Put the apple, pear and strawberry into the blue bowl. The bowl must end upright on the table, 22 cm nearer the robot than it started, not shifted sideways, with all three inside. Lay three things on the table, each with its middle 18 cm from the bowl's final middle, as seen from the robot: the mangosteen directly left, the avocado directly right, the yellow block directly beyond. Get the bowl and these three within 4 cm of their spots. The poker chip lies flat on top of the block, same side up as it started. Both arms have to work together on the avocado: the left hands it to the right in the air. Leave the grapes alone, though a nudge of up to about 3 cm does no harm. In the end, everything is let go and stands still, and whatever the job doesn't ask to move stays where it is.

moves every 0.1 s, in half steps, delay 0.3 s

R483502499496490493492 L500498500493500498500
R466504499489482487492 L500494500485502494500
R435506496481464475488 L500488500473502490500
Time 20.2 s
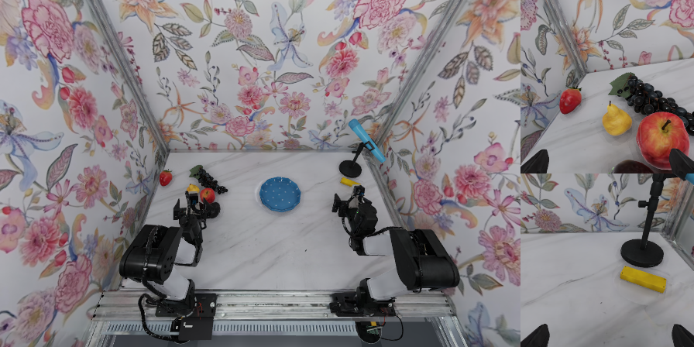C551 R590693385508526596600501491093 L429690374474508596593527523092

R411504498475452464492 L504486505466504486500
R394506500471440457488 L501500504450504483500
R387514498467436452492 L501524496437504481500
R387526492461434448488 L502536489427504478500
R387532485459432446492 L504536482425506477500
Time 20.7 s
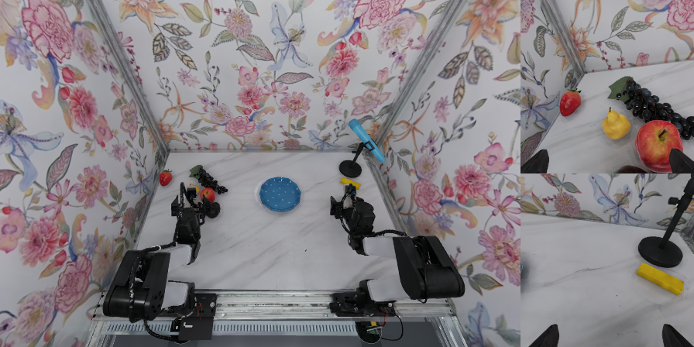C551 R579694384494535593599488511074 L430682375476516596595525519092

R391532482459432446488 L505530477425506477500
R393536477457432447492 L506524473429506477500
R396546472454432446489 L507524472429506477500
R399546469454432444492 L509524470428504476500
R402544466454432444488 L508516468430504475500
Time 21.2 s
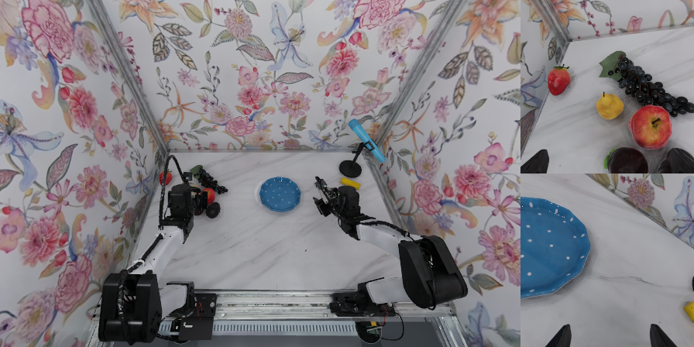C551 R557695384472557577578466553055 L429678377482552584598520509092

R404540465454432444492 L508508468433504476500
R407542462454434446500 L509504465435504476500
R412546458454436446500 L509502463435504477500
R430554456462450456500 L510502461442504479500
R447558457471464463500 L510502461447504482500
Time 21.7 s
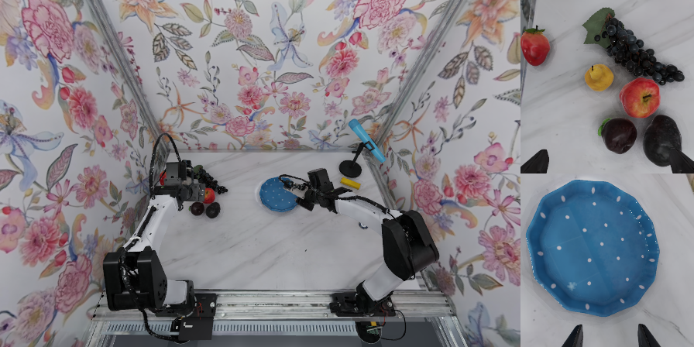C551 R535698383467582548536464586041 L429676377492581558600509501092

R481558462479480475500 L508504461462502487500
R498550475486490484500 L506504468476502491500
R506532487492496490500 L505504471485502494500
R506520492496498493500 L502500482492502494500
R506516492496498493500 L501498489495500497500
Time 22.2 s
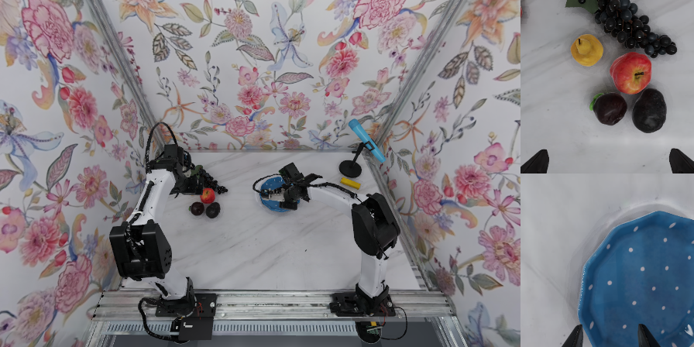C551 R523707378474593527508474596041 L430675375500593536600501499092

R506516492494498494500 L500496494
R506516492494498496500 L501496496
R506516492494498496500 L499496496
R504516492494498496500 L499496496
R503516491494498496500 L499496496
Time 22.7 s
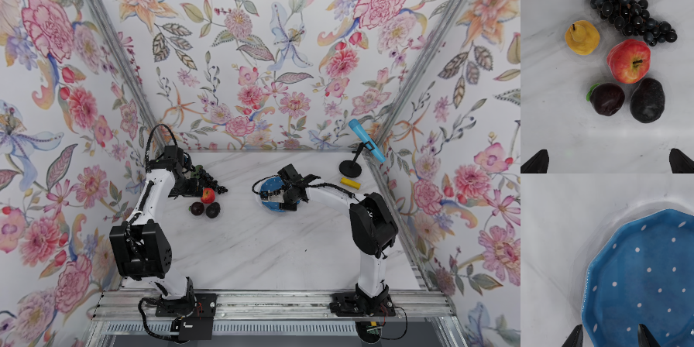C551 R524707378475593528508474596041 L430676373501594533600500498092

R503516491494498496500 L499496496
R503516491494498496500 L499496496
R504516492494498496500 L499496496
R504516492494498496500 L499496498
R504514492494498496500 L500496500
R504512492496498495500
R504510492496498495500
R504510492496498495500
R504510494494498496500
R504510494494498496500
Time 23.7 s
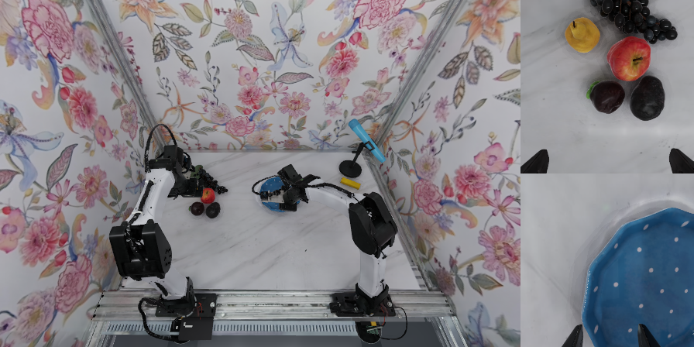C551 R524708378476593527508474596041 L430675373501595533600499499092

R504510492494498496500
R502508493
R503506495
R503506495
R503506495
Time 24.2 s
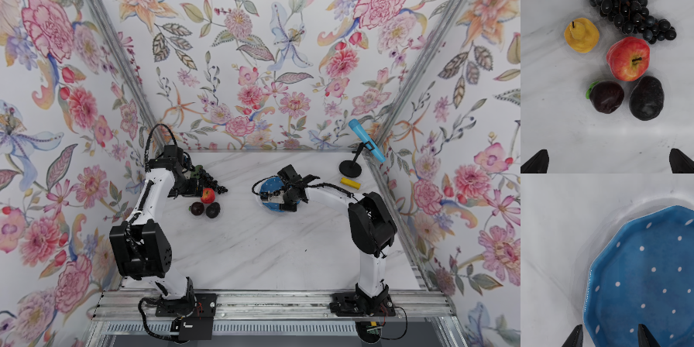C551 R524708377476593527508475596041 L430675373501595532600499498092

R503506495
R503506495
R501504496
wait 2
R497496503
R497496503
R497496503
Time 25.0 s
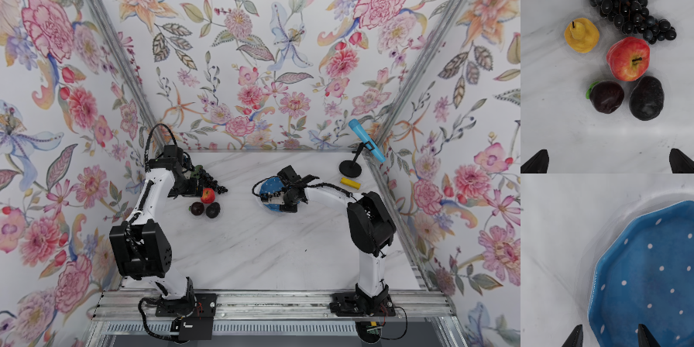C551 R525709376478594524507477597041 L430675373501595532600499498092

hold
hold
R499516498 L486504513503498501500
R501534496 L473508526505498503500
R501552496 L446516554508494506500
R504568492 L429522577514492510500
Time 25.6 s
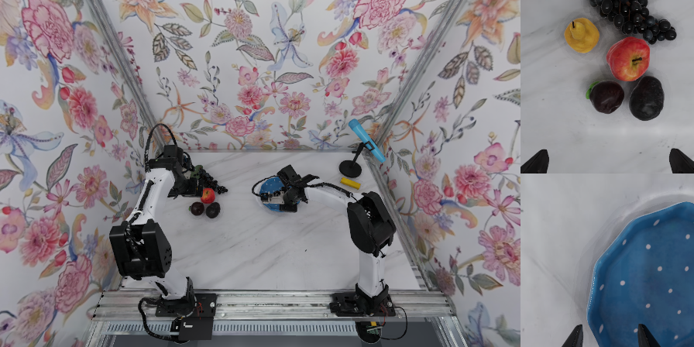C551 R525709377477594525507476597041 L430675373501595532600499499092

R503562495 L408526603522490514500
R499550498 L394528616525490519500
R497528503505502503460 L383526628528488520500
R497514503506502504460 L378524634529488524500
R501514497501502502481 L378522632529488524500
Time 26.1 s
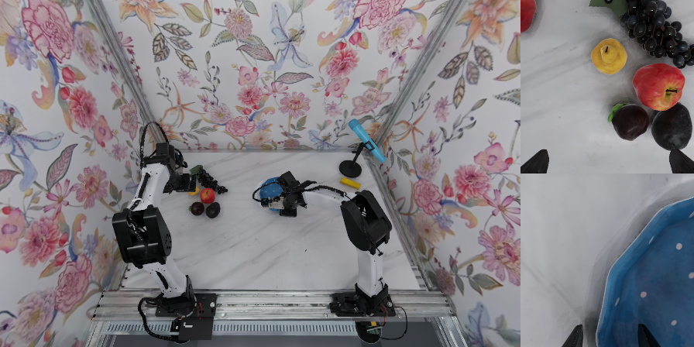C551 R526719375478595523506478597041 L416682385497593536600501507092

R508520485494502500484 L377520630530488526500
R508520480491502499484 L385522621527488525500
R506520481491502499484 L392522612527488523500
R506520481491502499490 L416526588519492519500
R506520481491502499490 L434528569513494514500
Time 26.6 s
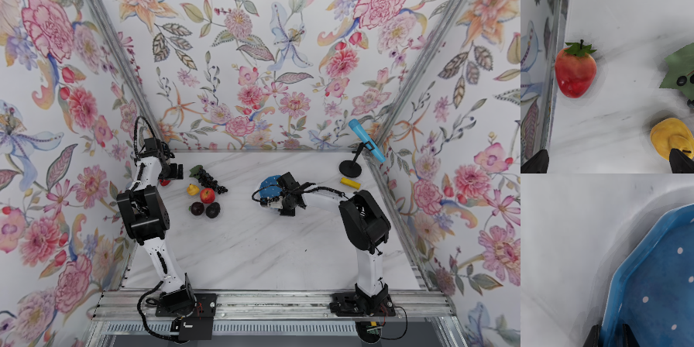C551 R524719378477593529506472596017 L394691409484586548598509517092

R509518463491502499490 L459526541510496511500
R509514444491502499490 L475524527508498510500
R510510416492502501490 L486514513505500509500
R512508384489502498490 L491512510504500507500
R513508363487502498490 L492516503
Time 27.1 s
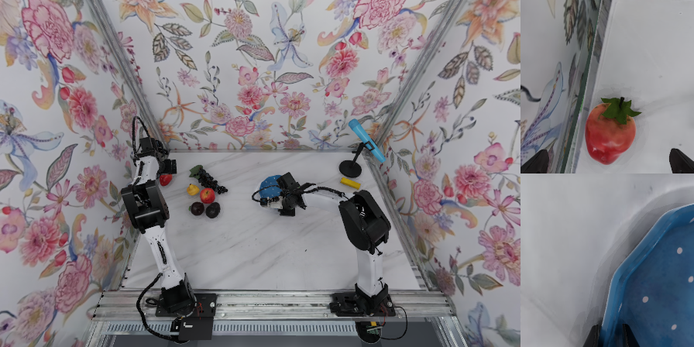C551 R524719379476592530507471595017 L383697421478582553597513521092

R511508357485504499490 L492516503
R514510360483506499490 L492512503
R517512363483508499490 L492510503
R520514365483508499490 L492510503
R521516362484508497490 L492510503
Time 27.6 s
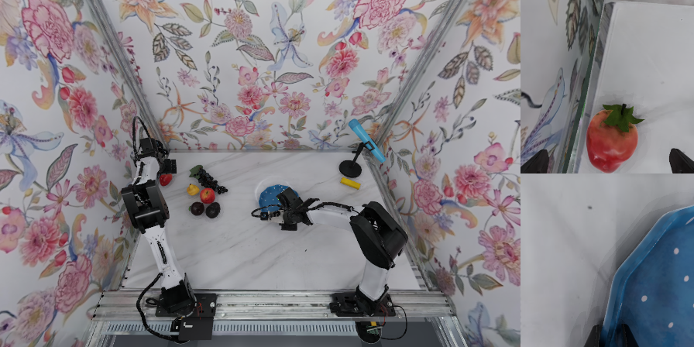C551 R524718359475591532504468595015 L383698422477581555597513521092

R522516364484508497490 L492510503
R522516366482510498490 L492510503
R524516382482510498490 L492510503
R526516396482510498490 L494512500
R529516416484510495490 L496510499
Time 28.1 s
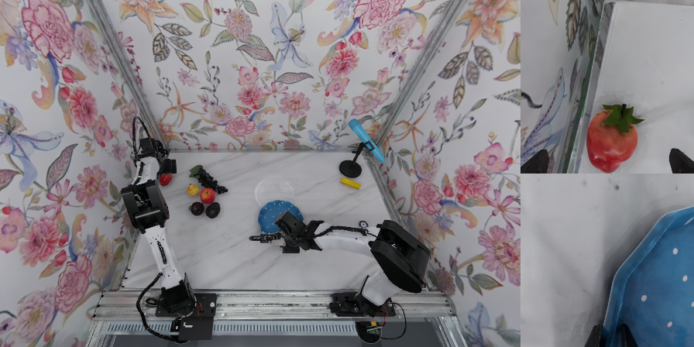C551 R523717337474591532503467594015 L383698422477580555597513521092

R528518427484510495490 L496508499
R528518446484510495490 L498504501
R528518459484508495490 L498504501
R529518467484508495490 L497504499
R529518467484506495490 L499506498
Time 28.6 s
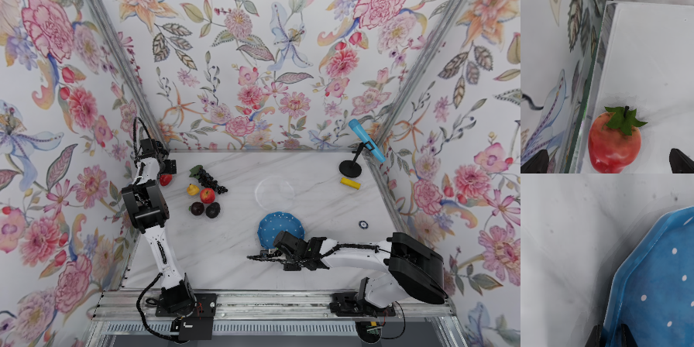C551 R523717326474591533504467594015 L382698422476580555597515521092

R529518467484506495490 L499504498
R530518469484506495490 L499504498
R528518470484506495490 L499504498
R528518470484506495490 L499504498
R528518470484506495490 L499504498
R528518470484506495490 L497504499
R528518470484506495490
R526518470484506495490
R523518473483506493490
R520518477485504492490
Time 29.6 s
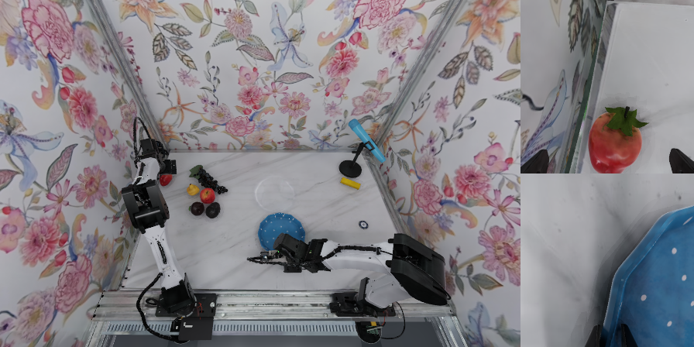C551 R523717325474591533505467594015 L382699422475580555597515521092

R520518477485504492490
R520518477485504492490
R520518477485504492490
R518518477485504492490
R520518477485504492490
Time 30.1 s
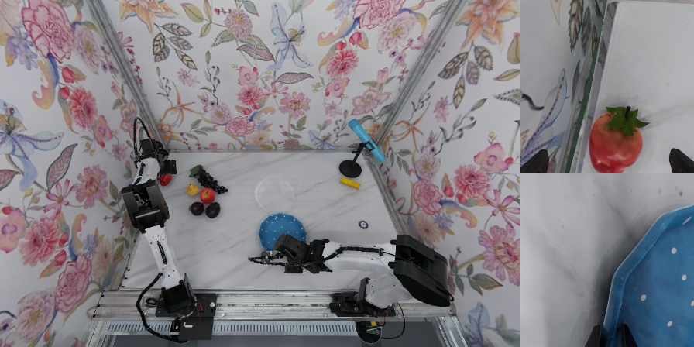C551 R524717324473591532507468595015 L382699422475580555596515521092

R520512478487504492526 L500516500
R518504477487502492526 L498532501
R514500485490502495520 L497558499
R499492503 L497576499
R497472505 L496572501
R496452506504496499500 L496558508
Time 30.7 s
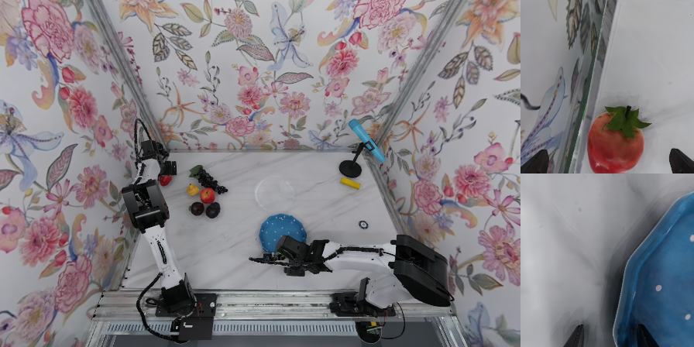C551 R527719320477594526509476597039 L382703421475580554596515521092

R501414515506496500500 L496534512505500503500
R497380528510496505500 L496520514507500502500
R526382571517506518500 L500520506503500501495
R562404608521516525500 L503520501500500500495
R595442631523522526500 L505518496497500499490
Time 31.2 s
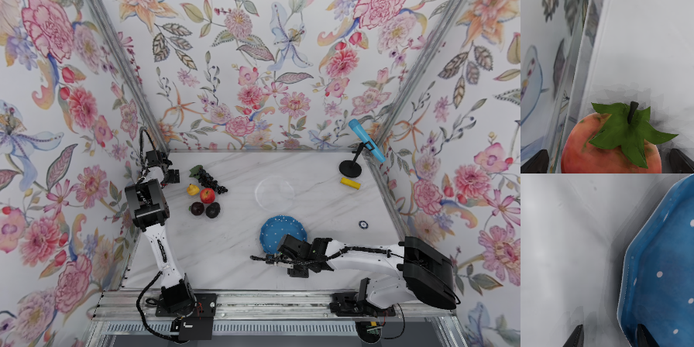C551 R530712317481596520509481598039 L381715421475580555596515522092

R601470631523520526500 L504518494496500499490
R595480632527518529500 L506518492495500497490
R588476641532516533500 L506518492495500497490
R585468651539516533513 L506518492495500497490
R585464657542516532513 L506516492495500497490
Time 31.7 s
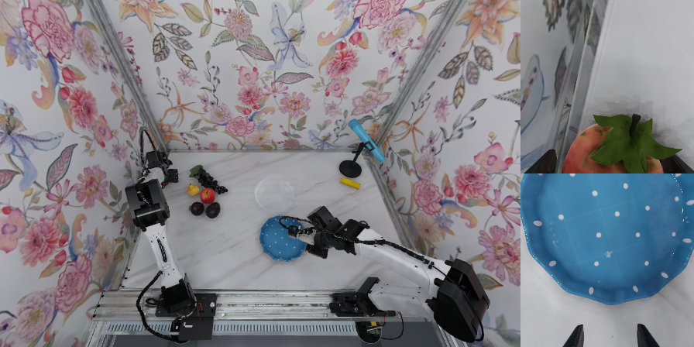C551 R551704335474593526539486591039 L381715423474579556596516522077

R588468660543516528516 L506516492495500497490
R595466664545516527510 L506516492495500497490
R603456674548518524514 L506494492495500497490
R610446682551522521510 L506474492495500497490
R616446682550524517514 L506430492495500497490
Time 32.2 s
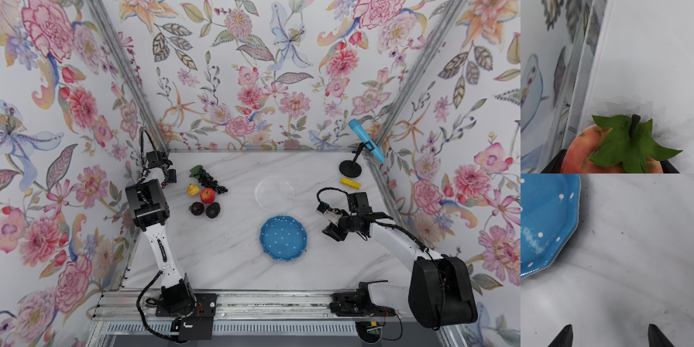C551 R571708355463586536566497575061 L381715423474579556596516522060

R621450679547526516509 L506388492496500499490
R628454674543530515514 L521340489500502500495
R633456670541532516510 L539306483503504501495
R630460659537530511509 L586316460505510503495
R624466648534526506500 L623342446507514502505
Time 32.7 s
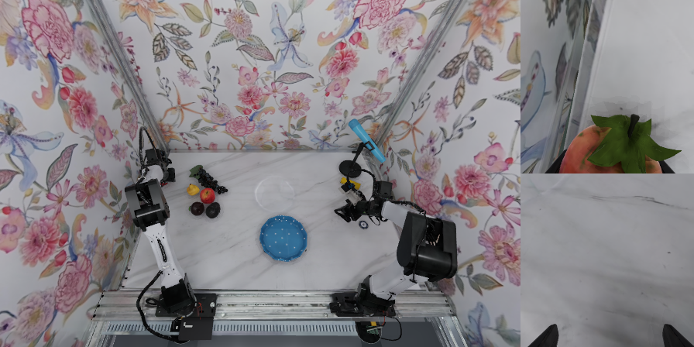C551 R591708382458573553582506557083 L381710422476582552597515521056

R603474624531516498500 L660398429504518501500
R588482603528508490500 L669440426504520499500
R561490574527502487500 L661464427504516499500
R546496556524500483500 L650464437510514499500
R536486545523498482500 L646452444515512501500
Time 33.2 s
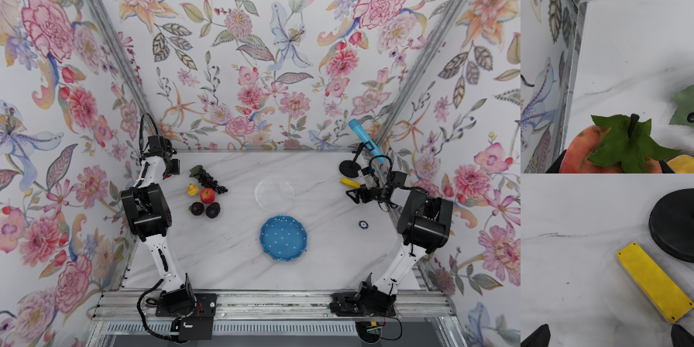C551 R610710403459565565590515542091 L403689410481582553598516510057

R534478544525498479500 L646448444519512500500
R536470543526500478500 L646448444518512498500
R536468543526500478500 L645454443516510497500
R535468541525500479500 L645458441514508497500
R534470539523500480500 L645464436514508497500
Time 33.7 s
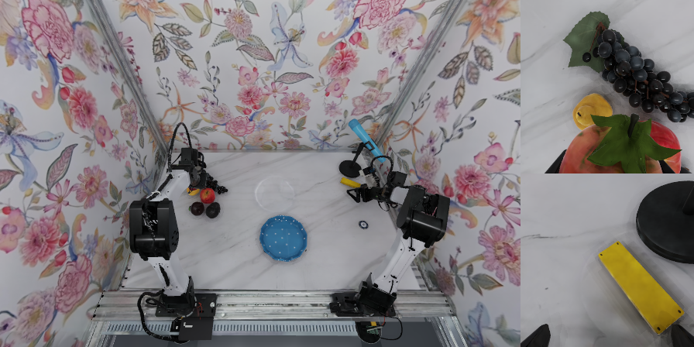C551 R611713405458564564589517541091 L432690396488584553599517496057

R534470539523500480500 L641466431511508496500
R534470539523500480500 L639468430511506496500
R534470539523500480500 L636470429509504495500
R534470539523500480500 L635474425507504496500
R534470539523500480500 L633476424505504496500
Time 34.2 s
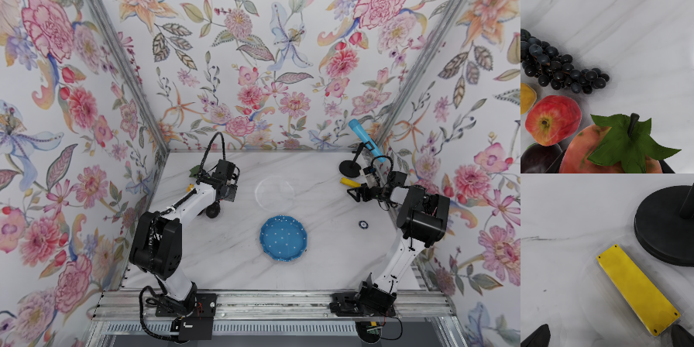C551 R611713406458563565590516541091 L465688383496582557597517481057

R531474536521500480500 L632476428505504496500
R525482525518500483500 L636486435505504496500
R516494516511500488500 L634498436506504498500
R512498511507500489500 L616534442
R511500509505500490500 L599562450504496499500
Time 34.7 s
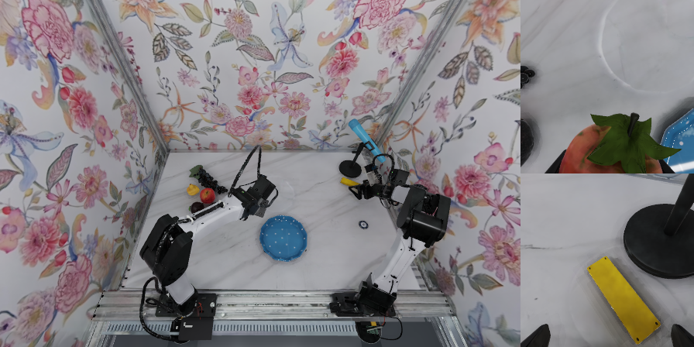C551 R613710409461561569590510542091 L496687368505581558594517469057

R511500509506500492500 L556580473505492496500
R511500507504500492500 L530580494506490494500
R511500507504500492500 L509558508509488490500
R511498509506500492500 L510542511509490490500
R509498508504500492500 L512524511509494490500
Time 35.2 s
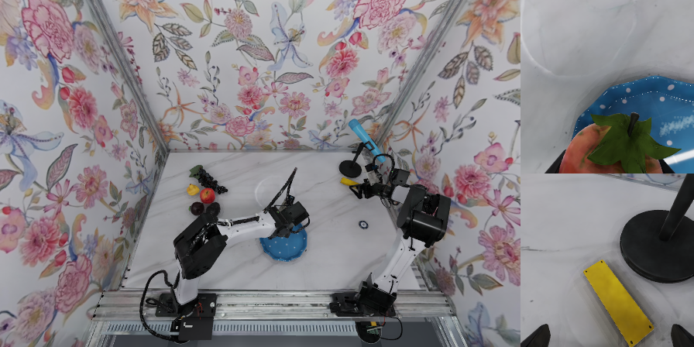C551 R614710410461560570590508543091 L517704355506583556591519463057

R509498508504500492500 L511514509508494493500
R509498508504500492500 L508502506506496494500
R509500508504500492500 L505498503505496496500
R509500508504500492500
R508500506504502492500 L499498496
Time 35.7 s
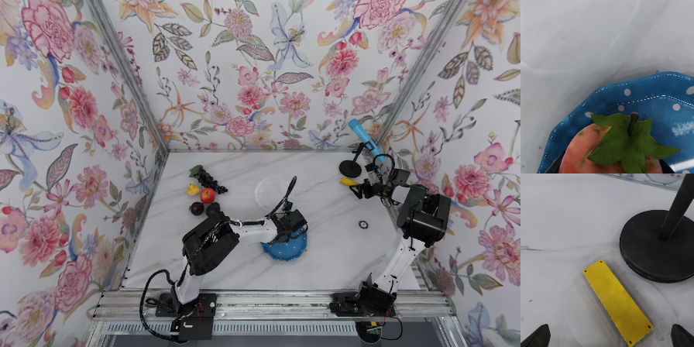C551 R614709410461560570590508543091 L518712356507581558592517466057

R508500506504502492500 L497498497
R508500506503502495500 L496498495
R508500504503502495500 L496498495
R506500504503502495500 L496498495
R506500504503502495500 L496498495
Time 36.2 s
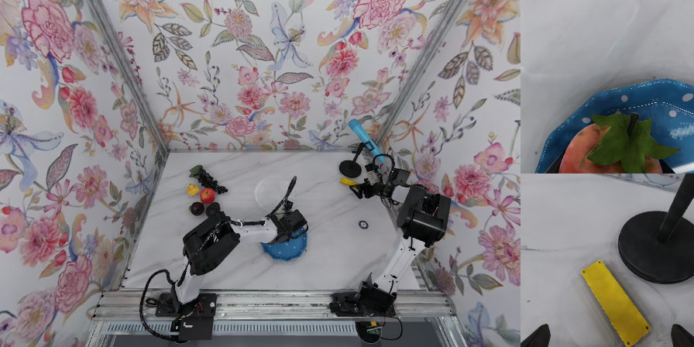C551 R615709410462560570590507543091 L519712357508580559593516466057

R508500504503502495500 L496498495
R508500504503502495500 L496498495
R506500504503502495500 L496498495
R506500504503502495500 L494498496
R506500504 L495498497
R506500504 L495498497
R508500504 L495498497
R505500503 L495498497
L495498497
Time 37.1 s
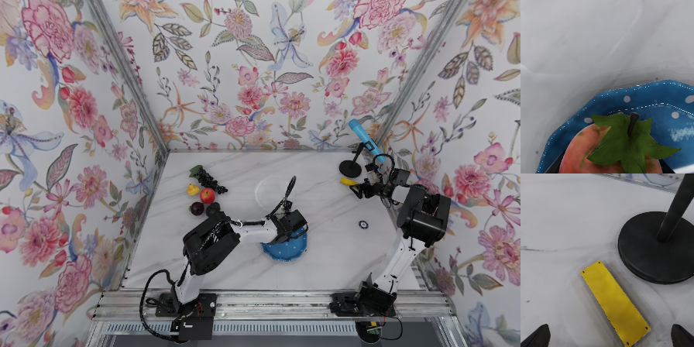C551 R615709410462560571590506543091 L519712357507580560593516468057

L497498497
L497498497
L497498497
L497498497
L497498497
L497498497
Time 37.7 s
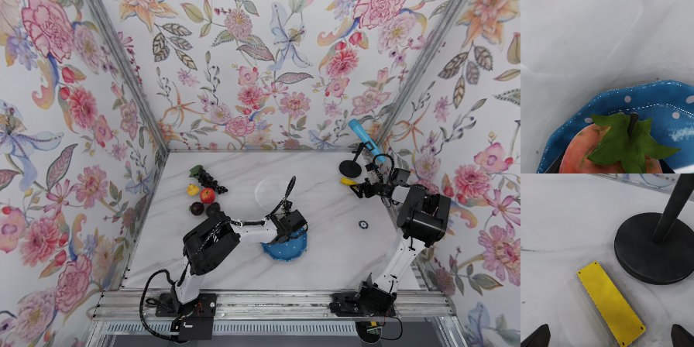C551 R615709411463560571590505542091 L519712357507580560593516468057

L497498497
R495510504 L497498499498500501520
R490518508 L497498499498500501520
R486534513 L499500496498502501513
R482548517 L503502495
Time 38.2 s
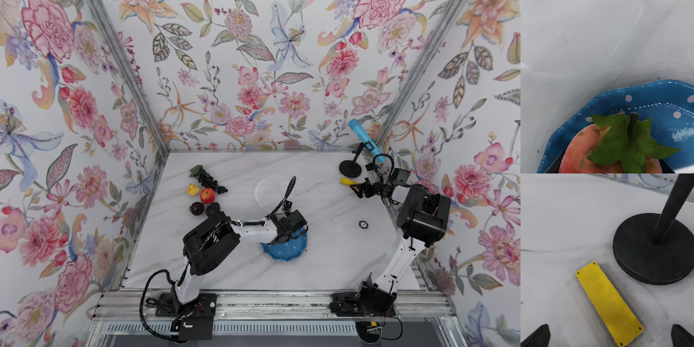C551 R616709411464560572591504542091 L518712357506579561593517468063

R480552515 L503484495
R481548513 L503466495
R489536510 L501428496
R494530506 L501390497
R493528504 L477358514495498491500
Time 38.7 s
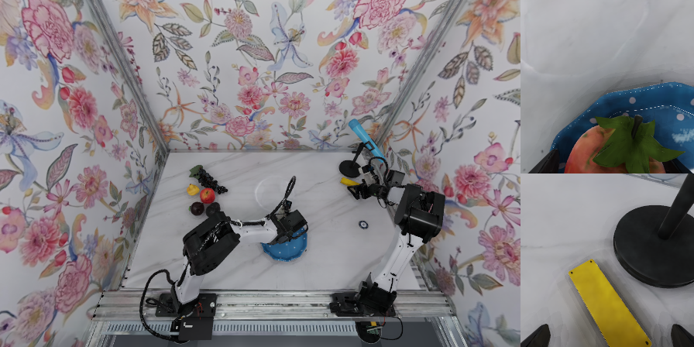C551 R614716413464560572590503543091 L518711357505579561593518469076

R492530501 L448348528492494488500
R491530499 L400386542482490491500
R491534497 L369428550475488494500
R487534494493500504495 L360468549471490495500
R485534488491500505495 L365484545470492491500
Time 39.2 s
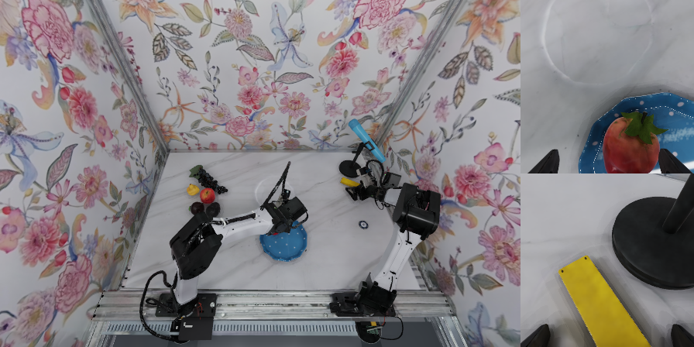C551 R614719415465559573590501543091 L511691362504580559595515474076

R480532484491502503490 L373488543471496489507
R477532480489502504490 L376486544474496486507
R473530477489502504490 L379482547475498483508
R473528475486502503490 L386476555479498482505
R472528474486502503490 L388480561479498482506
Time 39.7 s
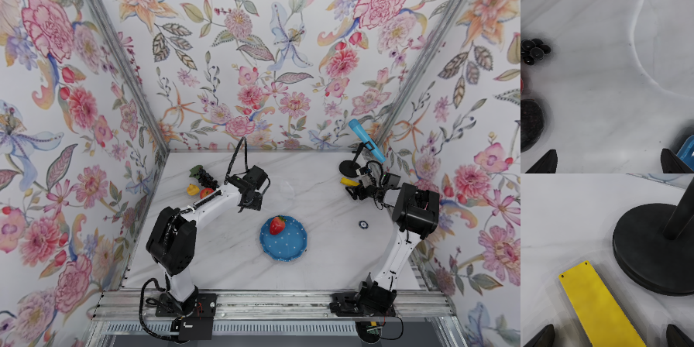C551 R613719416463556574590501544079 L478689374495590543599511489082

R475528475484502501490 L386496557476498485500
R477528476484504503490 L394506548477500487505
R480530477484504503490 L405508543478502486500
R485528480484504503490 L432510531485508488500
R487528481484504503490 L451514525492510488500
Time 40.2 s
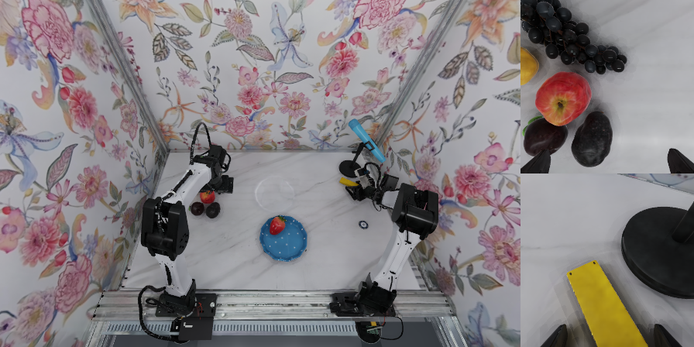C551 R611719415463555575590500544061 L449687388496595530600504501091

R490528482484504503490 L481520513497512491500
R494528481484504501490 L499520511501512491500
R494528481484504501490 L508510512503510491500
R496528480485504501490 L510506511504508492500
R498528482485506501490 L509500514504506492500
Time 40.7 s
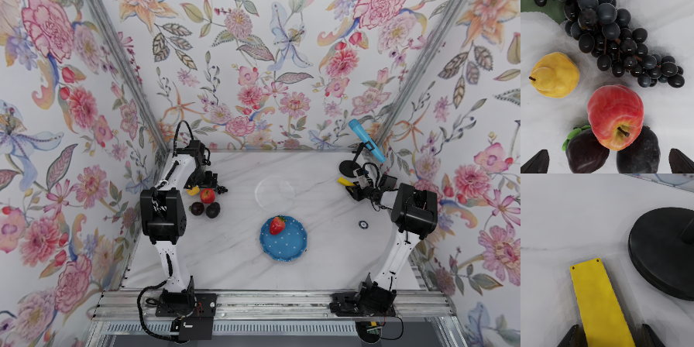C551 R610719415462555575590501544044 L437691392497597522600502502092

R500528481485506501490 L509500514504504492500
R500528481485506501490 L508500512504504492500
R500528481485506501490 L508498512506504492500
R498528482485506501495 L508498512506504492500
R498528482485506501495 L508498512506504492500
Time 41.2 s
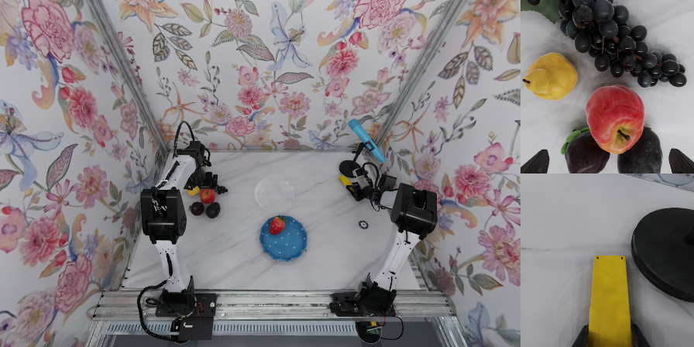C551 R609719415462555574589501545029 L437693392498598522600502500092

R500526481485506501495 L508496512504504492500
R500528481485506501505 L508496512504504492500
R500526481485506501500 L506496511504504492500
R500528481485506501500 L506496511504504494500
R500528481485506501500 L503496509504504494500
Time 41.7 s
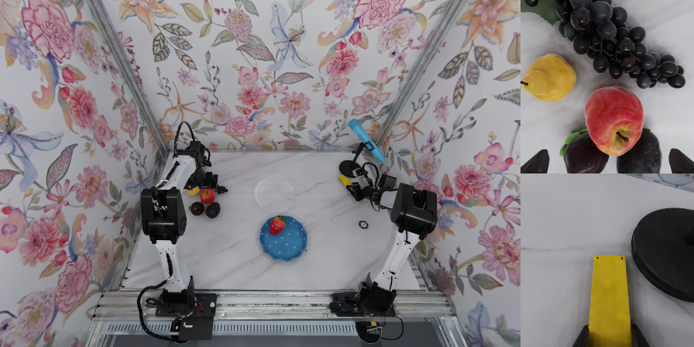C551 R609719415462555574589501545029 L438693392499598522600501500092

R500528481485506501500 L503496509504504494500
R500528481485506501500 L503496509503502495500
R500528481485506501500 L503498508503502495500
R500528481485506501500 L503496508
R500528481484506501500 L503496508
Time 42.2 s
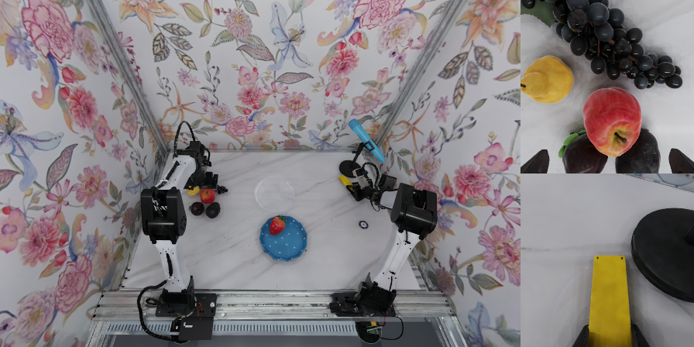C551 R609719415462555574589501545029 L438693392500597522600501499092

R500528481484506501500 L503496508
R500526481485506501500 L503496508
R501526483485506501500 L503496508
R501526483485506501500 L503498508
R500526481485506501500 L503496508
R501526483485506501500 L503496508
R500526481485506501500 L503496508
R500528481484506501500 L501496508
R500528481484506501500 L501496508
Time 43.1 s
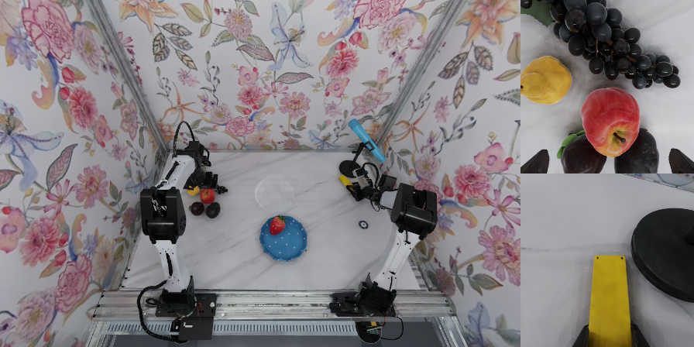C551 R609719415462555574589501545029 L438693392501597522600499499092

R500526481485506501500 L501496508
R501526483485506501500 L501496508
R501526483485506501500 L501494508
R501526483485506501500 L500496506
R501526483485506501500 L499496504
R501526483485506501500
R500526481485506501500
R496508476485506501500 L501516504
R492486471485506501500 L501536504
R473452458488500502500 L501570504
R455418454491494503500 L503600497
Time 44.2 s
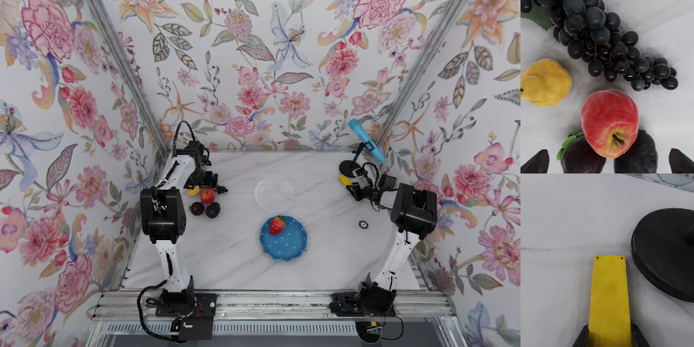C551 R609719414463555575590500545029 L438692393502597523600499498092

R402412455497472505500 L502600499
R361412463508450504500 L504586505
R330438465510434505500 L504558511506500500500
R313464458509424508500 L503544509506500500500
R312474456510422509500 L504528505504500501495
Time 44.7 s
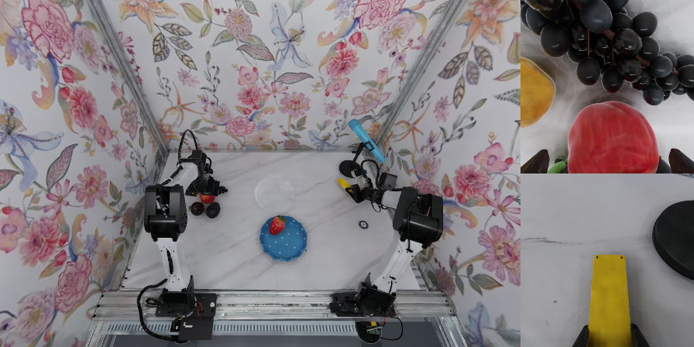C551 R599711405460562567587503549029 L438708392502598521600498499092

R313472458513422513500 L503518501502500499495
R316468463515422514500 L503512497500500500490
R319468470515422514500 L504510492498500501490
R322478472513422514500 L503510491498500501490
R323488465511424515500 L502512489498500501490
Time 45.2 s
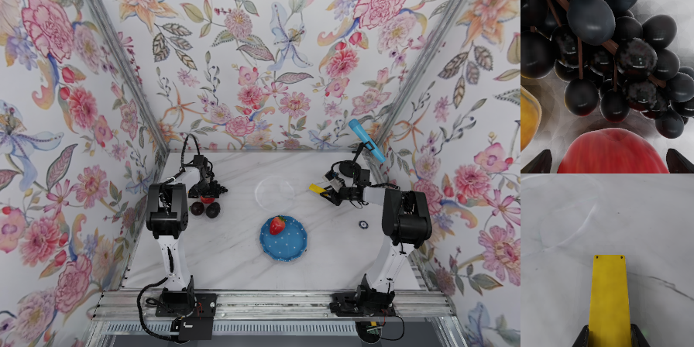C551 R564711395434562541556505583029 L438712394502597525600499499084

R349504464508440516500 L502512489496500501490
R373518467505456515500 L502510489496500501490
R418524481505474515500 L502488489496500501490
R449524498507486515500 L502468489496500501490
R473512513510492516500 L506426487496502501490
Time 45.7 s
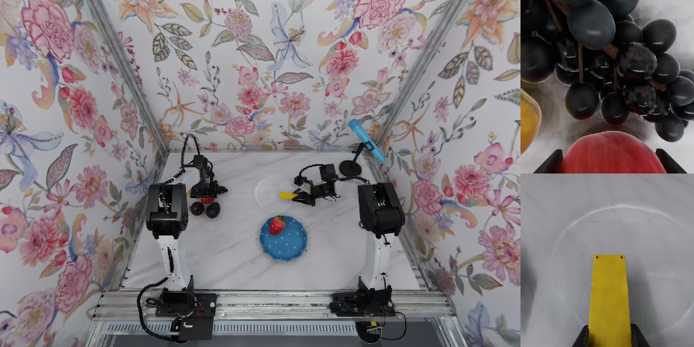C551 R532715388421561512517503599029 L438713395502597525600499499069

R483508512507494515500 L509386489498502501495
R487506506504496511500 L545368470500518500495
R491504503501496508500 L580362443500534500495
R492504501500498506500 L623396414498556501505
R493504498500498506500 L648430401496570499500
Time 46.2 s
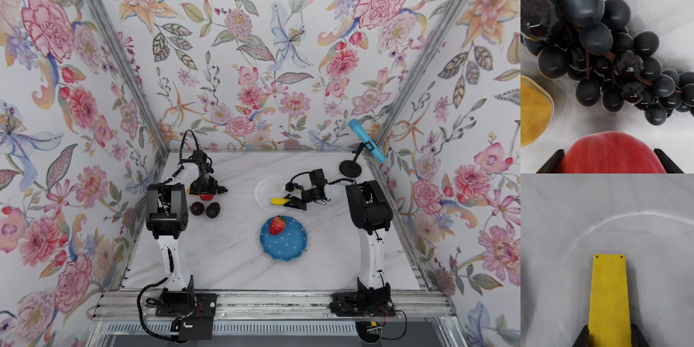C551 R527719387418557509511500599029 L438702396502597525600499498067

R493504498500498506500 L651468396494578500500
R493504498498498507500 L644492394492578503500
R493504498497498505500 L641498400494578502500
R493504498497498505500 L643492403498578501500
R493504498497498505500 L643486405501580497500
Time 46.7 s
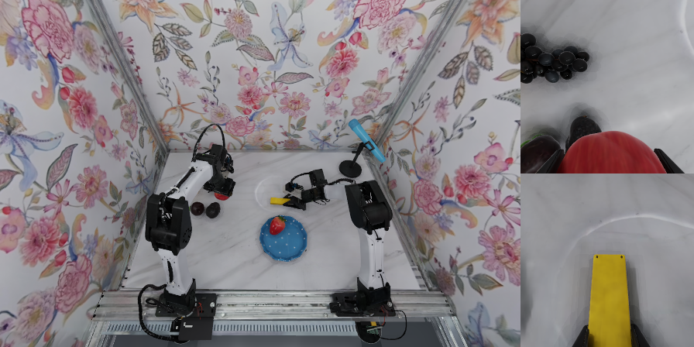C551 R527719388418557510511499599029 L466690381512597521590499456067

R495504497497498505500 L641486406501578497500
R493504498497498505500 L639486405501578497500
R493504498497498505500 L640488408499578498500
R493504498497498505500 L642492414499578498500
R495504497497498505500 L642504414498580501500
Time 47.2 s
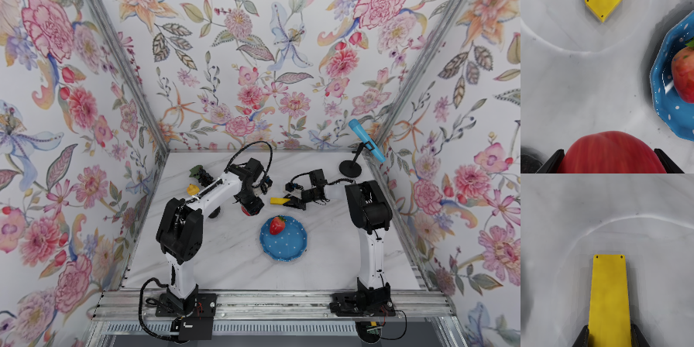C551 R527719388418557510511499599029 L496691365520597511555498416067

R495504497497498505500 L631530412497572503500
R495504497497498505500 L625546414495564504500
R495504497497498505500 L590568434495542504500
R493504498497498505500 L561580454496524501500
R495504497497498505500 L527572474498510501500
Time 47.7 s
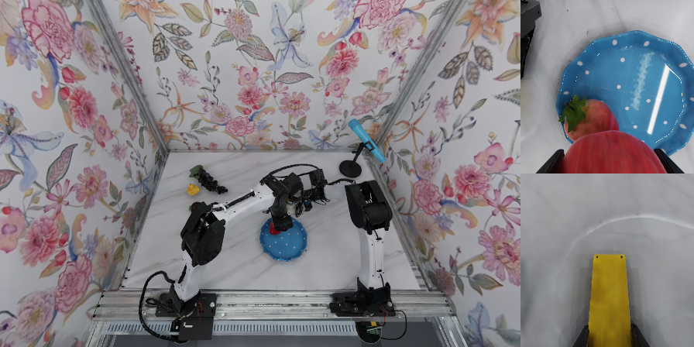C551 R527719388418556510511499599029 L523692351525597502512500401067

R495504497497498505500 L512564492
R495504497496498506500 L507550496
R495504497496498506500 L506540494
R495504497495498504500 L504526492
R494504496497498503500 L504516492
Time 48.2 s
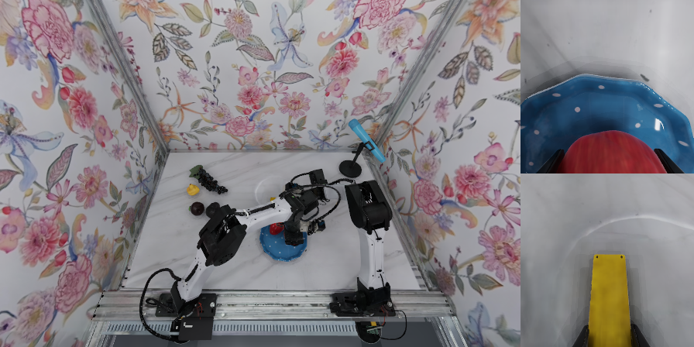C551 R527719388418556510511499599029 L533706345523597497497498400067

R495504497 L501512491
R495504497495498504500 L498512488
R497506497495498504500 L496512489
R495504497 L496512487
R495504497 L496512487
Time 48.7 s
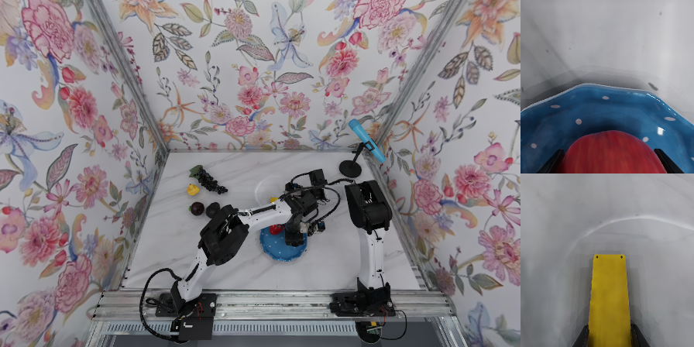C551 R527719388418556510511499599029 L534708345525597498497499400067

R495504497 L496512487
R495504497 L496512487
R495504497 L496512487
R494504496495498504500 L496512487
R497504497 L494512489
R497504497 L496508493
R497504497 L498504494
R497506497
R497506497
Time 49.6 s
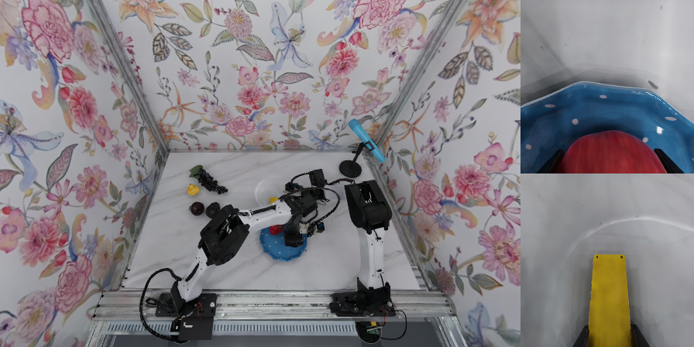C551 R527719388417555509511499599029 L533709345524597498497498400067

R497504497
R497504497
R499506496
R499506496
R499504496
R497504497
R497504497
R497504497
R497506497
R497504497497500503532 L500498500499500498520
R499504496496500501532 L501498502499500498520
R499504498496500501519 L501498502499500498513
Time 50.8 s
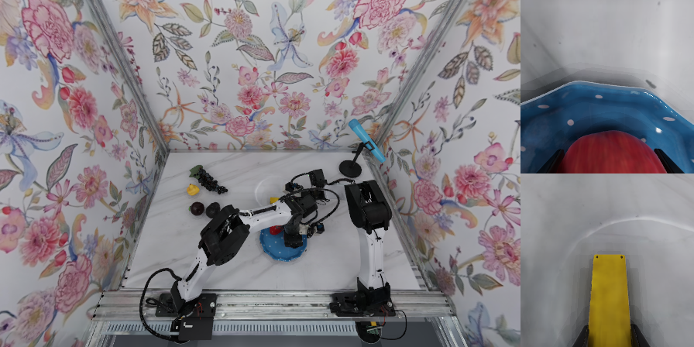C551 R527719388417555509510499599029 L533710344523597497497498400067

R501506496 L501496502
R501504496 L501496502
R501504496 L501496502
R501486496 L501478502
R499466496 L501458502
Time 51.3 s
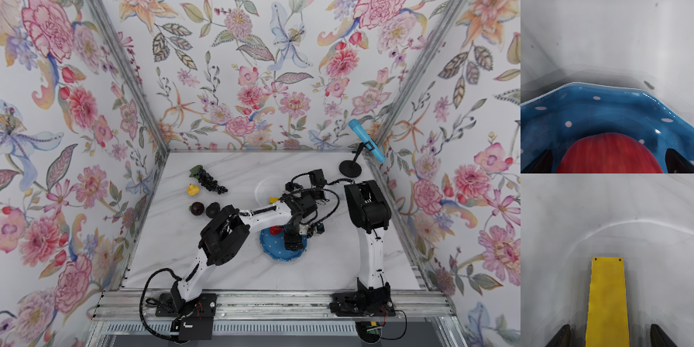C551 R526719388417554509510499599059 L533710344524597496497497400086

R506428494496502499500 L499418503
R513390496497504497500 L497382505
R555378488494522487500 L465366514502480499500
R596380484491540480500 L428366518501462502500
R631418470480556473500 L394396523499440503500
R645462460470564466500 L381422536501424502500
R645492453464566463500 L376458538501416504500
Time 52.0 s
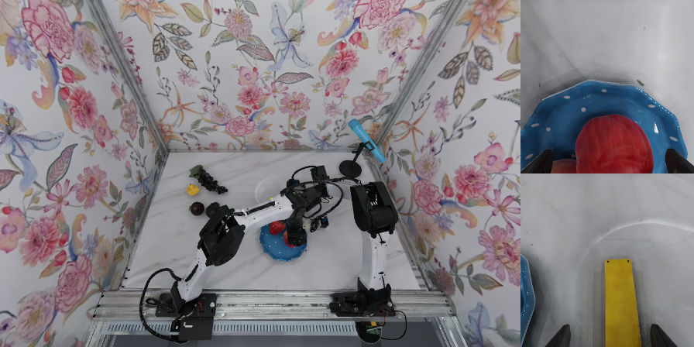C551 R532708385421560512518505598060 L532695345525597497501497400086

R642500452462566462500 L381480540502412506500
R645496453466566461500 L388488542504412505500
R647492455468568462500 L392486549509410501500
R648492450468568460500 L393482553511410501500
R648494446466568461500 L391480554513410500500
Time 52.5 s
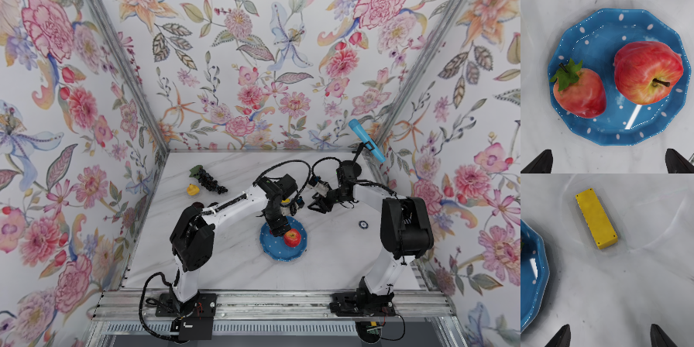C551 R560705377445580523558516580060 L510688349521598505547494412086

R647494446466568461500 L391482554513410500500
R648494444468568460500 L388486550511410501500
R643492448470562462500 L388486550511410502500
R638490453477556463500 L388486548511412502500
R616492467487540473500 L387486547512412504500
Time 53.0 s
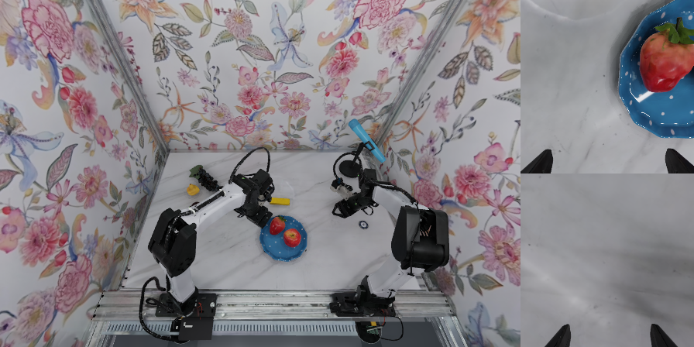C551 R588708368477596519589513545060 L490689355514598515586495450086

R594500477494524481500 L384486543510412505500
R558508489500512487500 L382486544510412505500
R531516498502504493500 L381486542508412506500
R511510502505498496500 L380488538509412508500
R506504504505498496500 L381490536507412508500
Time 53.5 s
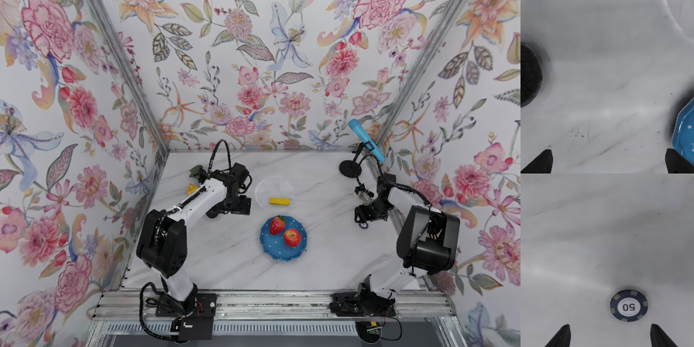C551 R609711361496599509598503518060 L471690363503598520600496502086

R506496506507498496500 L381494536505412509500
R507492508508498497500 L380496538503412509500
R506492506506498498500 L377502537501418510500
R504492505506498498500 L375506536501426510500
R504492505506498498500 L391512526499448511500
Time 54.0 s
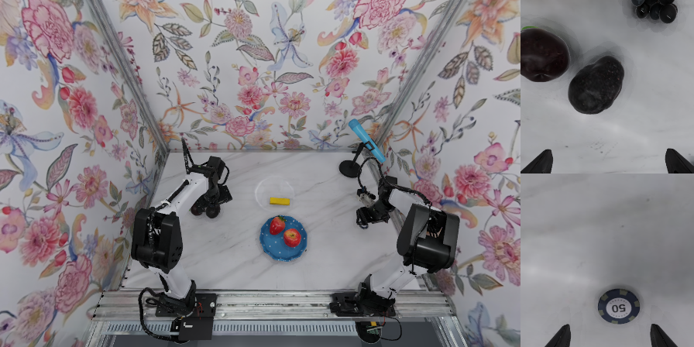C551 R610713361497600509598501518060 L451690371492598520585496553086

R504492505 L408516522499466511500
R504492505 L440518516501484510500
R504492505 L460518513503492509500
R503492503 L474510511503496509500
R503492503 L478506503501496510500
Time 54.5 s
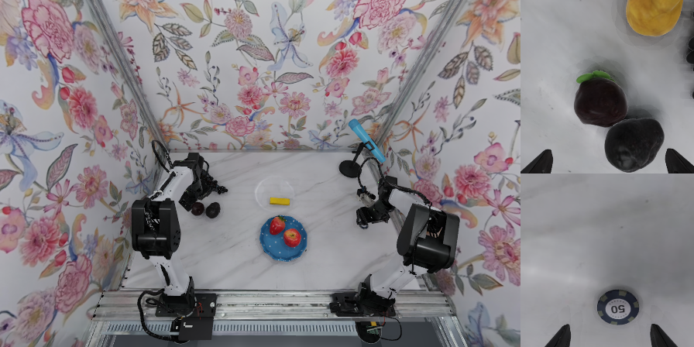C551 R610713361497600509598501518060 L434695376486598514563498577086

R503492503 L477504501499496511500
R503490503 L478502497499496509500
R503490501 L478502497497496509500
R503490501 L477502495497496509500
R503490501 L477502495497496509500
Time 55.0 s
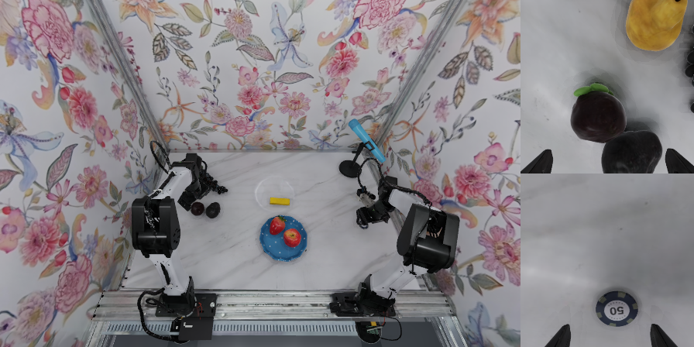C551 R610713361497600510598501519060 L434696378486598517563496578086

R501490502 L477500495497496509500
R501490502 L477500495497496509500
R501490502 L477500495497496509500
R501490502 L477500495497496509500
R501490502 L477500495497496509500
R501492502 L482500496497496509500
R500496500 L486500496498498507500
L492498496
L495498497
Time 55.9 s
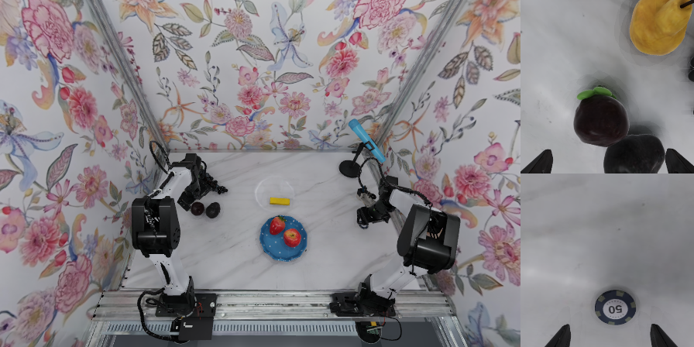C551 R610712361498599511598500519060 L432696378483597516562498578086

L497498497
L497498497
L497498497
L499498496
L499498496
L499498496
L499498496
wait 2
R503516497 L499514496
R504532494 L498530494
R506542494 L497558492
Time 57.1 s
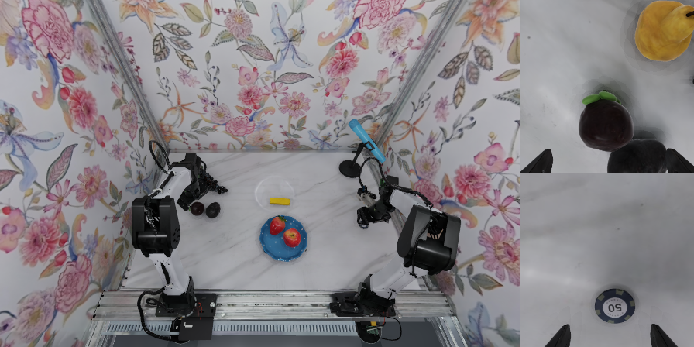C551 R610712361498599511598500519060 L431696378481597516562499579086

R504544501 L496574499
R504544507 L497574509506500500500
R502546506 L498566518508500499500
R499544504 L499548523510500499500
R499542504 L499538523510500499500
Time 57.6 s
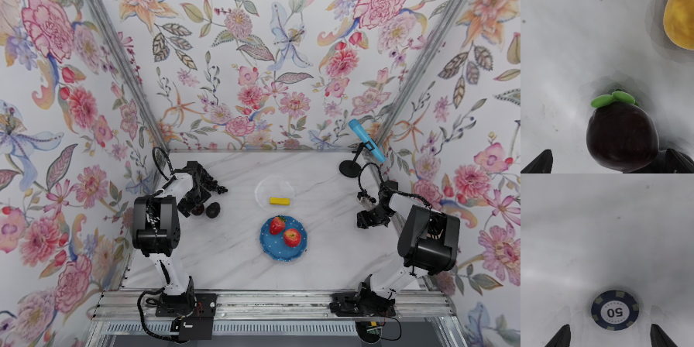C551 R611718359498599512598499519060 L431707373481598511561503579086

R499532504 L501522521508502499495
R498532501 L501514516506502500495
R498532501 L500506513504502501490
R498532501 L501506508504502499490
R498532501 L500506506502502499490
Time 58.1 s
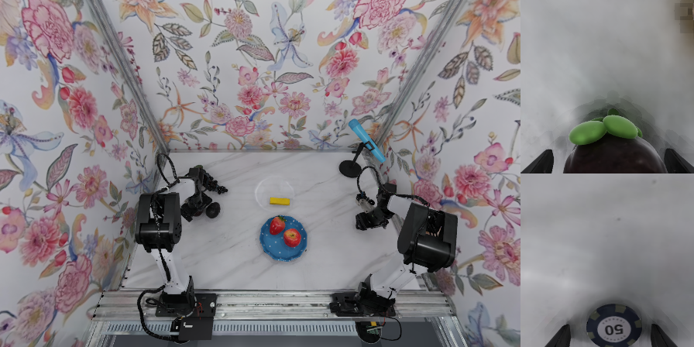C551 R611720359498599512598500519060 L431714375481597514561501579082

R498532501 L502506506502500499490
R498532501 L502504506502500499490
R498532501 L502504506502502499490
R498532501 L502504506502502499490
R498532501 L502504506502502499490
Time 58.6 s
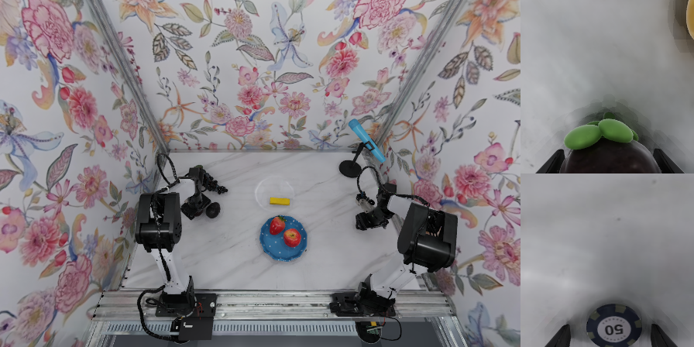C551 R611720359498599512598500519060 L431714375481597514561500579063

R499530503 L502504506502502499490
R498532501 L502504506502502499490
R498532501 L502504506502500499490
R498532501 L502504506502500499495
R498532501 L501504504502500499495
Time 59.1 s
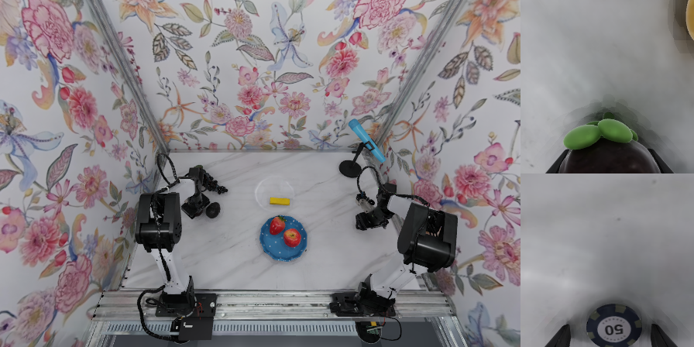C551 R611720359498599512598500519060 L431714375481597514561500579055

R498532501496500501495 L501504504502500499495
R498532501496500501495 L501504504502500499505
R498532501496500501493 L501504504
R499532498496500501495 L501504502
R499532498 L503506501
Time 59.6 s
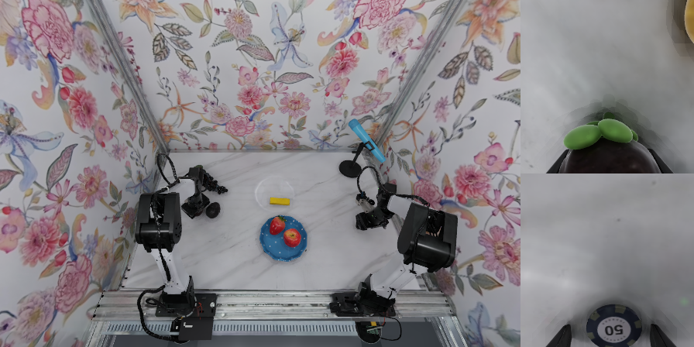C551 R611720360498599512598500519056 L431714376481597515561500579055

R499532496494500500500 L502504499
R499532496494500500500 L502504499
R499532496494500500500 L502504499
R499532496494500500495 L502506499
R499532496494500500495 L502504499
R499532496494500500493 L502504499
R500532494492500501495 L501506497
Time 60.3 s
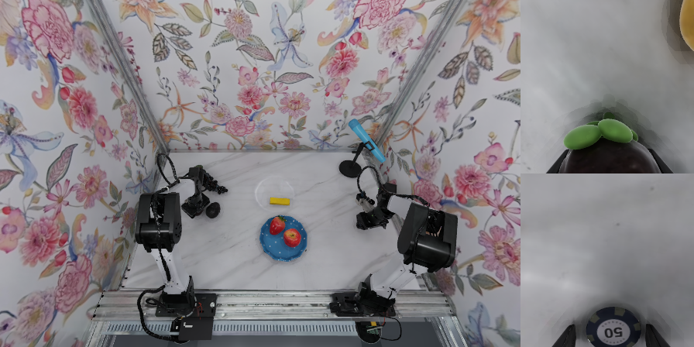C551 R611720360498599513598500519049 L431714376481597516561499579055

R500532494492500501500 L501506497
R499532492492500501500 L501506497
R499532492492500501500 L501504497
R499532492492500501500 L501504497
R499532492492500501495 L501504497
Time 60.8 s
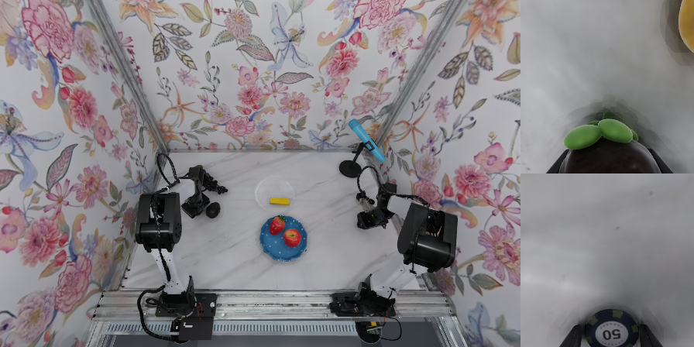C551 R611720361498599514598500519043 L430714376481597516561499579055

R499532492492500501495 L501504497
R499532492492500501490 L501504497
R499532492492500501490 L501504497
R499532490492500501490 L501504497
R499532490491500499495 L501504497
R499532490491500499495 L501504497
R499532490492500501495 L501484497
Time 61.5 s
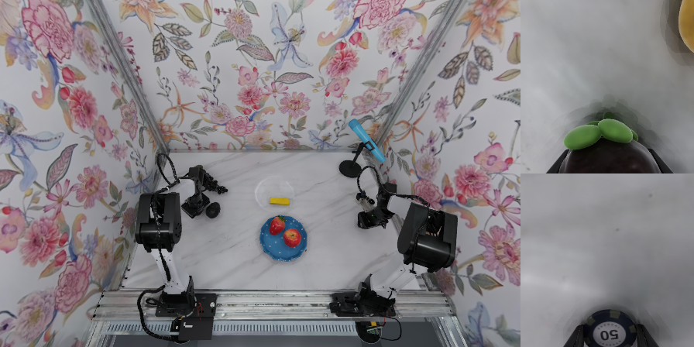C551 R611720361497599514598500519039 L430714376481597516561499579055

R499532490492500501505 L501462497
R499532490491500499500 L505418496497502499500
R499532490491500499500 L509374497500504500500
R499532490492500501500 L549356477504526499500
R499532490492500501500 L588356447506548498500
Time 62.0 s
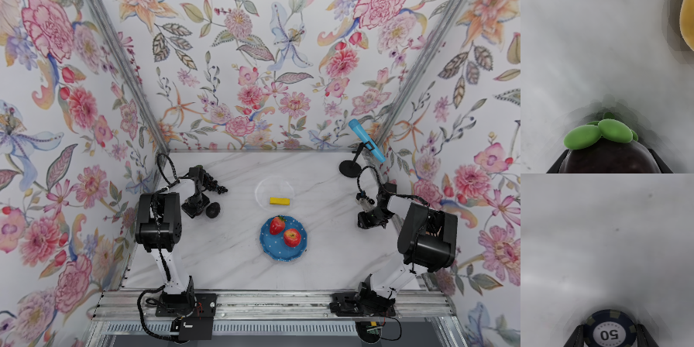C551 R611720361497599514598500519039 L431713375481597514561501579055

R499532490491500499500 L629398412500566500500
R499532490491500499500 L644442396497574499500
R499532490491500499500 L644482388494576500500
R499532490492500501500 L640494396496576499500
R499532490492500501500 L638508409501574496500
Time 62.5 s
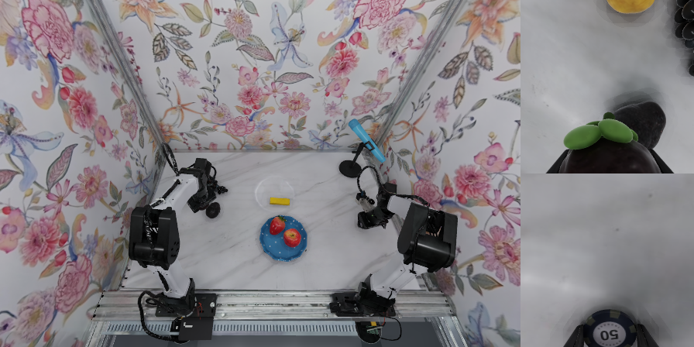C551 R611720361497599514598500519039 L447694367486597522581499558055

R499532490492500501500 L635520419504572494500
R499532490491500499500 L605544441506550492500
R499532490491500499500 L581558466509530490500
R499532490492500501500 L549552494511510490500
R499532490492500501500 L533548510511502490500
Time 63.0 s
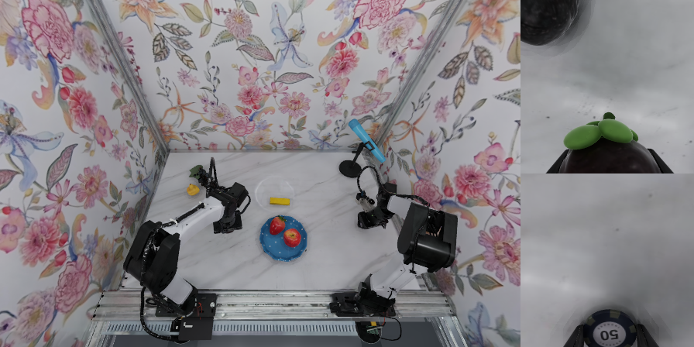C551 R611720361497599514598500519039 L473702345494598519599504511055

R499532490491500499500 L523530520511498490500
R499532490491500499500 L521518518509498490500
R499532490492500501500 L519502519509498490500
R499532490492500501500 L518494515508498493500
R499532490491500499500 L516494511506498494500
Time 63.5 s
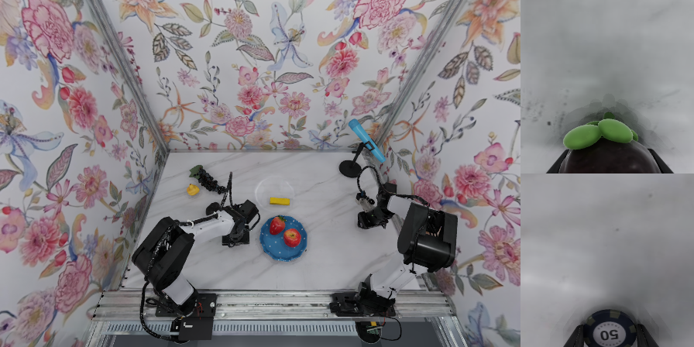C551 R611720361497599515598500519039 L476713342496598520600503506055

R499532490491500499500 L513494508504500494500
R499532490492500501500 L511494507504498494500
R499532490492500501500 L510494505
R499532490491500499500 L509496503
R499532490491500499500 L509494503
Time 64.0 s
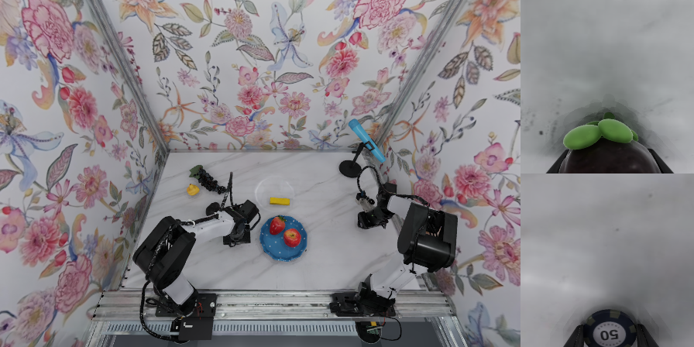C551 R611720361497599515598500519039 L477714343497597523600501507055

R499512490492500501500 L509494503503500497520
R499492490492500501500 L509494503503500497520
R485456494491496499500 L508494504503500497513
R473422503491494499500 L508490506
R428412524496472499500 L508470504
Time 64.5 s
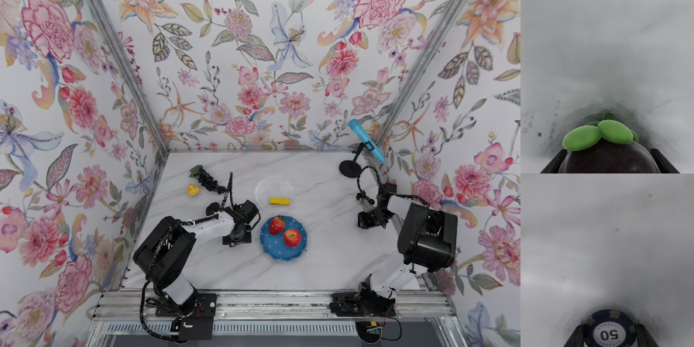C551 R611720361497599514598500519039 L477715343497597523600501507074

R384424539497454499500 L508450504
R351458535494440500500 L503410508
R345482533489434499500 L501374516504502494500
R348492538491432499500 L467370547504510494500
R348502545491430499500 L424388570501516497500
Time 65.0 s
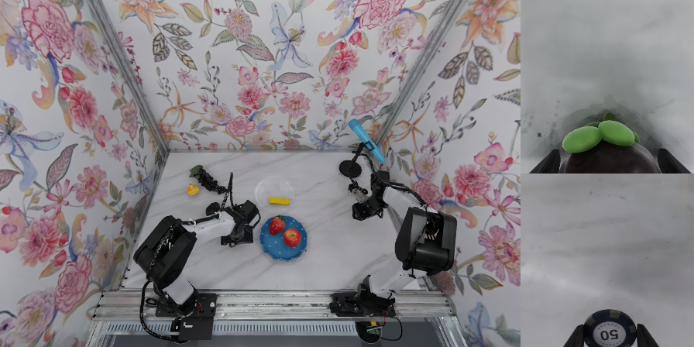C551 R596707366496599514592498540039 L477713343496598522600502507074

R346502544493430498500 L389426584498524501506
R346500544493428498500 L386448587496532501506
R344500544494428500500 L402468586496538499507
R345502542494426500500 L417478585497542499500
R348510537491428499500 L441488569501536496505
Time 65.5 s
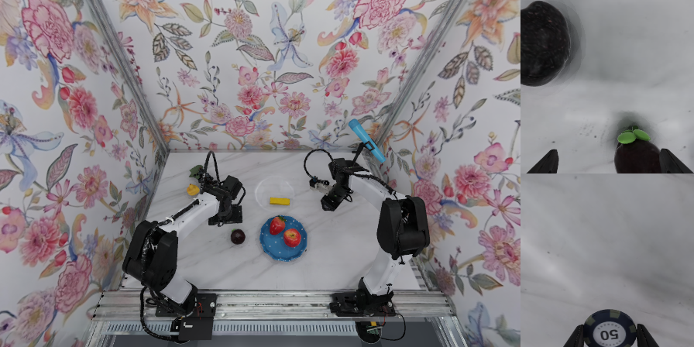C551 R568705375492599510566498575039 L464696357499597525600500507078

R350516532489426498500 L458492556503530495500
R370528523489442498500 L485498537504522494500
R394540511486458496500 L501502529507518496500
R436554492485478494500 L511492521511512494500
R460560488486488496500 L510486518511508494500
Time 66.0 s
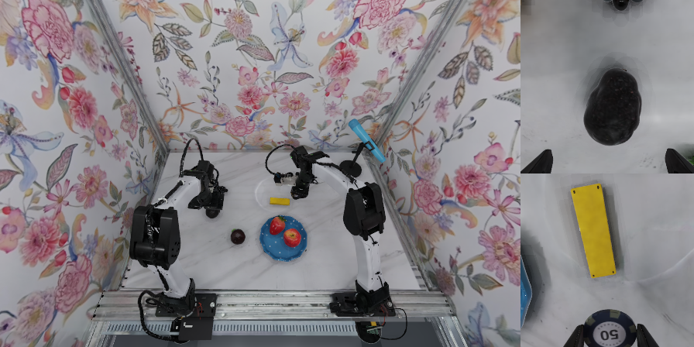C551 R534703389487599508521494598039 L445698372501598519600501493086

R485558482488496496500 L510484511507506496500
R492552488491498497500 L510482511507504496500
R490544491491498499500 L510482509506504494500
R491536492493498498500 L510482509506504494500
R491532492494498500500 L510482509506504494500
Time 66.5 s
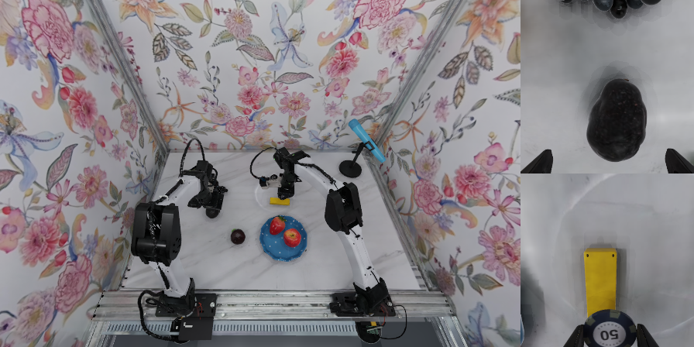C551 R526710389488599504511498599039 L445700373502598521599501489086

R491530492494498500500 L507482508505502496500
R493530492493498498500 L507482508505502496500
R490528491493498498500 L507482508505502496500
R490528491493498498500 L505482509505502496500
R490528491493498498500 L505482509505502496500
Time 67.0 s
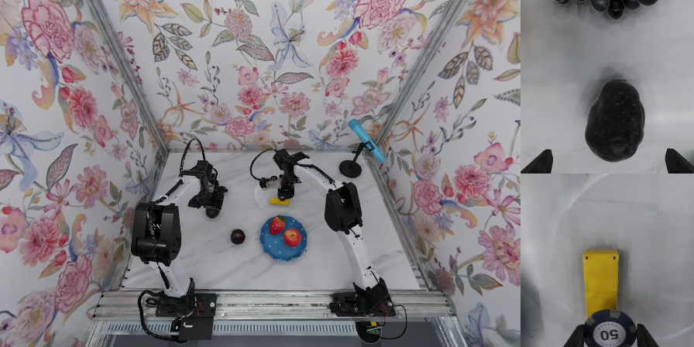C551 R526711390488599504511498599039 L446700373502598521599500489086

R493528492493498498500 L505482509505502496500
R493526492493500498500 L505482509505500496500
R494522494494500500500 L505482509505500496500
R494516496 L505482509506500498500
R494514496 L505482509506500498500
R494514494 L505482509506500498500
R492514494 L505482509506500498500
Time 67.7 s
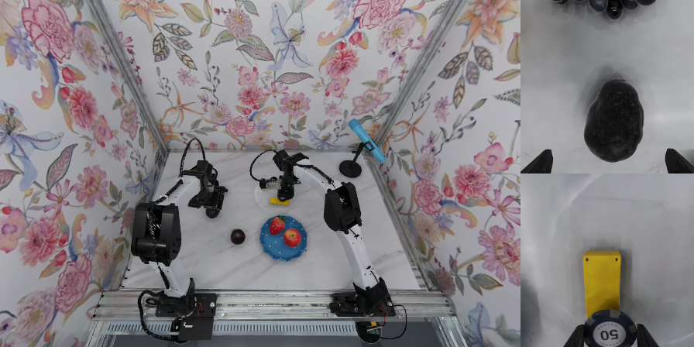C551 R526712389489599503511499599039 L446700373503598521599500488086

R492514494 L505482509506500498500
R494514494 L505482509506500498500
R494514494 L505482509506502498500
R494514494 L504484507
R494514494 L503488503
R494514494 L503490501
R494514496 L503490501
R497512497 L503490501
R497506497 L503492501
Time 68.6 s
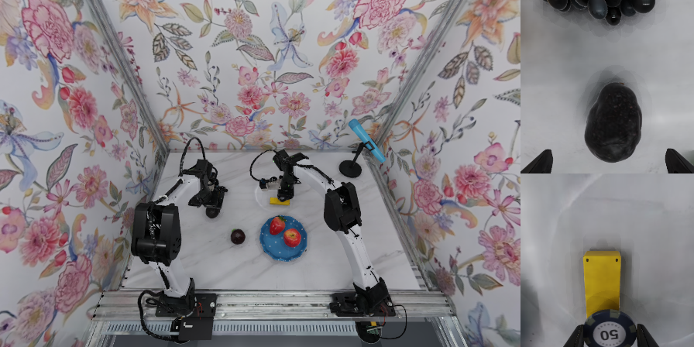C551 R526712389489599502511499599039 L446699374503597522599499488086

L500494500
hold
hold
hold
R497504499 L503522495
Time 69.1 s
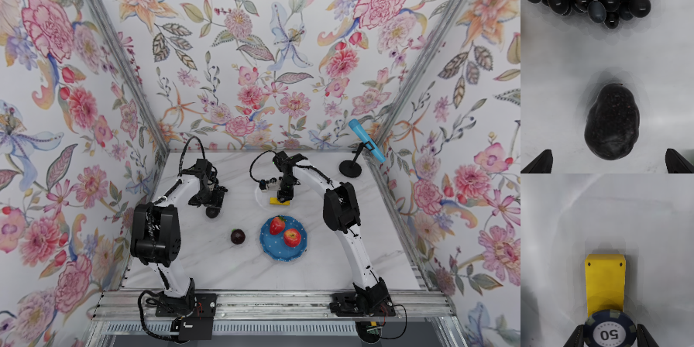C551 R526714389489599501511501599039 L446698374504597524599499488086

R497510497 L504546492
R498516494 L504574492
R500518494 L502592493
R499510496500500500524 L503584501
R498502501503500501523 L504578505
R497500499502500499514 L503558503500498500495
L503540501497498499495
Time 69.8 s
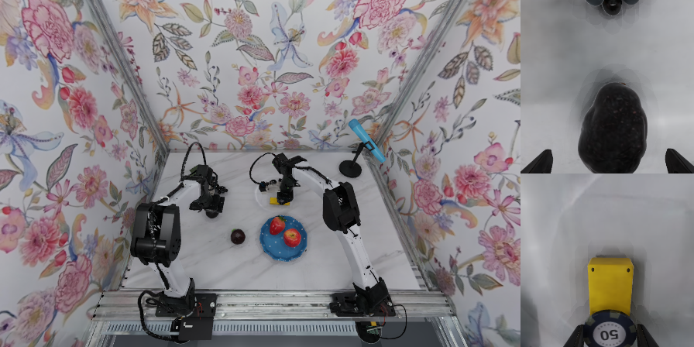C551 R526717388489599500511501599047 L446707373504597524599499488086

R498494501 L501530497497498499490
R501494502 L501528496496498499490
R503494501 L499530492494498500490
R503494501 L499530490492498501490
R503494501 L498530488492498501490
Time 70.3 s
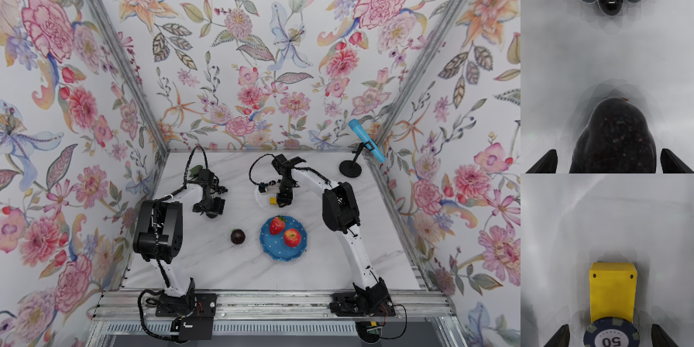C551 R526718388489599500510501599061 L447710375505596527599499487074

R503494501 L498530488492498501490
R503494501 L498530488492498501490
R503494501 L498530488492498501490
R503494501 L498530488492498501490
R503494501 L498530488492498501490
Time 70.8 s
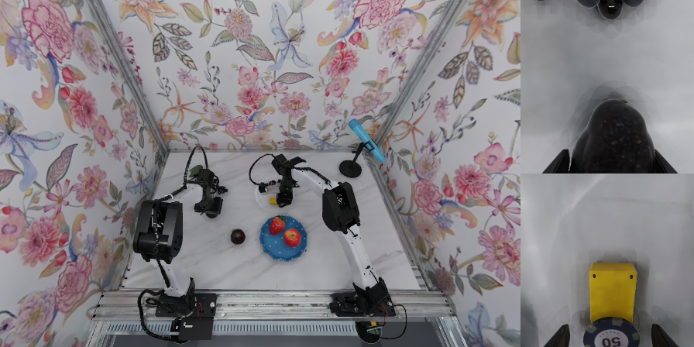C551 R526718388489599500510501599061 L447710375505596527599499487057

R503494501 L499528490492498501490
R503494501 L499528490492498501495
R503494501 L498528488492498501495
R505474503 L499528490492498501495
R507452502 L499528490492498501505
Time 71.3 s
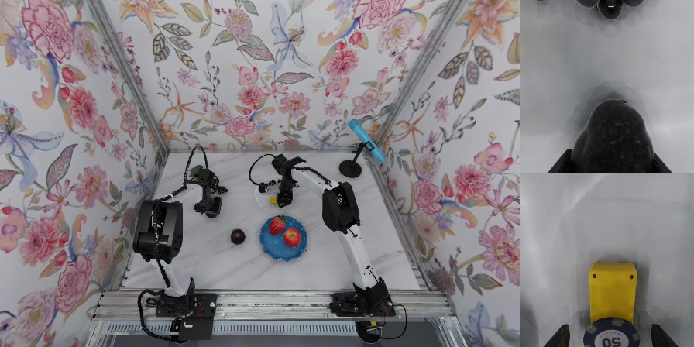C551 R526718388489599500510501599061 L447710375505596527599499487054

R511414502 L501528489492498501500
R514378504503502503500 L499528490492498501500
R515372495503512522500 L498508488492498501500
R521382480499520540500 L498488488492498501500
R525396466497530560509 L498444488492498501500
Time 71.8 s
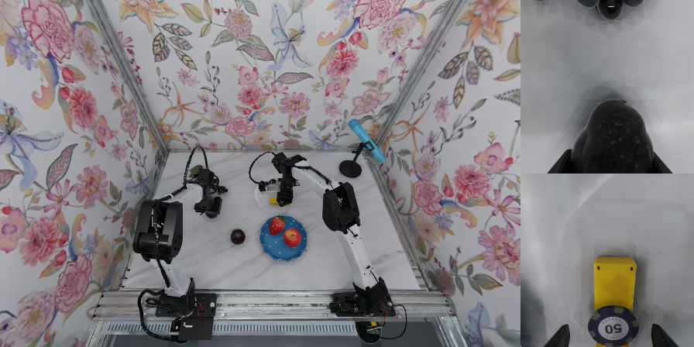C551 R525710388488599501510501599061 L447710375505596527599499487054

R511400475502536573509 L499402490494498500500
R494408477507538582512 L507370496496494489500
R481410481510538587508 L513356489496488476500
R478414478512538591511 L533374478490482459500
R478412480514538592507 L545398470484476446500
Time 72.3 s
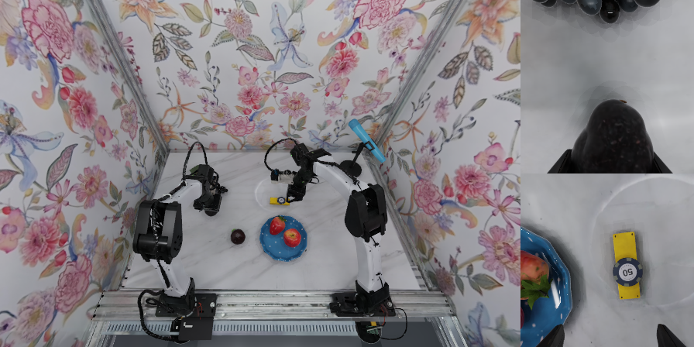C551 R532694379461592502528509596073 L447700376505597525599498487054

R480410479517540594510 L569428466479472437500
R482406479519538593507 L589442470480472433500
R485402482518536591505 L602454478483470430500
R489396485519536588500 L609458486486470429500
R490398495521530575500 L615462491488470428500
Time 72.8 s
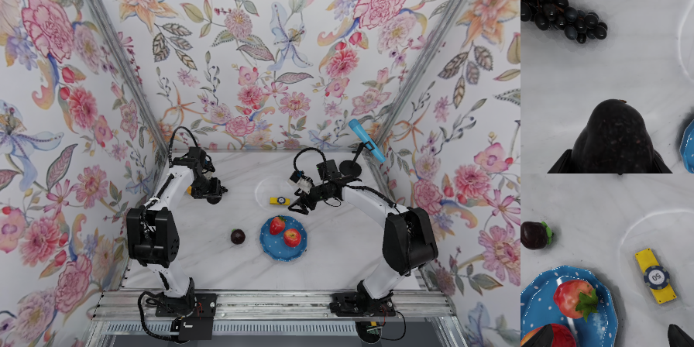C551 R531688368429568518545525586088 L454683376527593524596473499054

R494402502521524563500 L617462496493470429500
R478414522521514544500 L615458503495468428500
R464432531518508530500 L613454510497468427500
R453452537517504518500 L613450517498468425500
R448474541512504511500 L613446521500468424500
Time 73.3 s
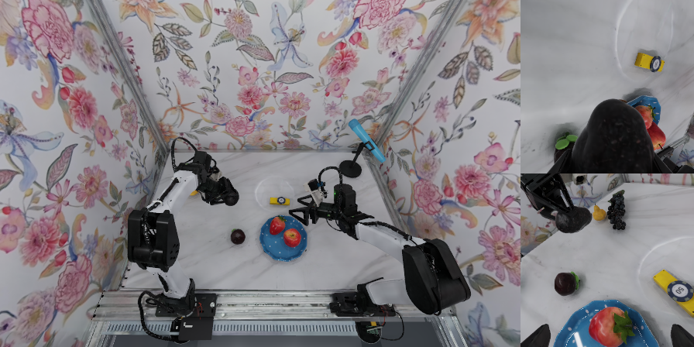C551 R530680362414535537550543575091 L472681372557579522577439520054

R458474544513506506500 L611440524500468424500
R465466546517508507500 L610432526504468425500
R481462538517508507500 L601424531507468426500
R489464531515508506500 L592420530508470430500
R496466527515506506500 L572420533509472440500
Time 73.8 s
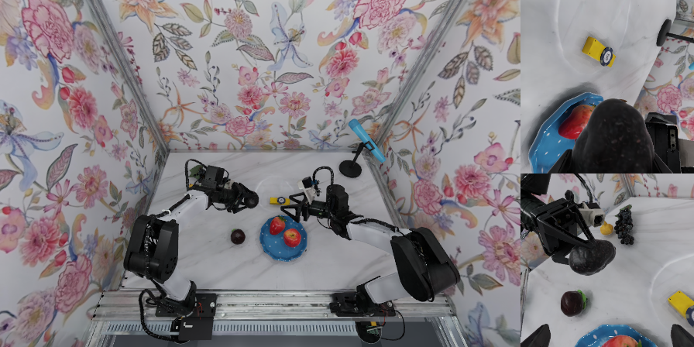C551 R521678365411528537546546576091 L495682371579553531539418541054

R496466525514506504500 L554432535511476450500
R495468523512504504500 L527450531508480468500
R495468523512504504500 L510462524508486478500
R494470521512504504500 L502468518508490487500
R494472521512504504500 L500478513508494491500
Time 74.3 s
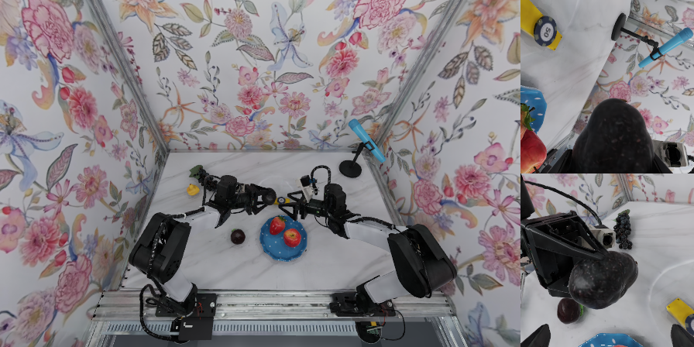C551 R520678366412527539547545576091 L509677372587528541507411546054

R496472520512504504500 L499486509507494496500
R496470520512504504500 L499490509505496496500
R494472521512504504500 L498492507505496496500
R496472520512504504500 L498492507505496496500
R496472520512504504500 L498492507506496498500
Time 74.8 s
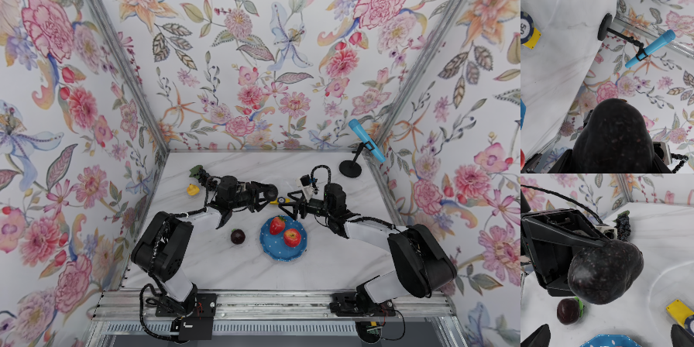C551 R520677366412527539547545576091 L510674373587523543502410544054

R494470521512504504500 L498494507506496498500
R494470521512504504500 L498494507506496498500
R496472520512504504500 L498494507506496498500
R496470520512504504500 L498494507506496498500
R496470520512504504500 L498494507506496498500
R494470521512504504500 L497494505
R496472520512504504500 L499496504
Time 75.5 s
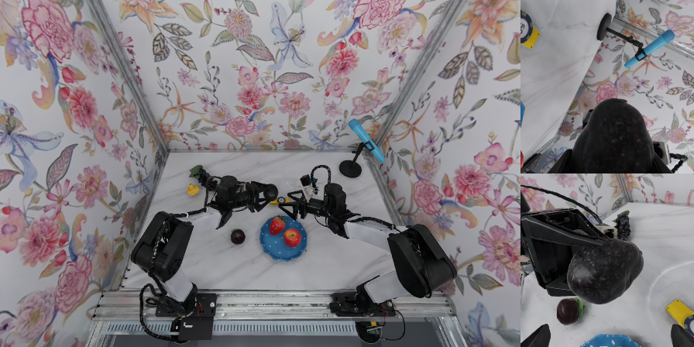C551 R520677366412527539547545576091 L510673373587523544501410544054

R496470520512504504500
R496470518512504504500
R496472520512504504500
R496472520512504504500
R496472518512504504500
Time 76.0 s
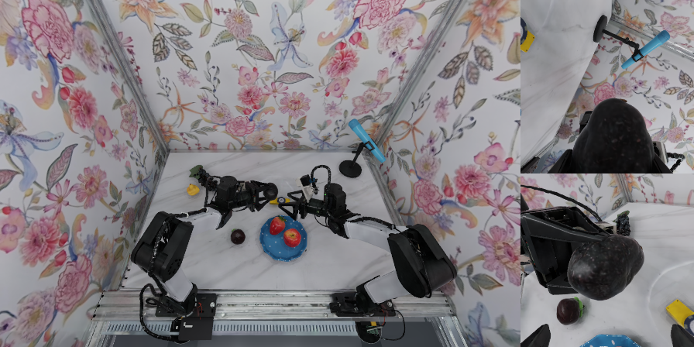C551 R520677366412527539547545576091 L510673374586521545500409542054

R496470520512504504500
R496472520512504504500
R494470519512504504500
R494470519512504504500
R480460528512504504500
R465450539512504504500
R441454551512504504500
R428470556509504503500
R435490551505506503500
R450494544505508503500
R465484541508508504500
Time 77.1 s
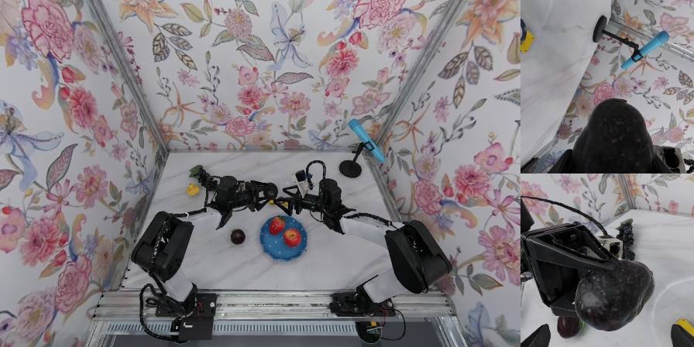C551 R512673370411525538546543578091 L510673374586521546500409542054

R470476537511508507500
R479472532513506506500
R487472525511506507500
R493470523511506507495
R493468523513506506495
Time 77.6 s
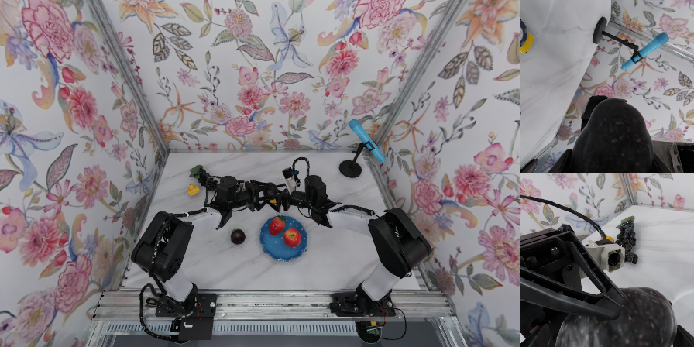C551 R505677374412527538547544577091 L510673374586521546500409542054

R492468522513504506490
R492468522513504506490
R492468520513504506490
R491468516511502507490
R488466515511500507490
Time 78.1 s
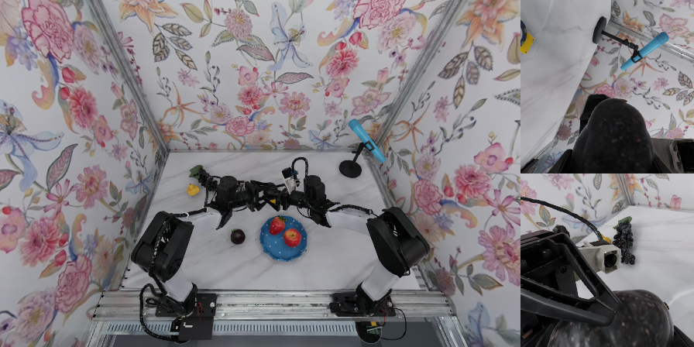C551 R505677375413528540549544575079 L510673374586521546500409542054

R488466515511500509490
R488466515511500509490
R488466515511500507495
R488466515511500509495
R488466515511500509495
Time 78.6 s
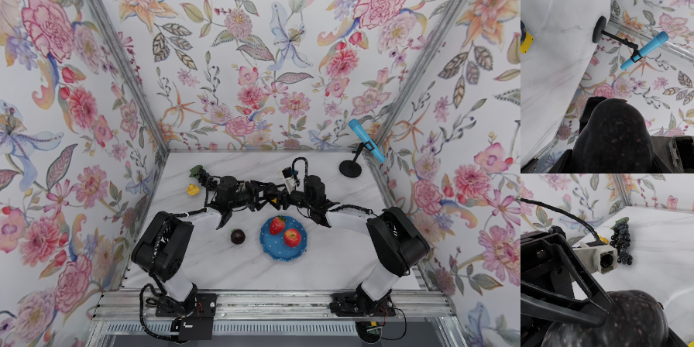C551 R505677375413528541550544575072 L510673374586521546500409542054

R488466515511500509505
R488466515511500507500
R488466515511500509500
R490466514511500507500
R491468511511500507500
R491468511511500507500
R491468511511500507500
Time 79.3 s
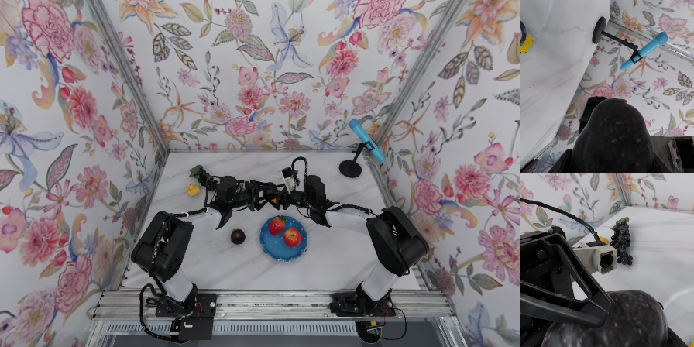C551 R505677376413528541549544575072 L509673375586521546500409542054

R491468511511500507500
R491466511511500507500
R491468511511500507500
R493468511511500507500
R493468511511500507500
R493468511511500507500
R493468511511500507500 L503500497
R494468508511500507500 L503500497
R494468508511500507500 L503502497
R494468508511500507500 L503500495
R494468508511500507500 L503500495
R494468508511500507500 L503502495
R494470508511500507500 L503502495
R496472506510500505500 L504502494
R497474505508500506500 L504504492
R497476503508500506500 L504506492
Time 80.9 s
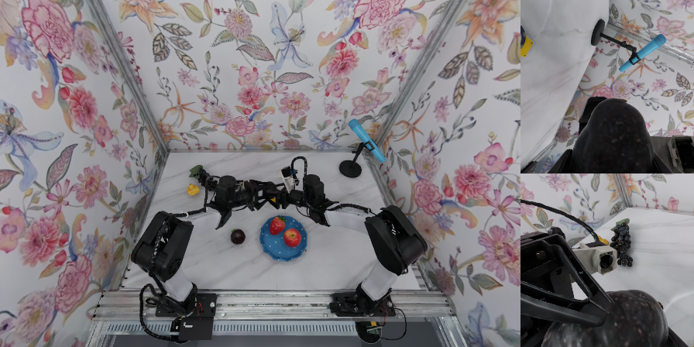C551 R504677376413527541549543576072 L509672375585520548499409541054

R497476503508500504500 L506506492
R497476503506500504500 L506508492
R497478503506500504500 L505508490496504501500
R497478503506500504500 L505508490496504501532
R497478503506500504500 L505510490494504502532
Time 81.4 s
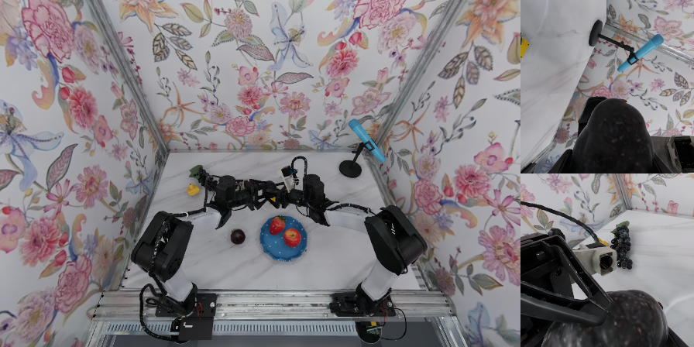C551 R504676377413526541549543576072 L509672376585520548498409540054

R498486501 L505508490496504501519
R502506493 L503510491494504502500
R502506493 L503510491494504502500
R502506493 L503510491494504502500
R520502485 L486504484494504502500
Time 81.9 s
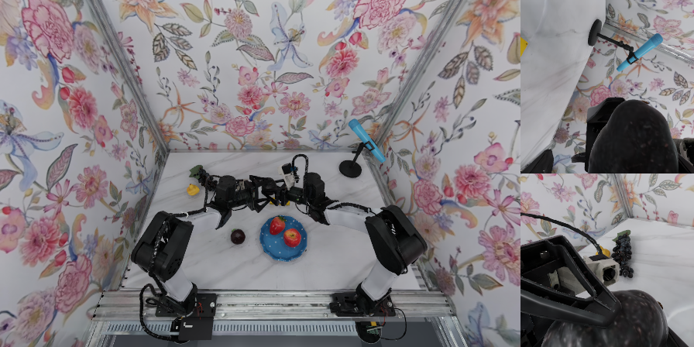C551 R503673378412523542548542577072 L509672375586519548498408540085

R538498476 L471498476494504502500
R576502457500498494500 L431490464495504504500
R608506445501500491500 L398486461496504506500
R641534438502500476500 L374494477501510523500
R647574423499494458500 L377496487508522537500
R642622408492488444500 L391506497511534551500
R639652398488484439500 L398514498513540559500
R634670389483482436500 L404536498510544562500
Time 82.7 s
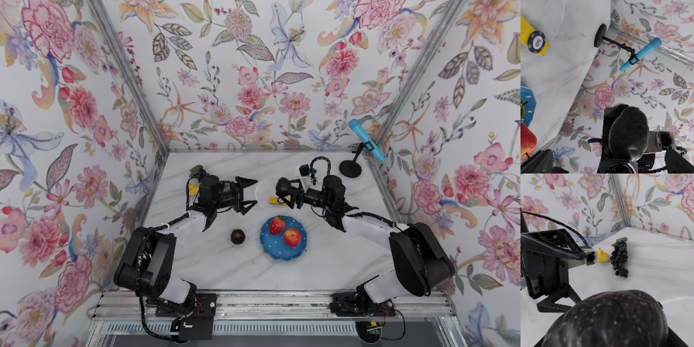C551 R523666371413520546550532581072 L490669373584527546506409542085

R631676382481482437500 L406560496503546565500
R623676376480480441500 L404566497501546565500
R613678373481478443500 L401558500503544566500
R584670381480478458500 L398552503506542568500
R557658392478478472500 L394548506507540570500
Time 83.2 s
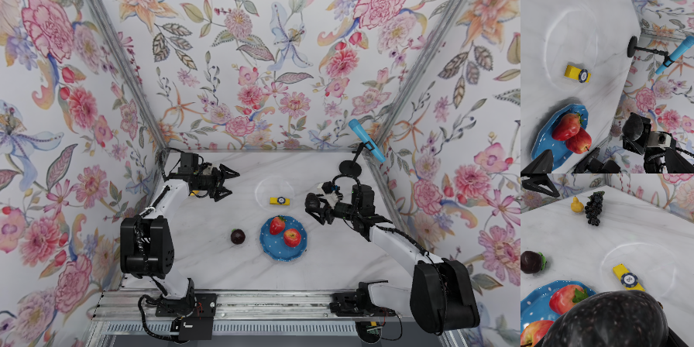C551 R551685361426546549557506582072 L471670382578553534546415527085

R527638411478482484500 L390548512507540570500
R509614427479486494500 L387548517507538570500
R499584441483490499500 L384548520507538570500
R496566451484494501500 L381546523507538570500
R495548453484496503500 L380544526507536571500
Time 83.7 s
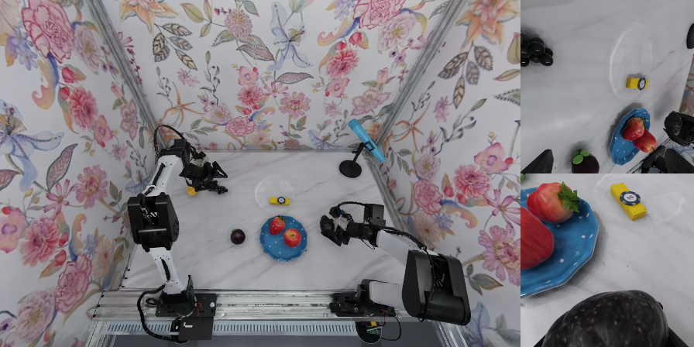C551 R565707351433561543553498585072 L455676389560576525576436509085

R493538449480496504500 L377542531507536571500
R493534448479496505500 L377544531507534570500
R492534444477498506500 L376546538505532566500
R492534444475498506500 L388550531504522549500
R492536444473498507500 L401548533504516537500
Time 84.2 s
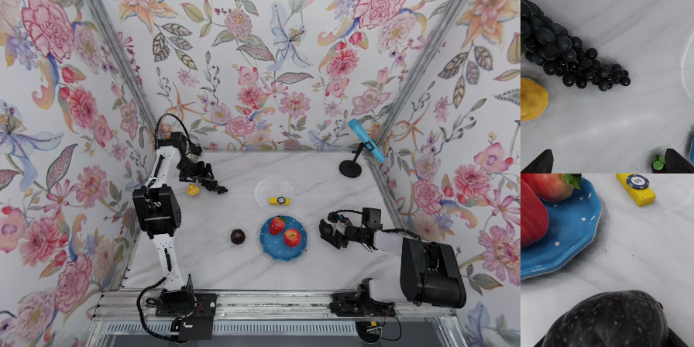C551 R566713352434561544550493586072 L437683397531592523595472486085

R491536442473498507500 L427542522503508522500
R491536442473498507500 L451538517503506514500
R491534442473498507500 L470524510503504509500
R491534442473498507500 L480518504500502506500
R490534440473498507500 L481514500
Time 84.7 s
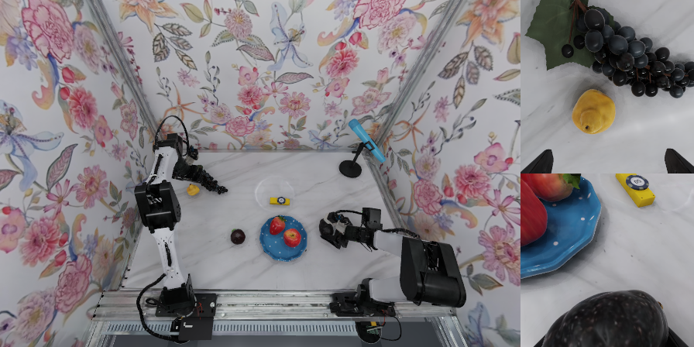C551 R566713352434561544550492586072 L422692402512597522596494474085

R490534440473498507500 L483510499
R490534440473498507500 L483510499
R493534441473498507500 L483510499
R491534442473498507500 L483510499
R492530446475498506500 L483510499
R491528448475498508500 L483510499
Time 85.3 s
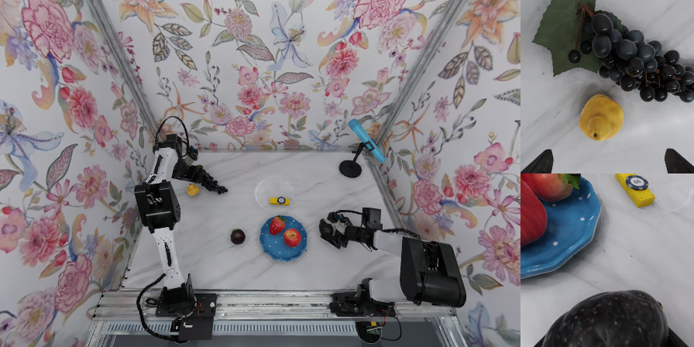C551 R566713352434561544550492586072 L421693404511597523596496472085

R491528448475498508500 L483510499
R491528448475500508500 L485508499
R489528449475498508500 L487504500
R490526451475498508500 L494500502
R490524453477498508500 L496498501
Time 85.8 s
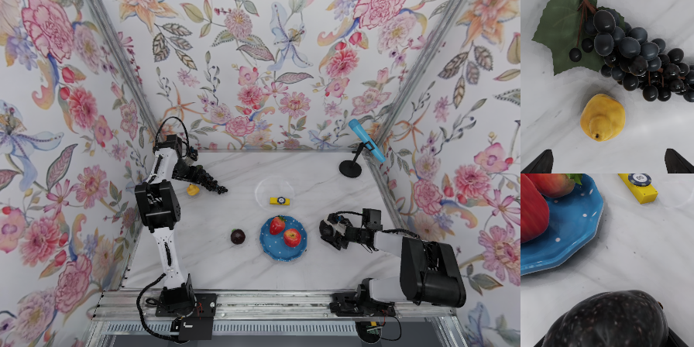C551 R566714351434561543550493586072 L419694403510597522596497472085

R490524453477498508500
R490524453477498508500
R490524453477498508500
R490524453477498508500
R490520459477500508500
R492516469483500506500
R495508479489500504500
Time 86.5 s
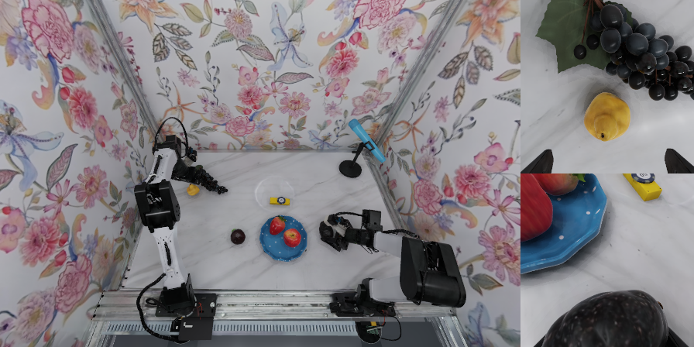C551 R566715349434562542550495587072 L419695403509597522596497472085

R496506482491500503500
R497506486491500503500
R496506487491500503500
R496504489492500503500
R496504489492500503500
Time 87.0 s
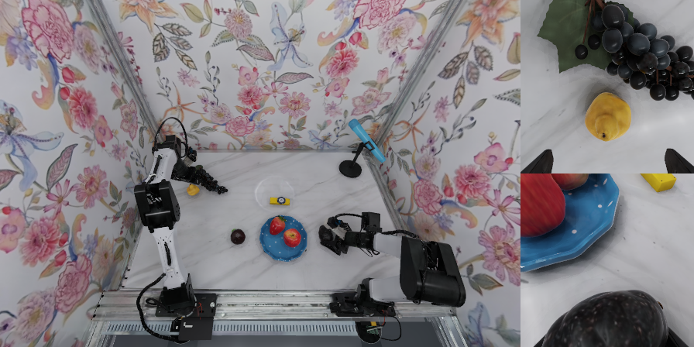C551 R565716346432563539550500587072 L419695403509597522596497472085

R496504489492500503500
R496510489492500503500 L502516499
R496518489492500503500 L502536499
R496516489492500503520 L501570497
R497510491494500502520 L503592497
R498502494498500501513 L503588501
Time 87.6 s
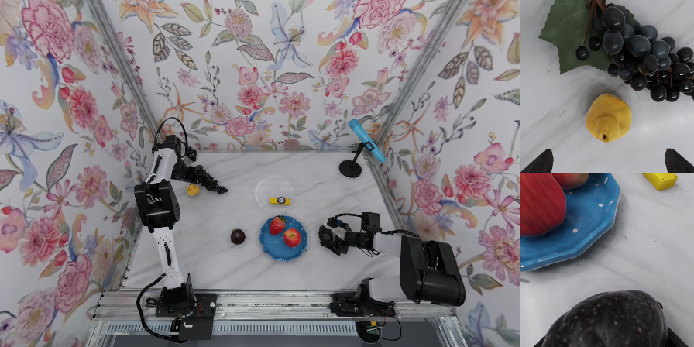C551 R565717346432563538550501587072 L418695404509597523596498472085

R498502494 L501578508
R507484489 L500560513507500502500
R513464483 L501550510
R532420483 L502534506503500501495
R544384485 L503522503500500500495
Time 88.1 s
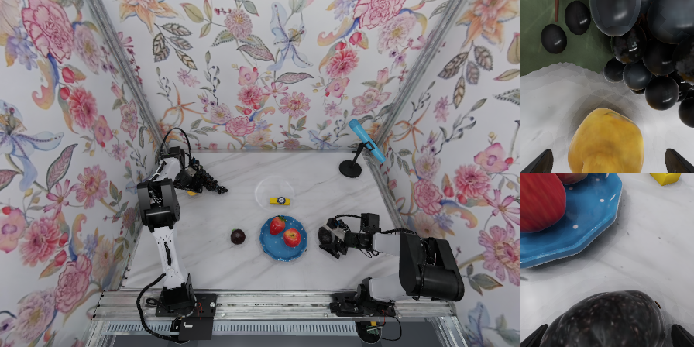C551 R565718346432563538550501587091 L419712402509597521596497472085

R550368492492496503500 L504516499498500501490
R543374483485494505500 L504512494497500499490
R525408475480492509500 L504510494497500499490
R511436471478492510500 L506510494497500499490
R495470466478492510500 L506510494497500499490
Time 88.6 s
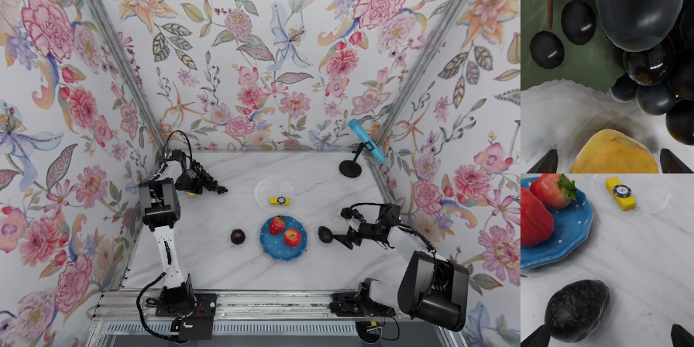C551 R577696351436562545553492585091 L418715404508597524596499472073

R490486470482494508500 L506512492497500499490
R487494475485496507500 L506512492496500499490
R492494482489498506500 L506512492496500499490
R494492487493500504500 L505492490496500499490
R494492489493500504500 L505472490496500499490
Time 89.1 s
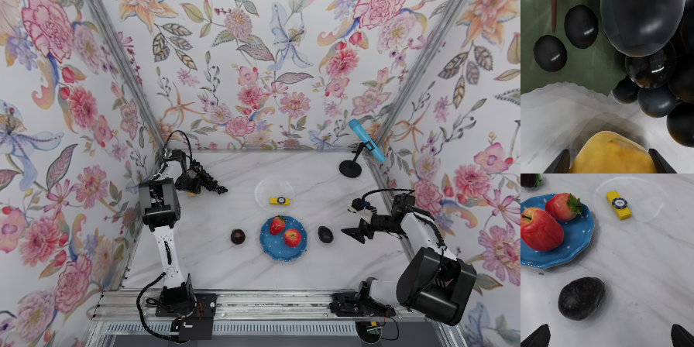C551 R579689349433563539550499587091 L418715404508597524596499472057

R495492491493500504500 L512432485496500499490
R495492491493500504500 L518396483497500499495
R495492491493500504500 L562396454497504499495
R495492491493500504500 L602402421499508498495
R495492491493500504500 L639430394497510499505
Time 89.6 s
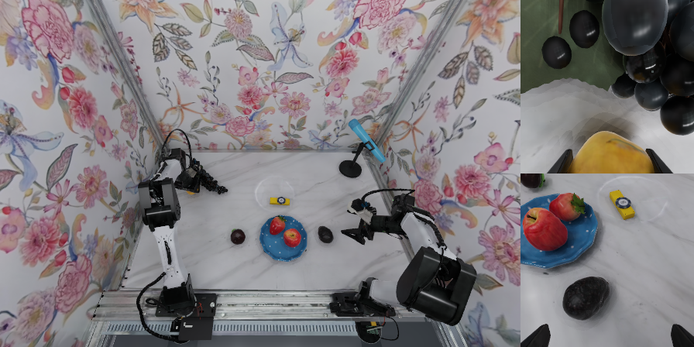C551 R579689348433563539549500587091 L418711404508597523596498473054

R497492492 L651458390499510498500
R499494496 L643482397499506498500
L632492405502504499500
L631490412506502500500
L629486412508502499500
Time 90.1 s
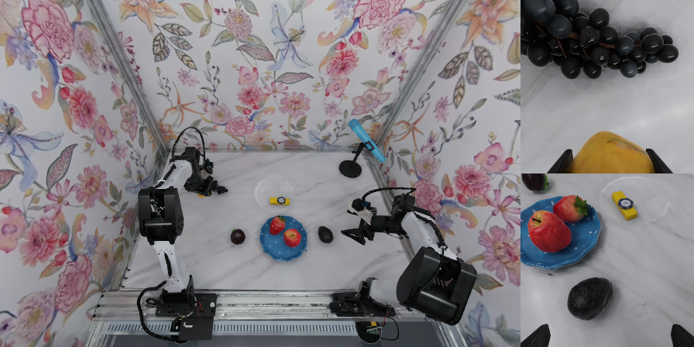C551 R579688347432563537549503587091 L443699386511598519593497462054

L631484412508502497500
L629486412508500497500
L627490408506498498500
L627494407504498499500
L624494405504496499500
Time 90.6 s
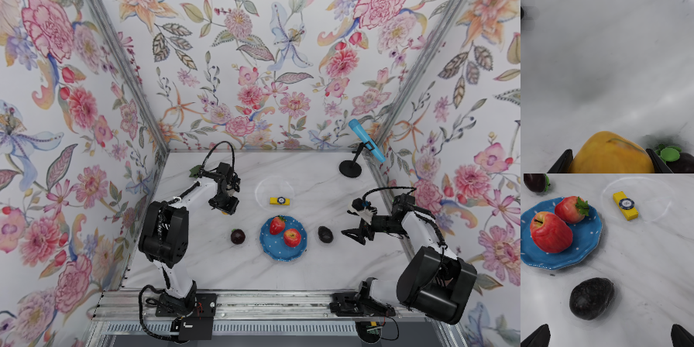C551 R579688347431563537549503587091 L471699366512598518588498452054

L620494407504496499500
L619502407504494499500
L615508410504494499500
L599526431504490499500
L581542447504488499500
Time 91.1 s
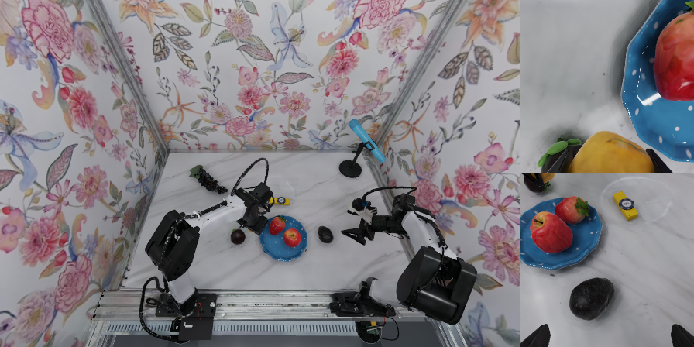C551 R579688347431563537549503587091 L498699346514597517583498444054

L547548471504486499500
L525548492504486499500
L509538503504488499500
L500538500503492501500
L495526497503494501500
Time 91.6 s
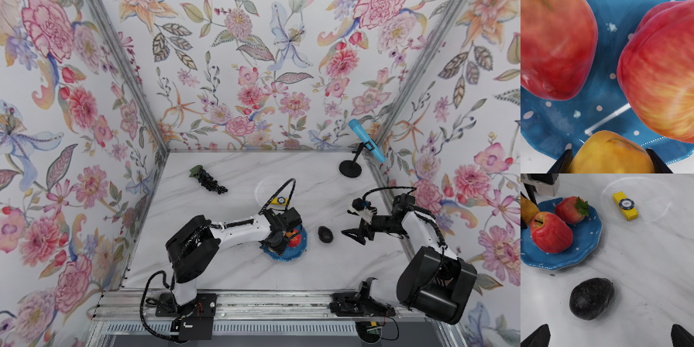C551 R579688347431563537549503587091 L514706334514597517582498443054

L492516496
L492510496
L492508496
L492508494
L489508493
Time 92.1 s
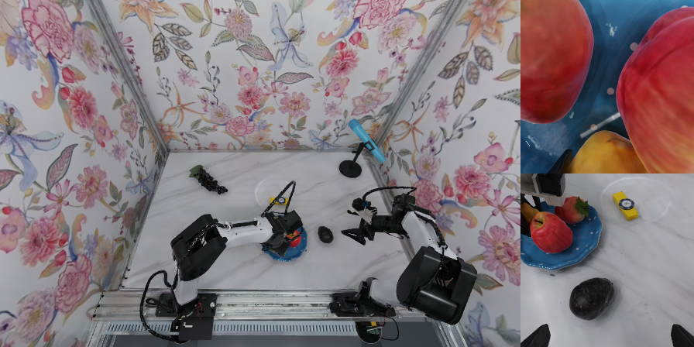C551 R579688347431563537549503587091 L516710335515597519584497446054

L489508493
L489508493
L489508491
L489508493
L489508493
L489508493
L489508493
L489508493
L489506493
L492504496
L497500497
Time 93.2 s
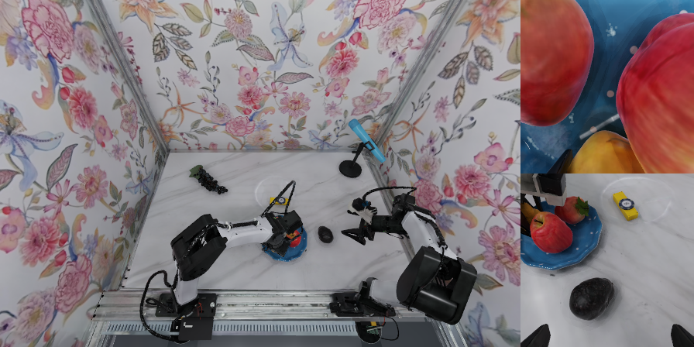C551 R579688347431563537549503587091 L515711335515597519584498447054

hold
hold
hold
hold
hold
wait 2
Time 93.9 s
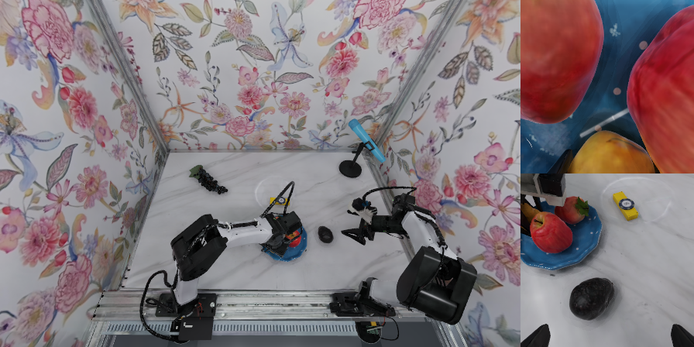C551 R579688347431563537549503587091 L515711335514597520585499448054

hold
L497500497498500501520
L497500497498500501520
L499498498500500500512
L503494501
L504494501
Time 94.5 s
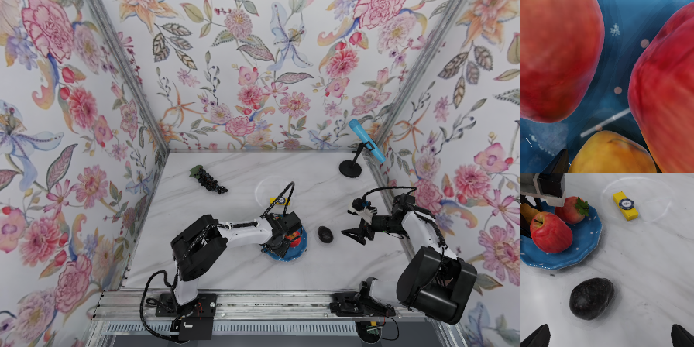C551 R579688347431563537549503587091 L514712335513597520585500448073

L503494503
L503472503
L503452503
L505406503
L508364506
L489344506503500495500
L460350501
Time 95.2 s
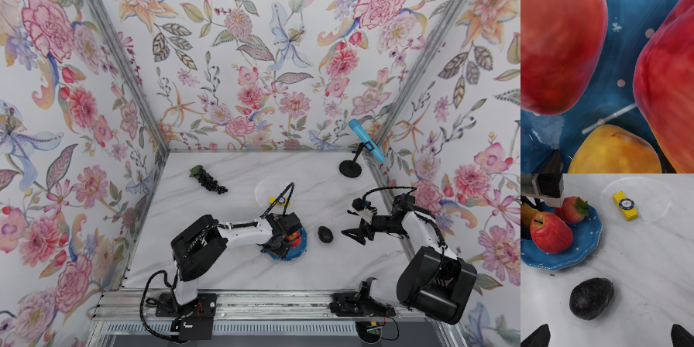C551 R579688347431563537549503587091 L513710334511598518585501447073

L437394494
L430432494496502506500
L452464495496502506500
L475478496
L491488497
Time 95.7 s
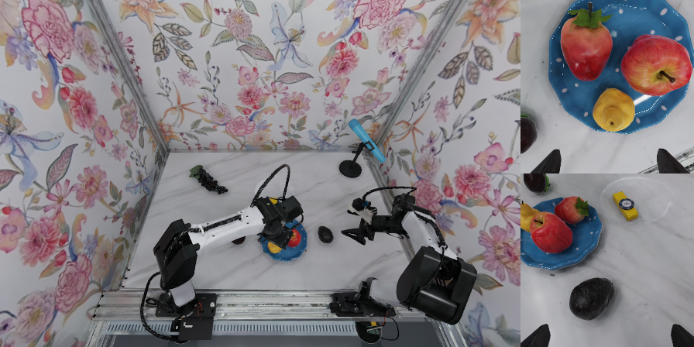C551 R579688347431563537549503587091 L509685335514597521586499449073

L496488499
L499488503
L499488503
L501488502
L501488502
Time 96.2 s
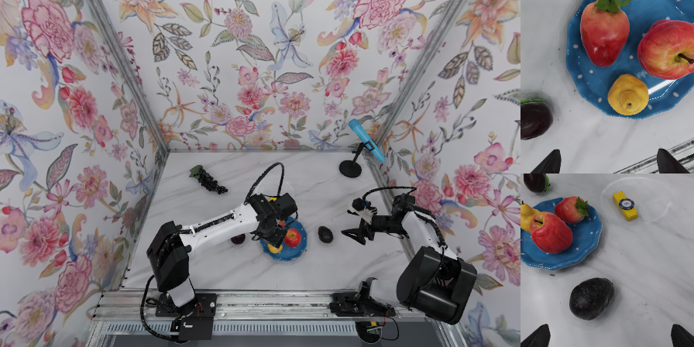C551 R579688347431563537549503587091 L506684334512597520586500448073

L501488502
L501488502
L501488502
L501488504
L501488504
L503488503
L505488503
L505488503
L505488503
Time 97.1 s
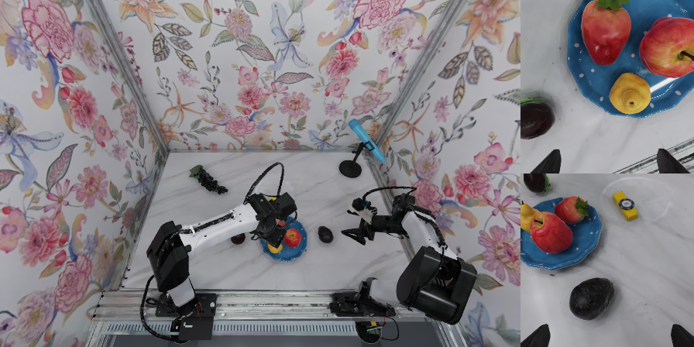C551 R579688347431563537549503587091 L506684334511598519585501447073

L505488503
L505490503
L505490503
L505492503
L503494501
L503494501
L503496501
L503496501
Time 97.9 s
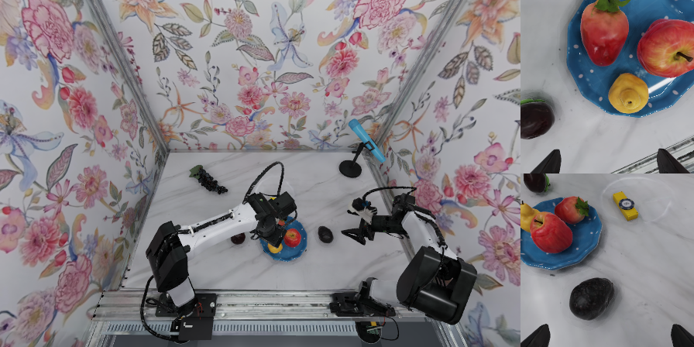C551 R579688347431563537549503587091 L506683334512597519585500447073

L503496501
L503496501
L503496501
L503496501
L503496501
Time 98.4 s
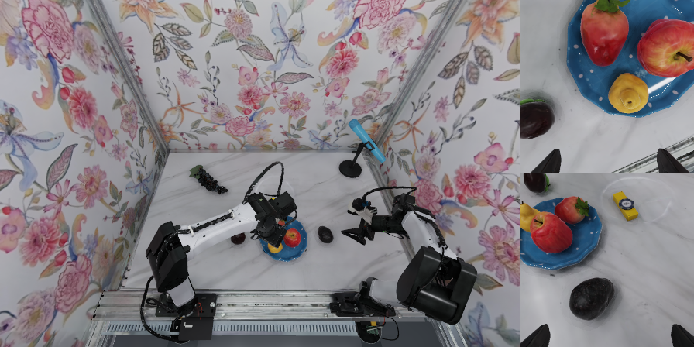C551 R579688347431563537549503587091 L506683334512597519585500447073

L503498501
hold
hold
hold
hold
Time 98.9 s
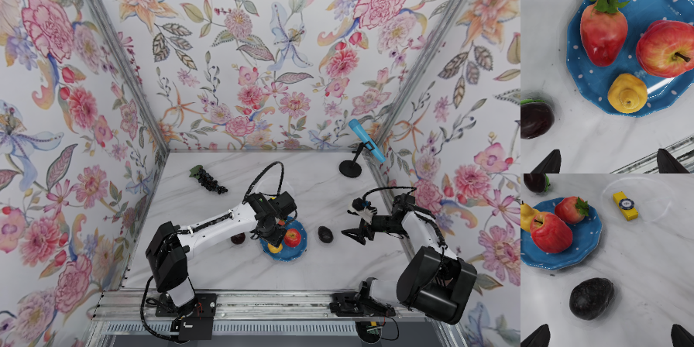C551 R579688347431563537549503587091 L506683334513597519585499447073

done
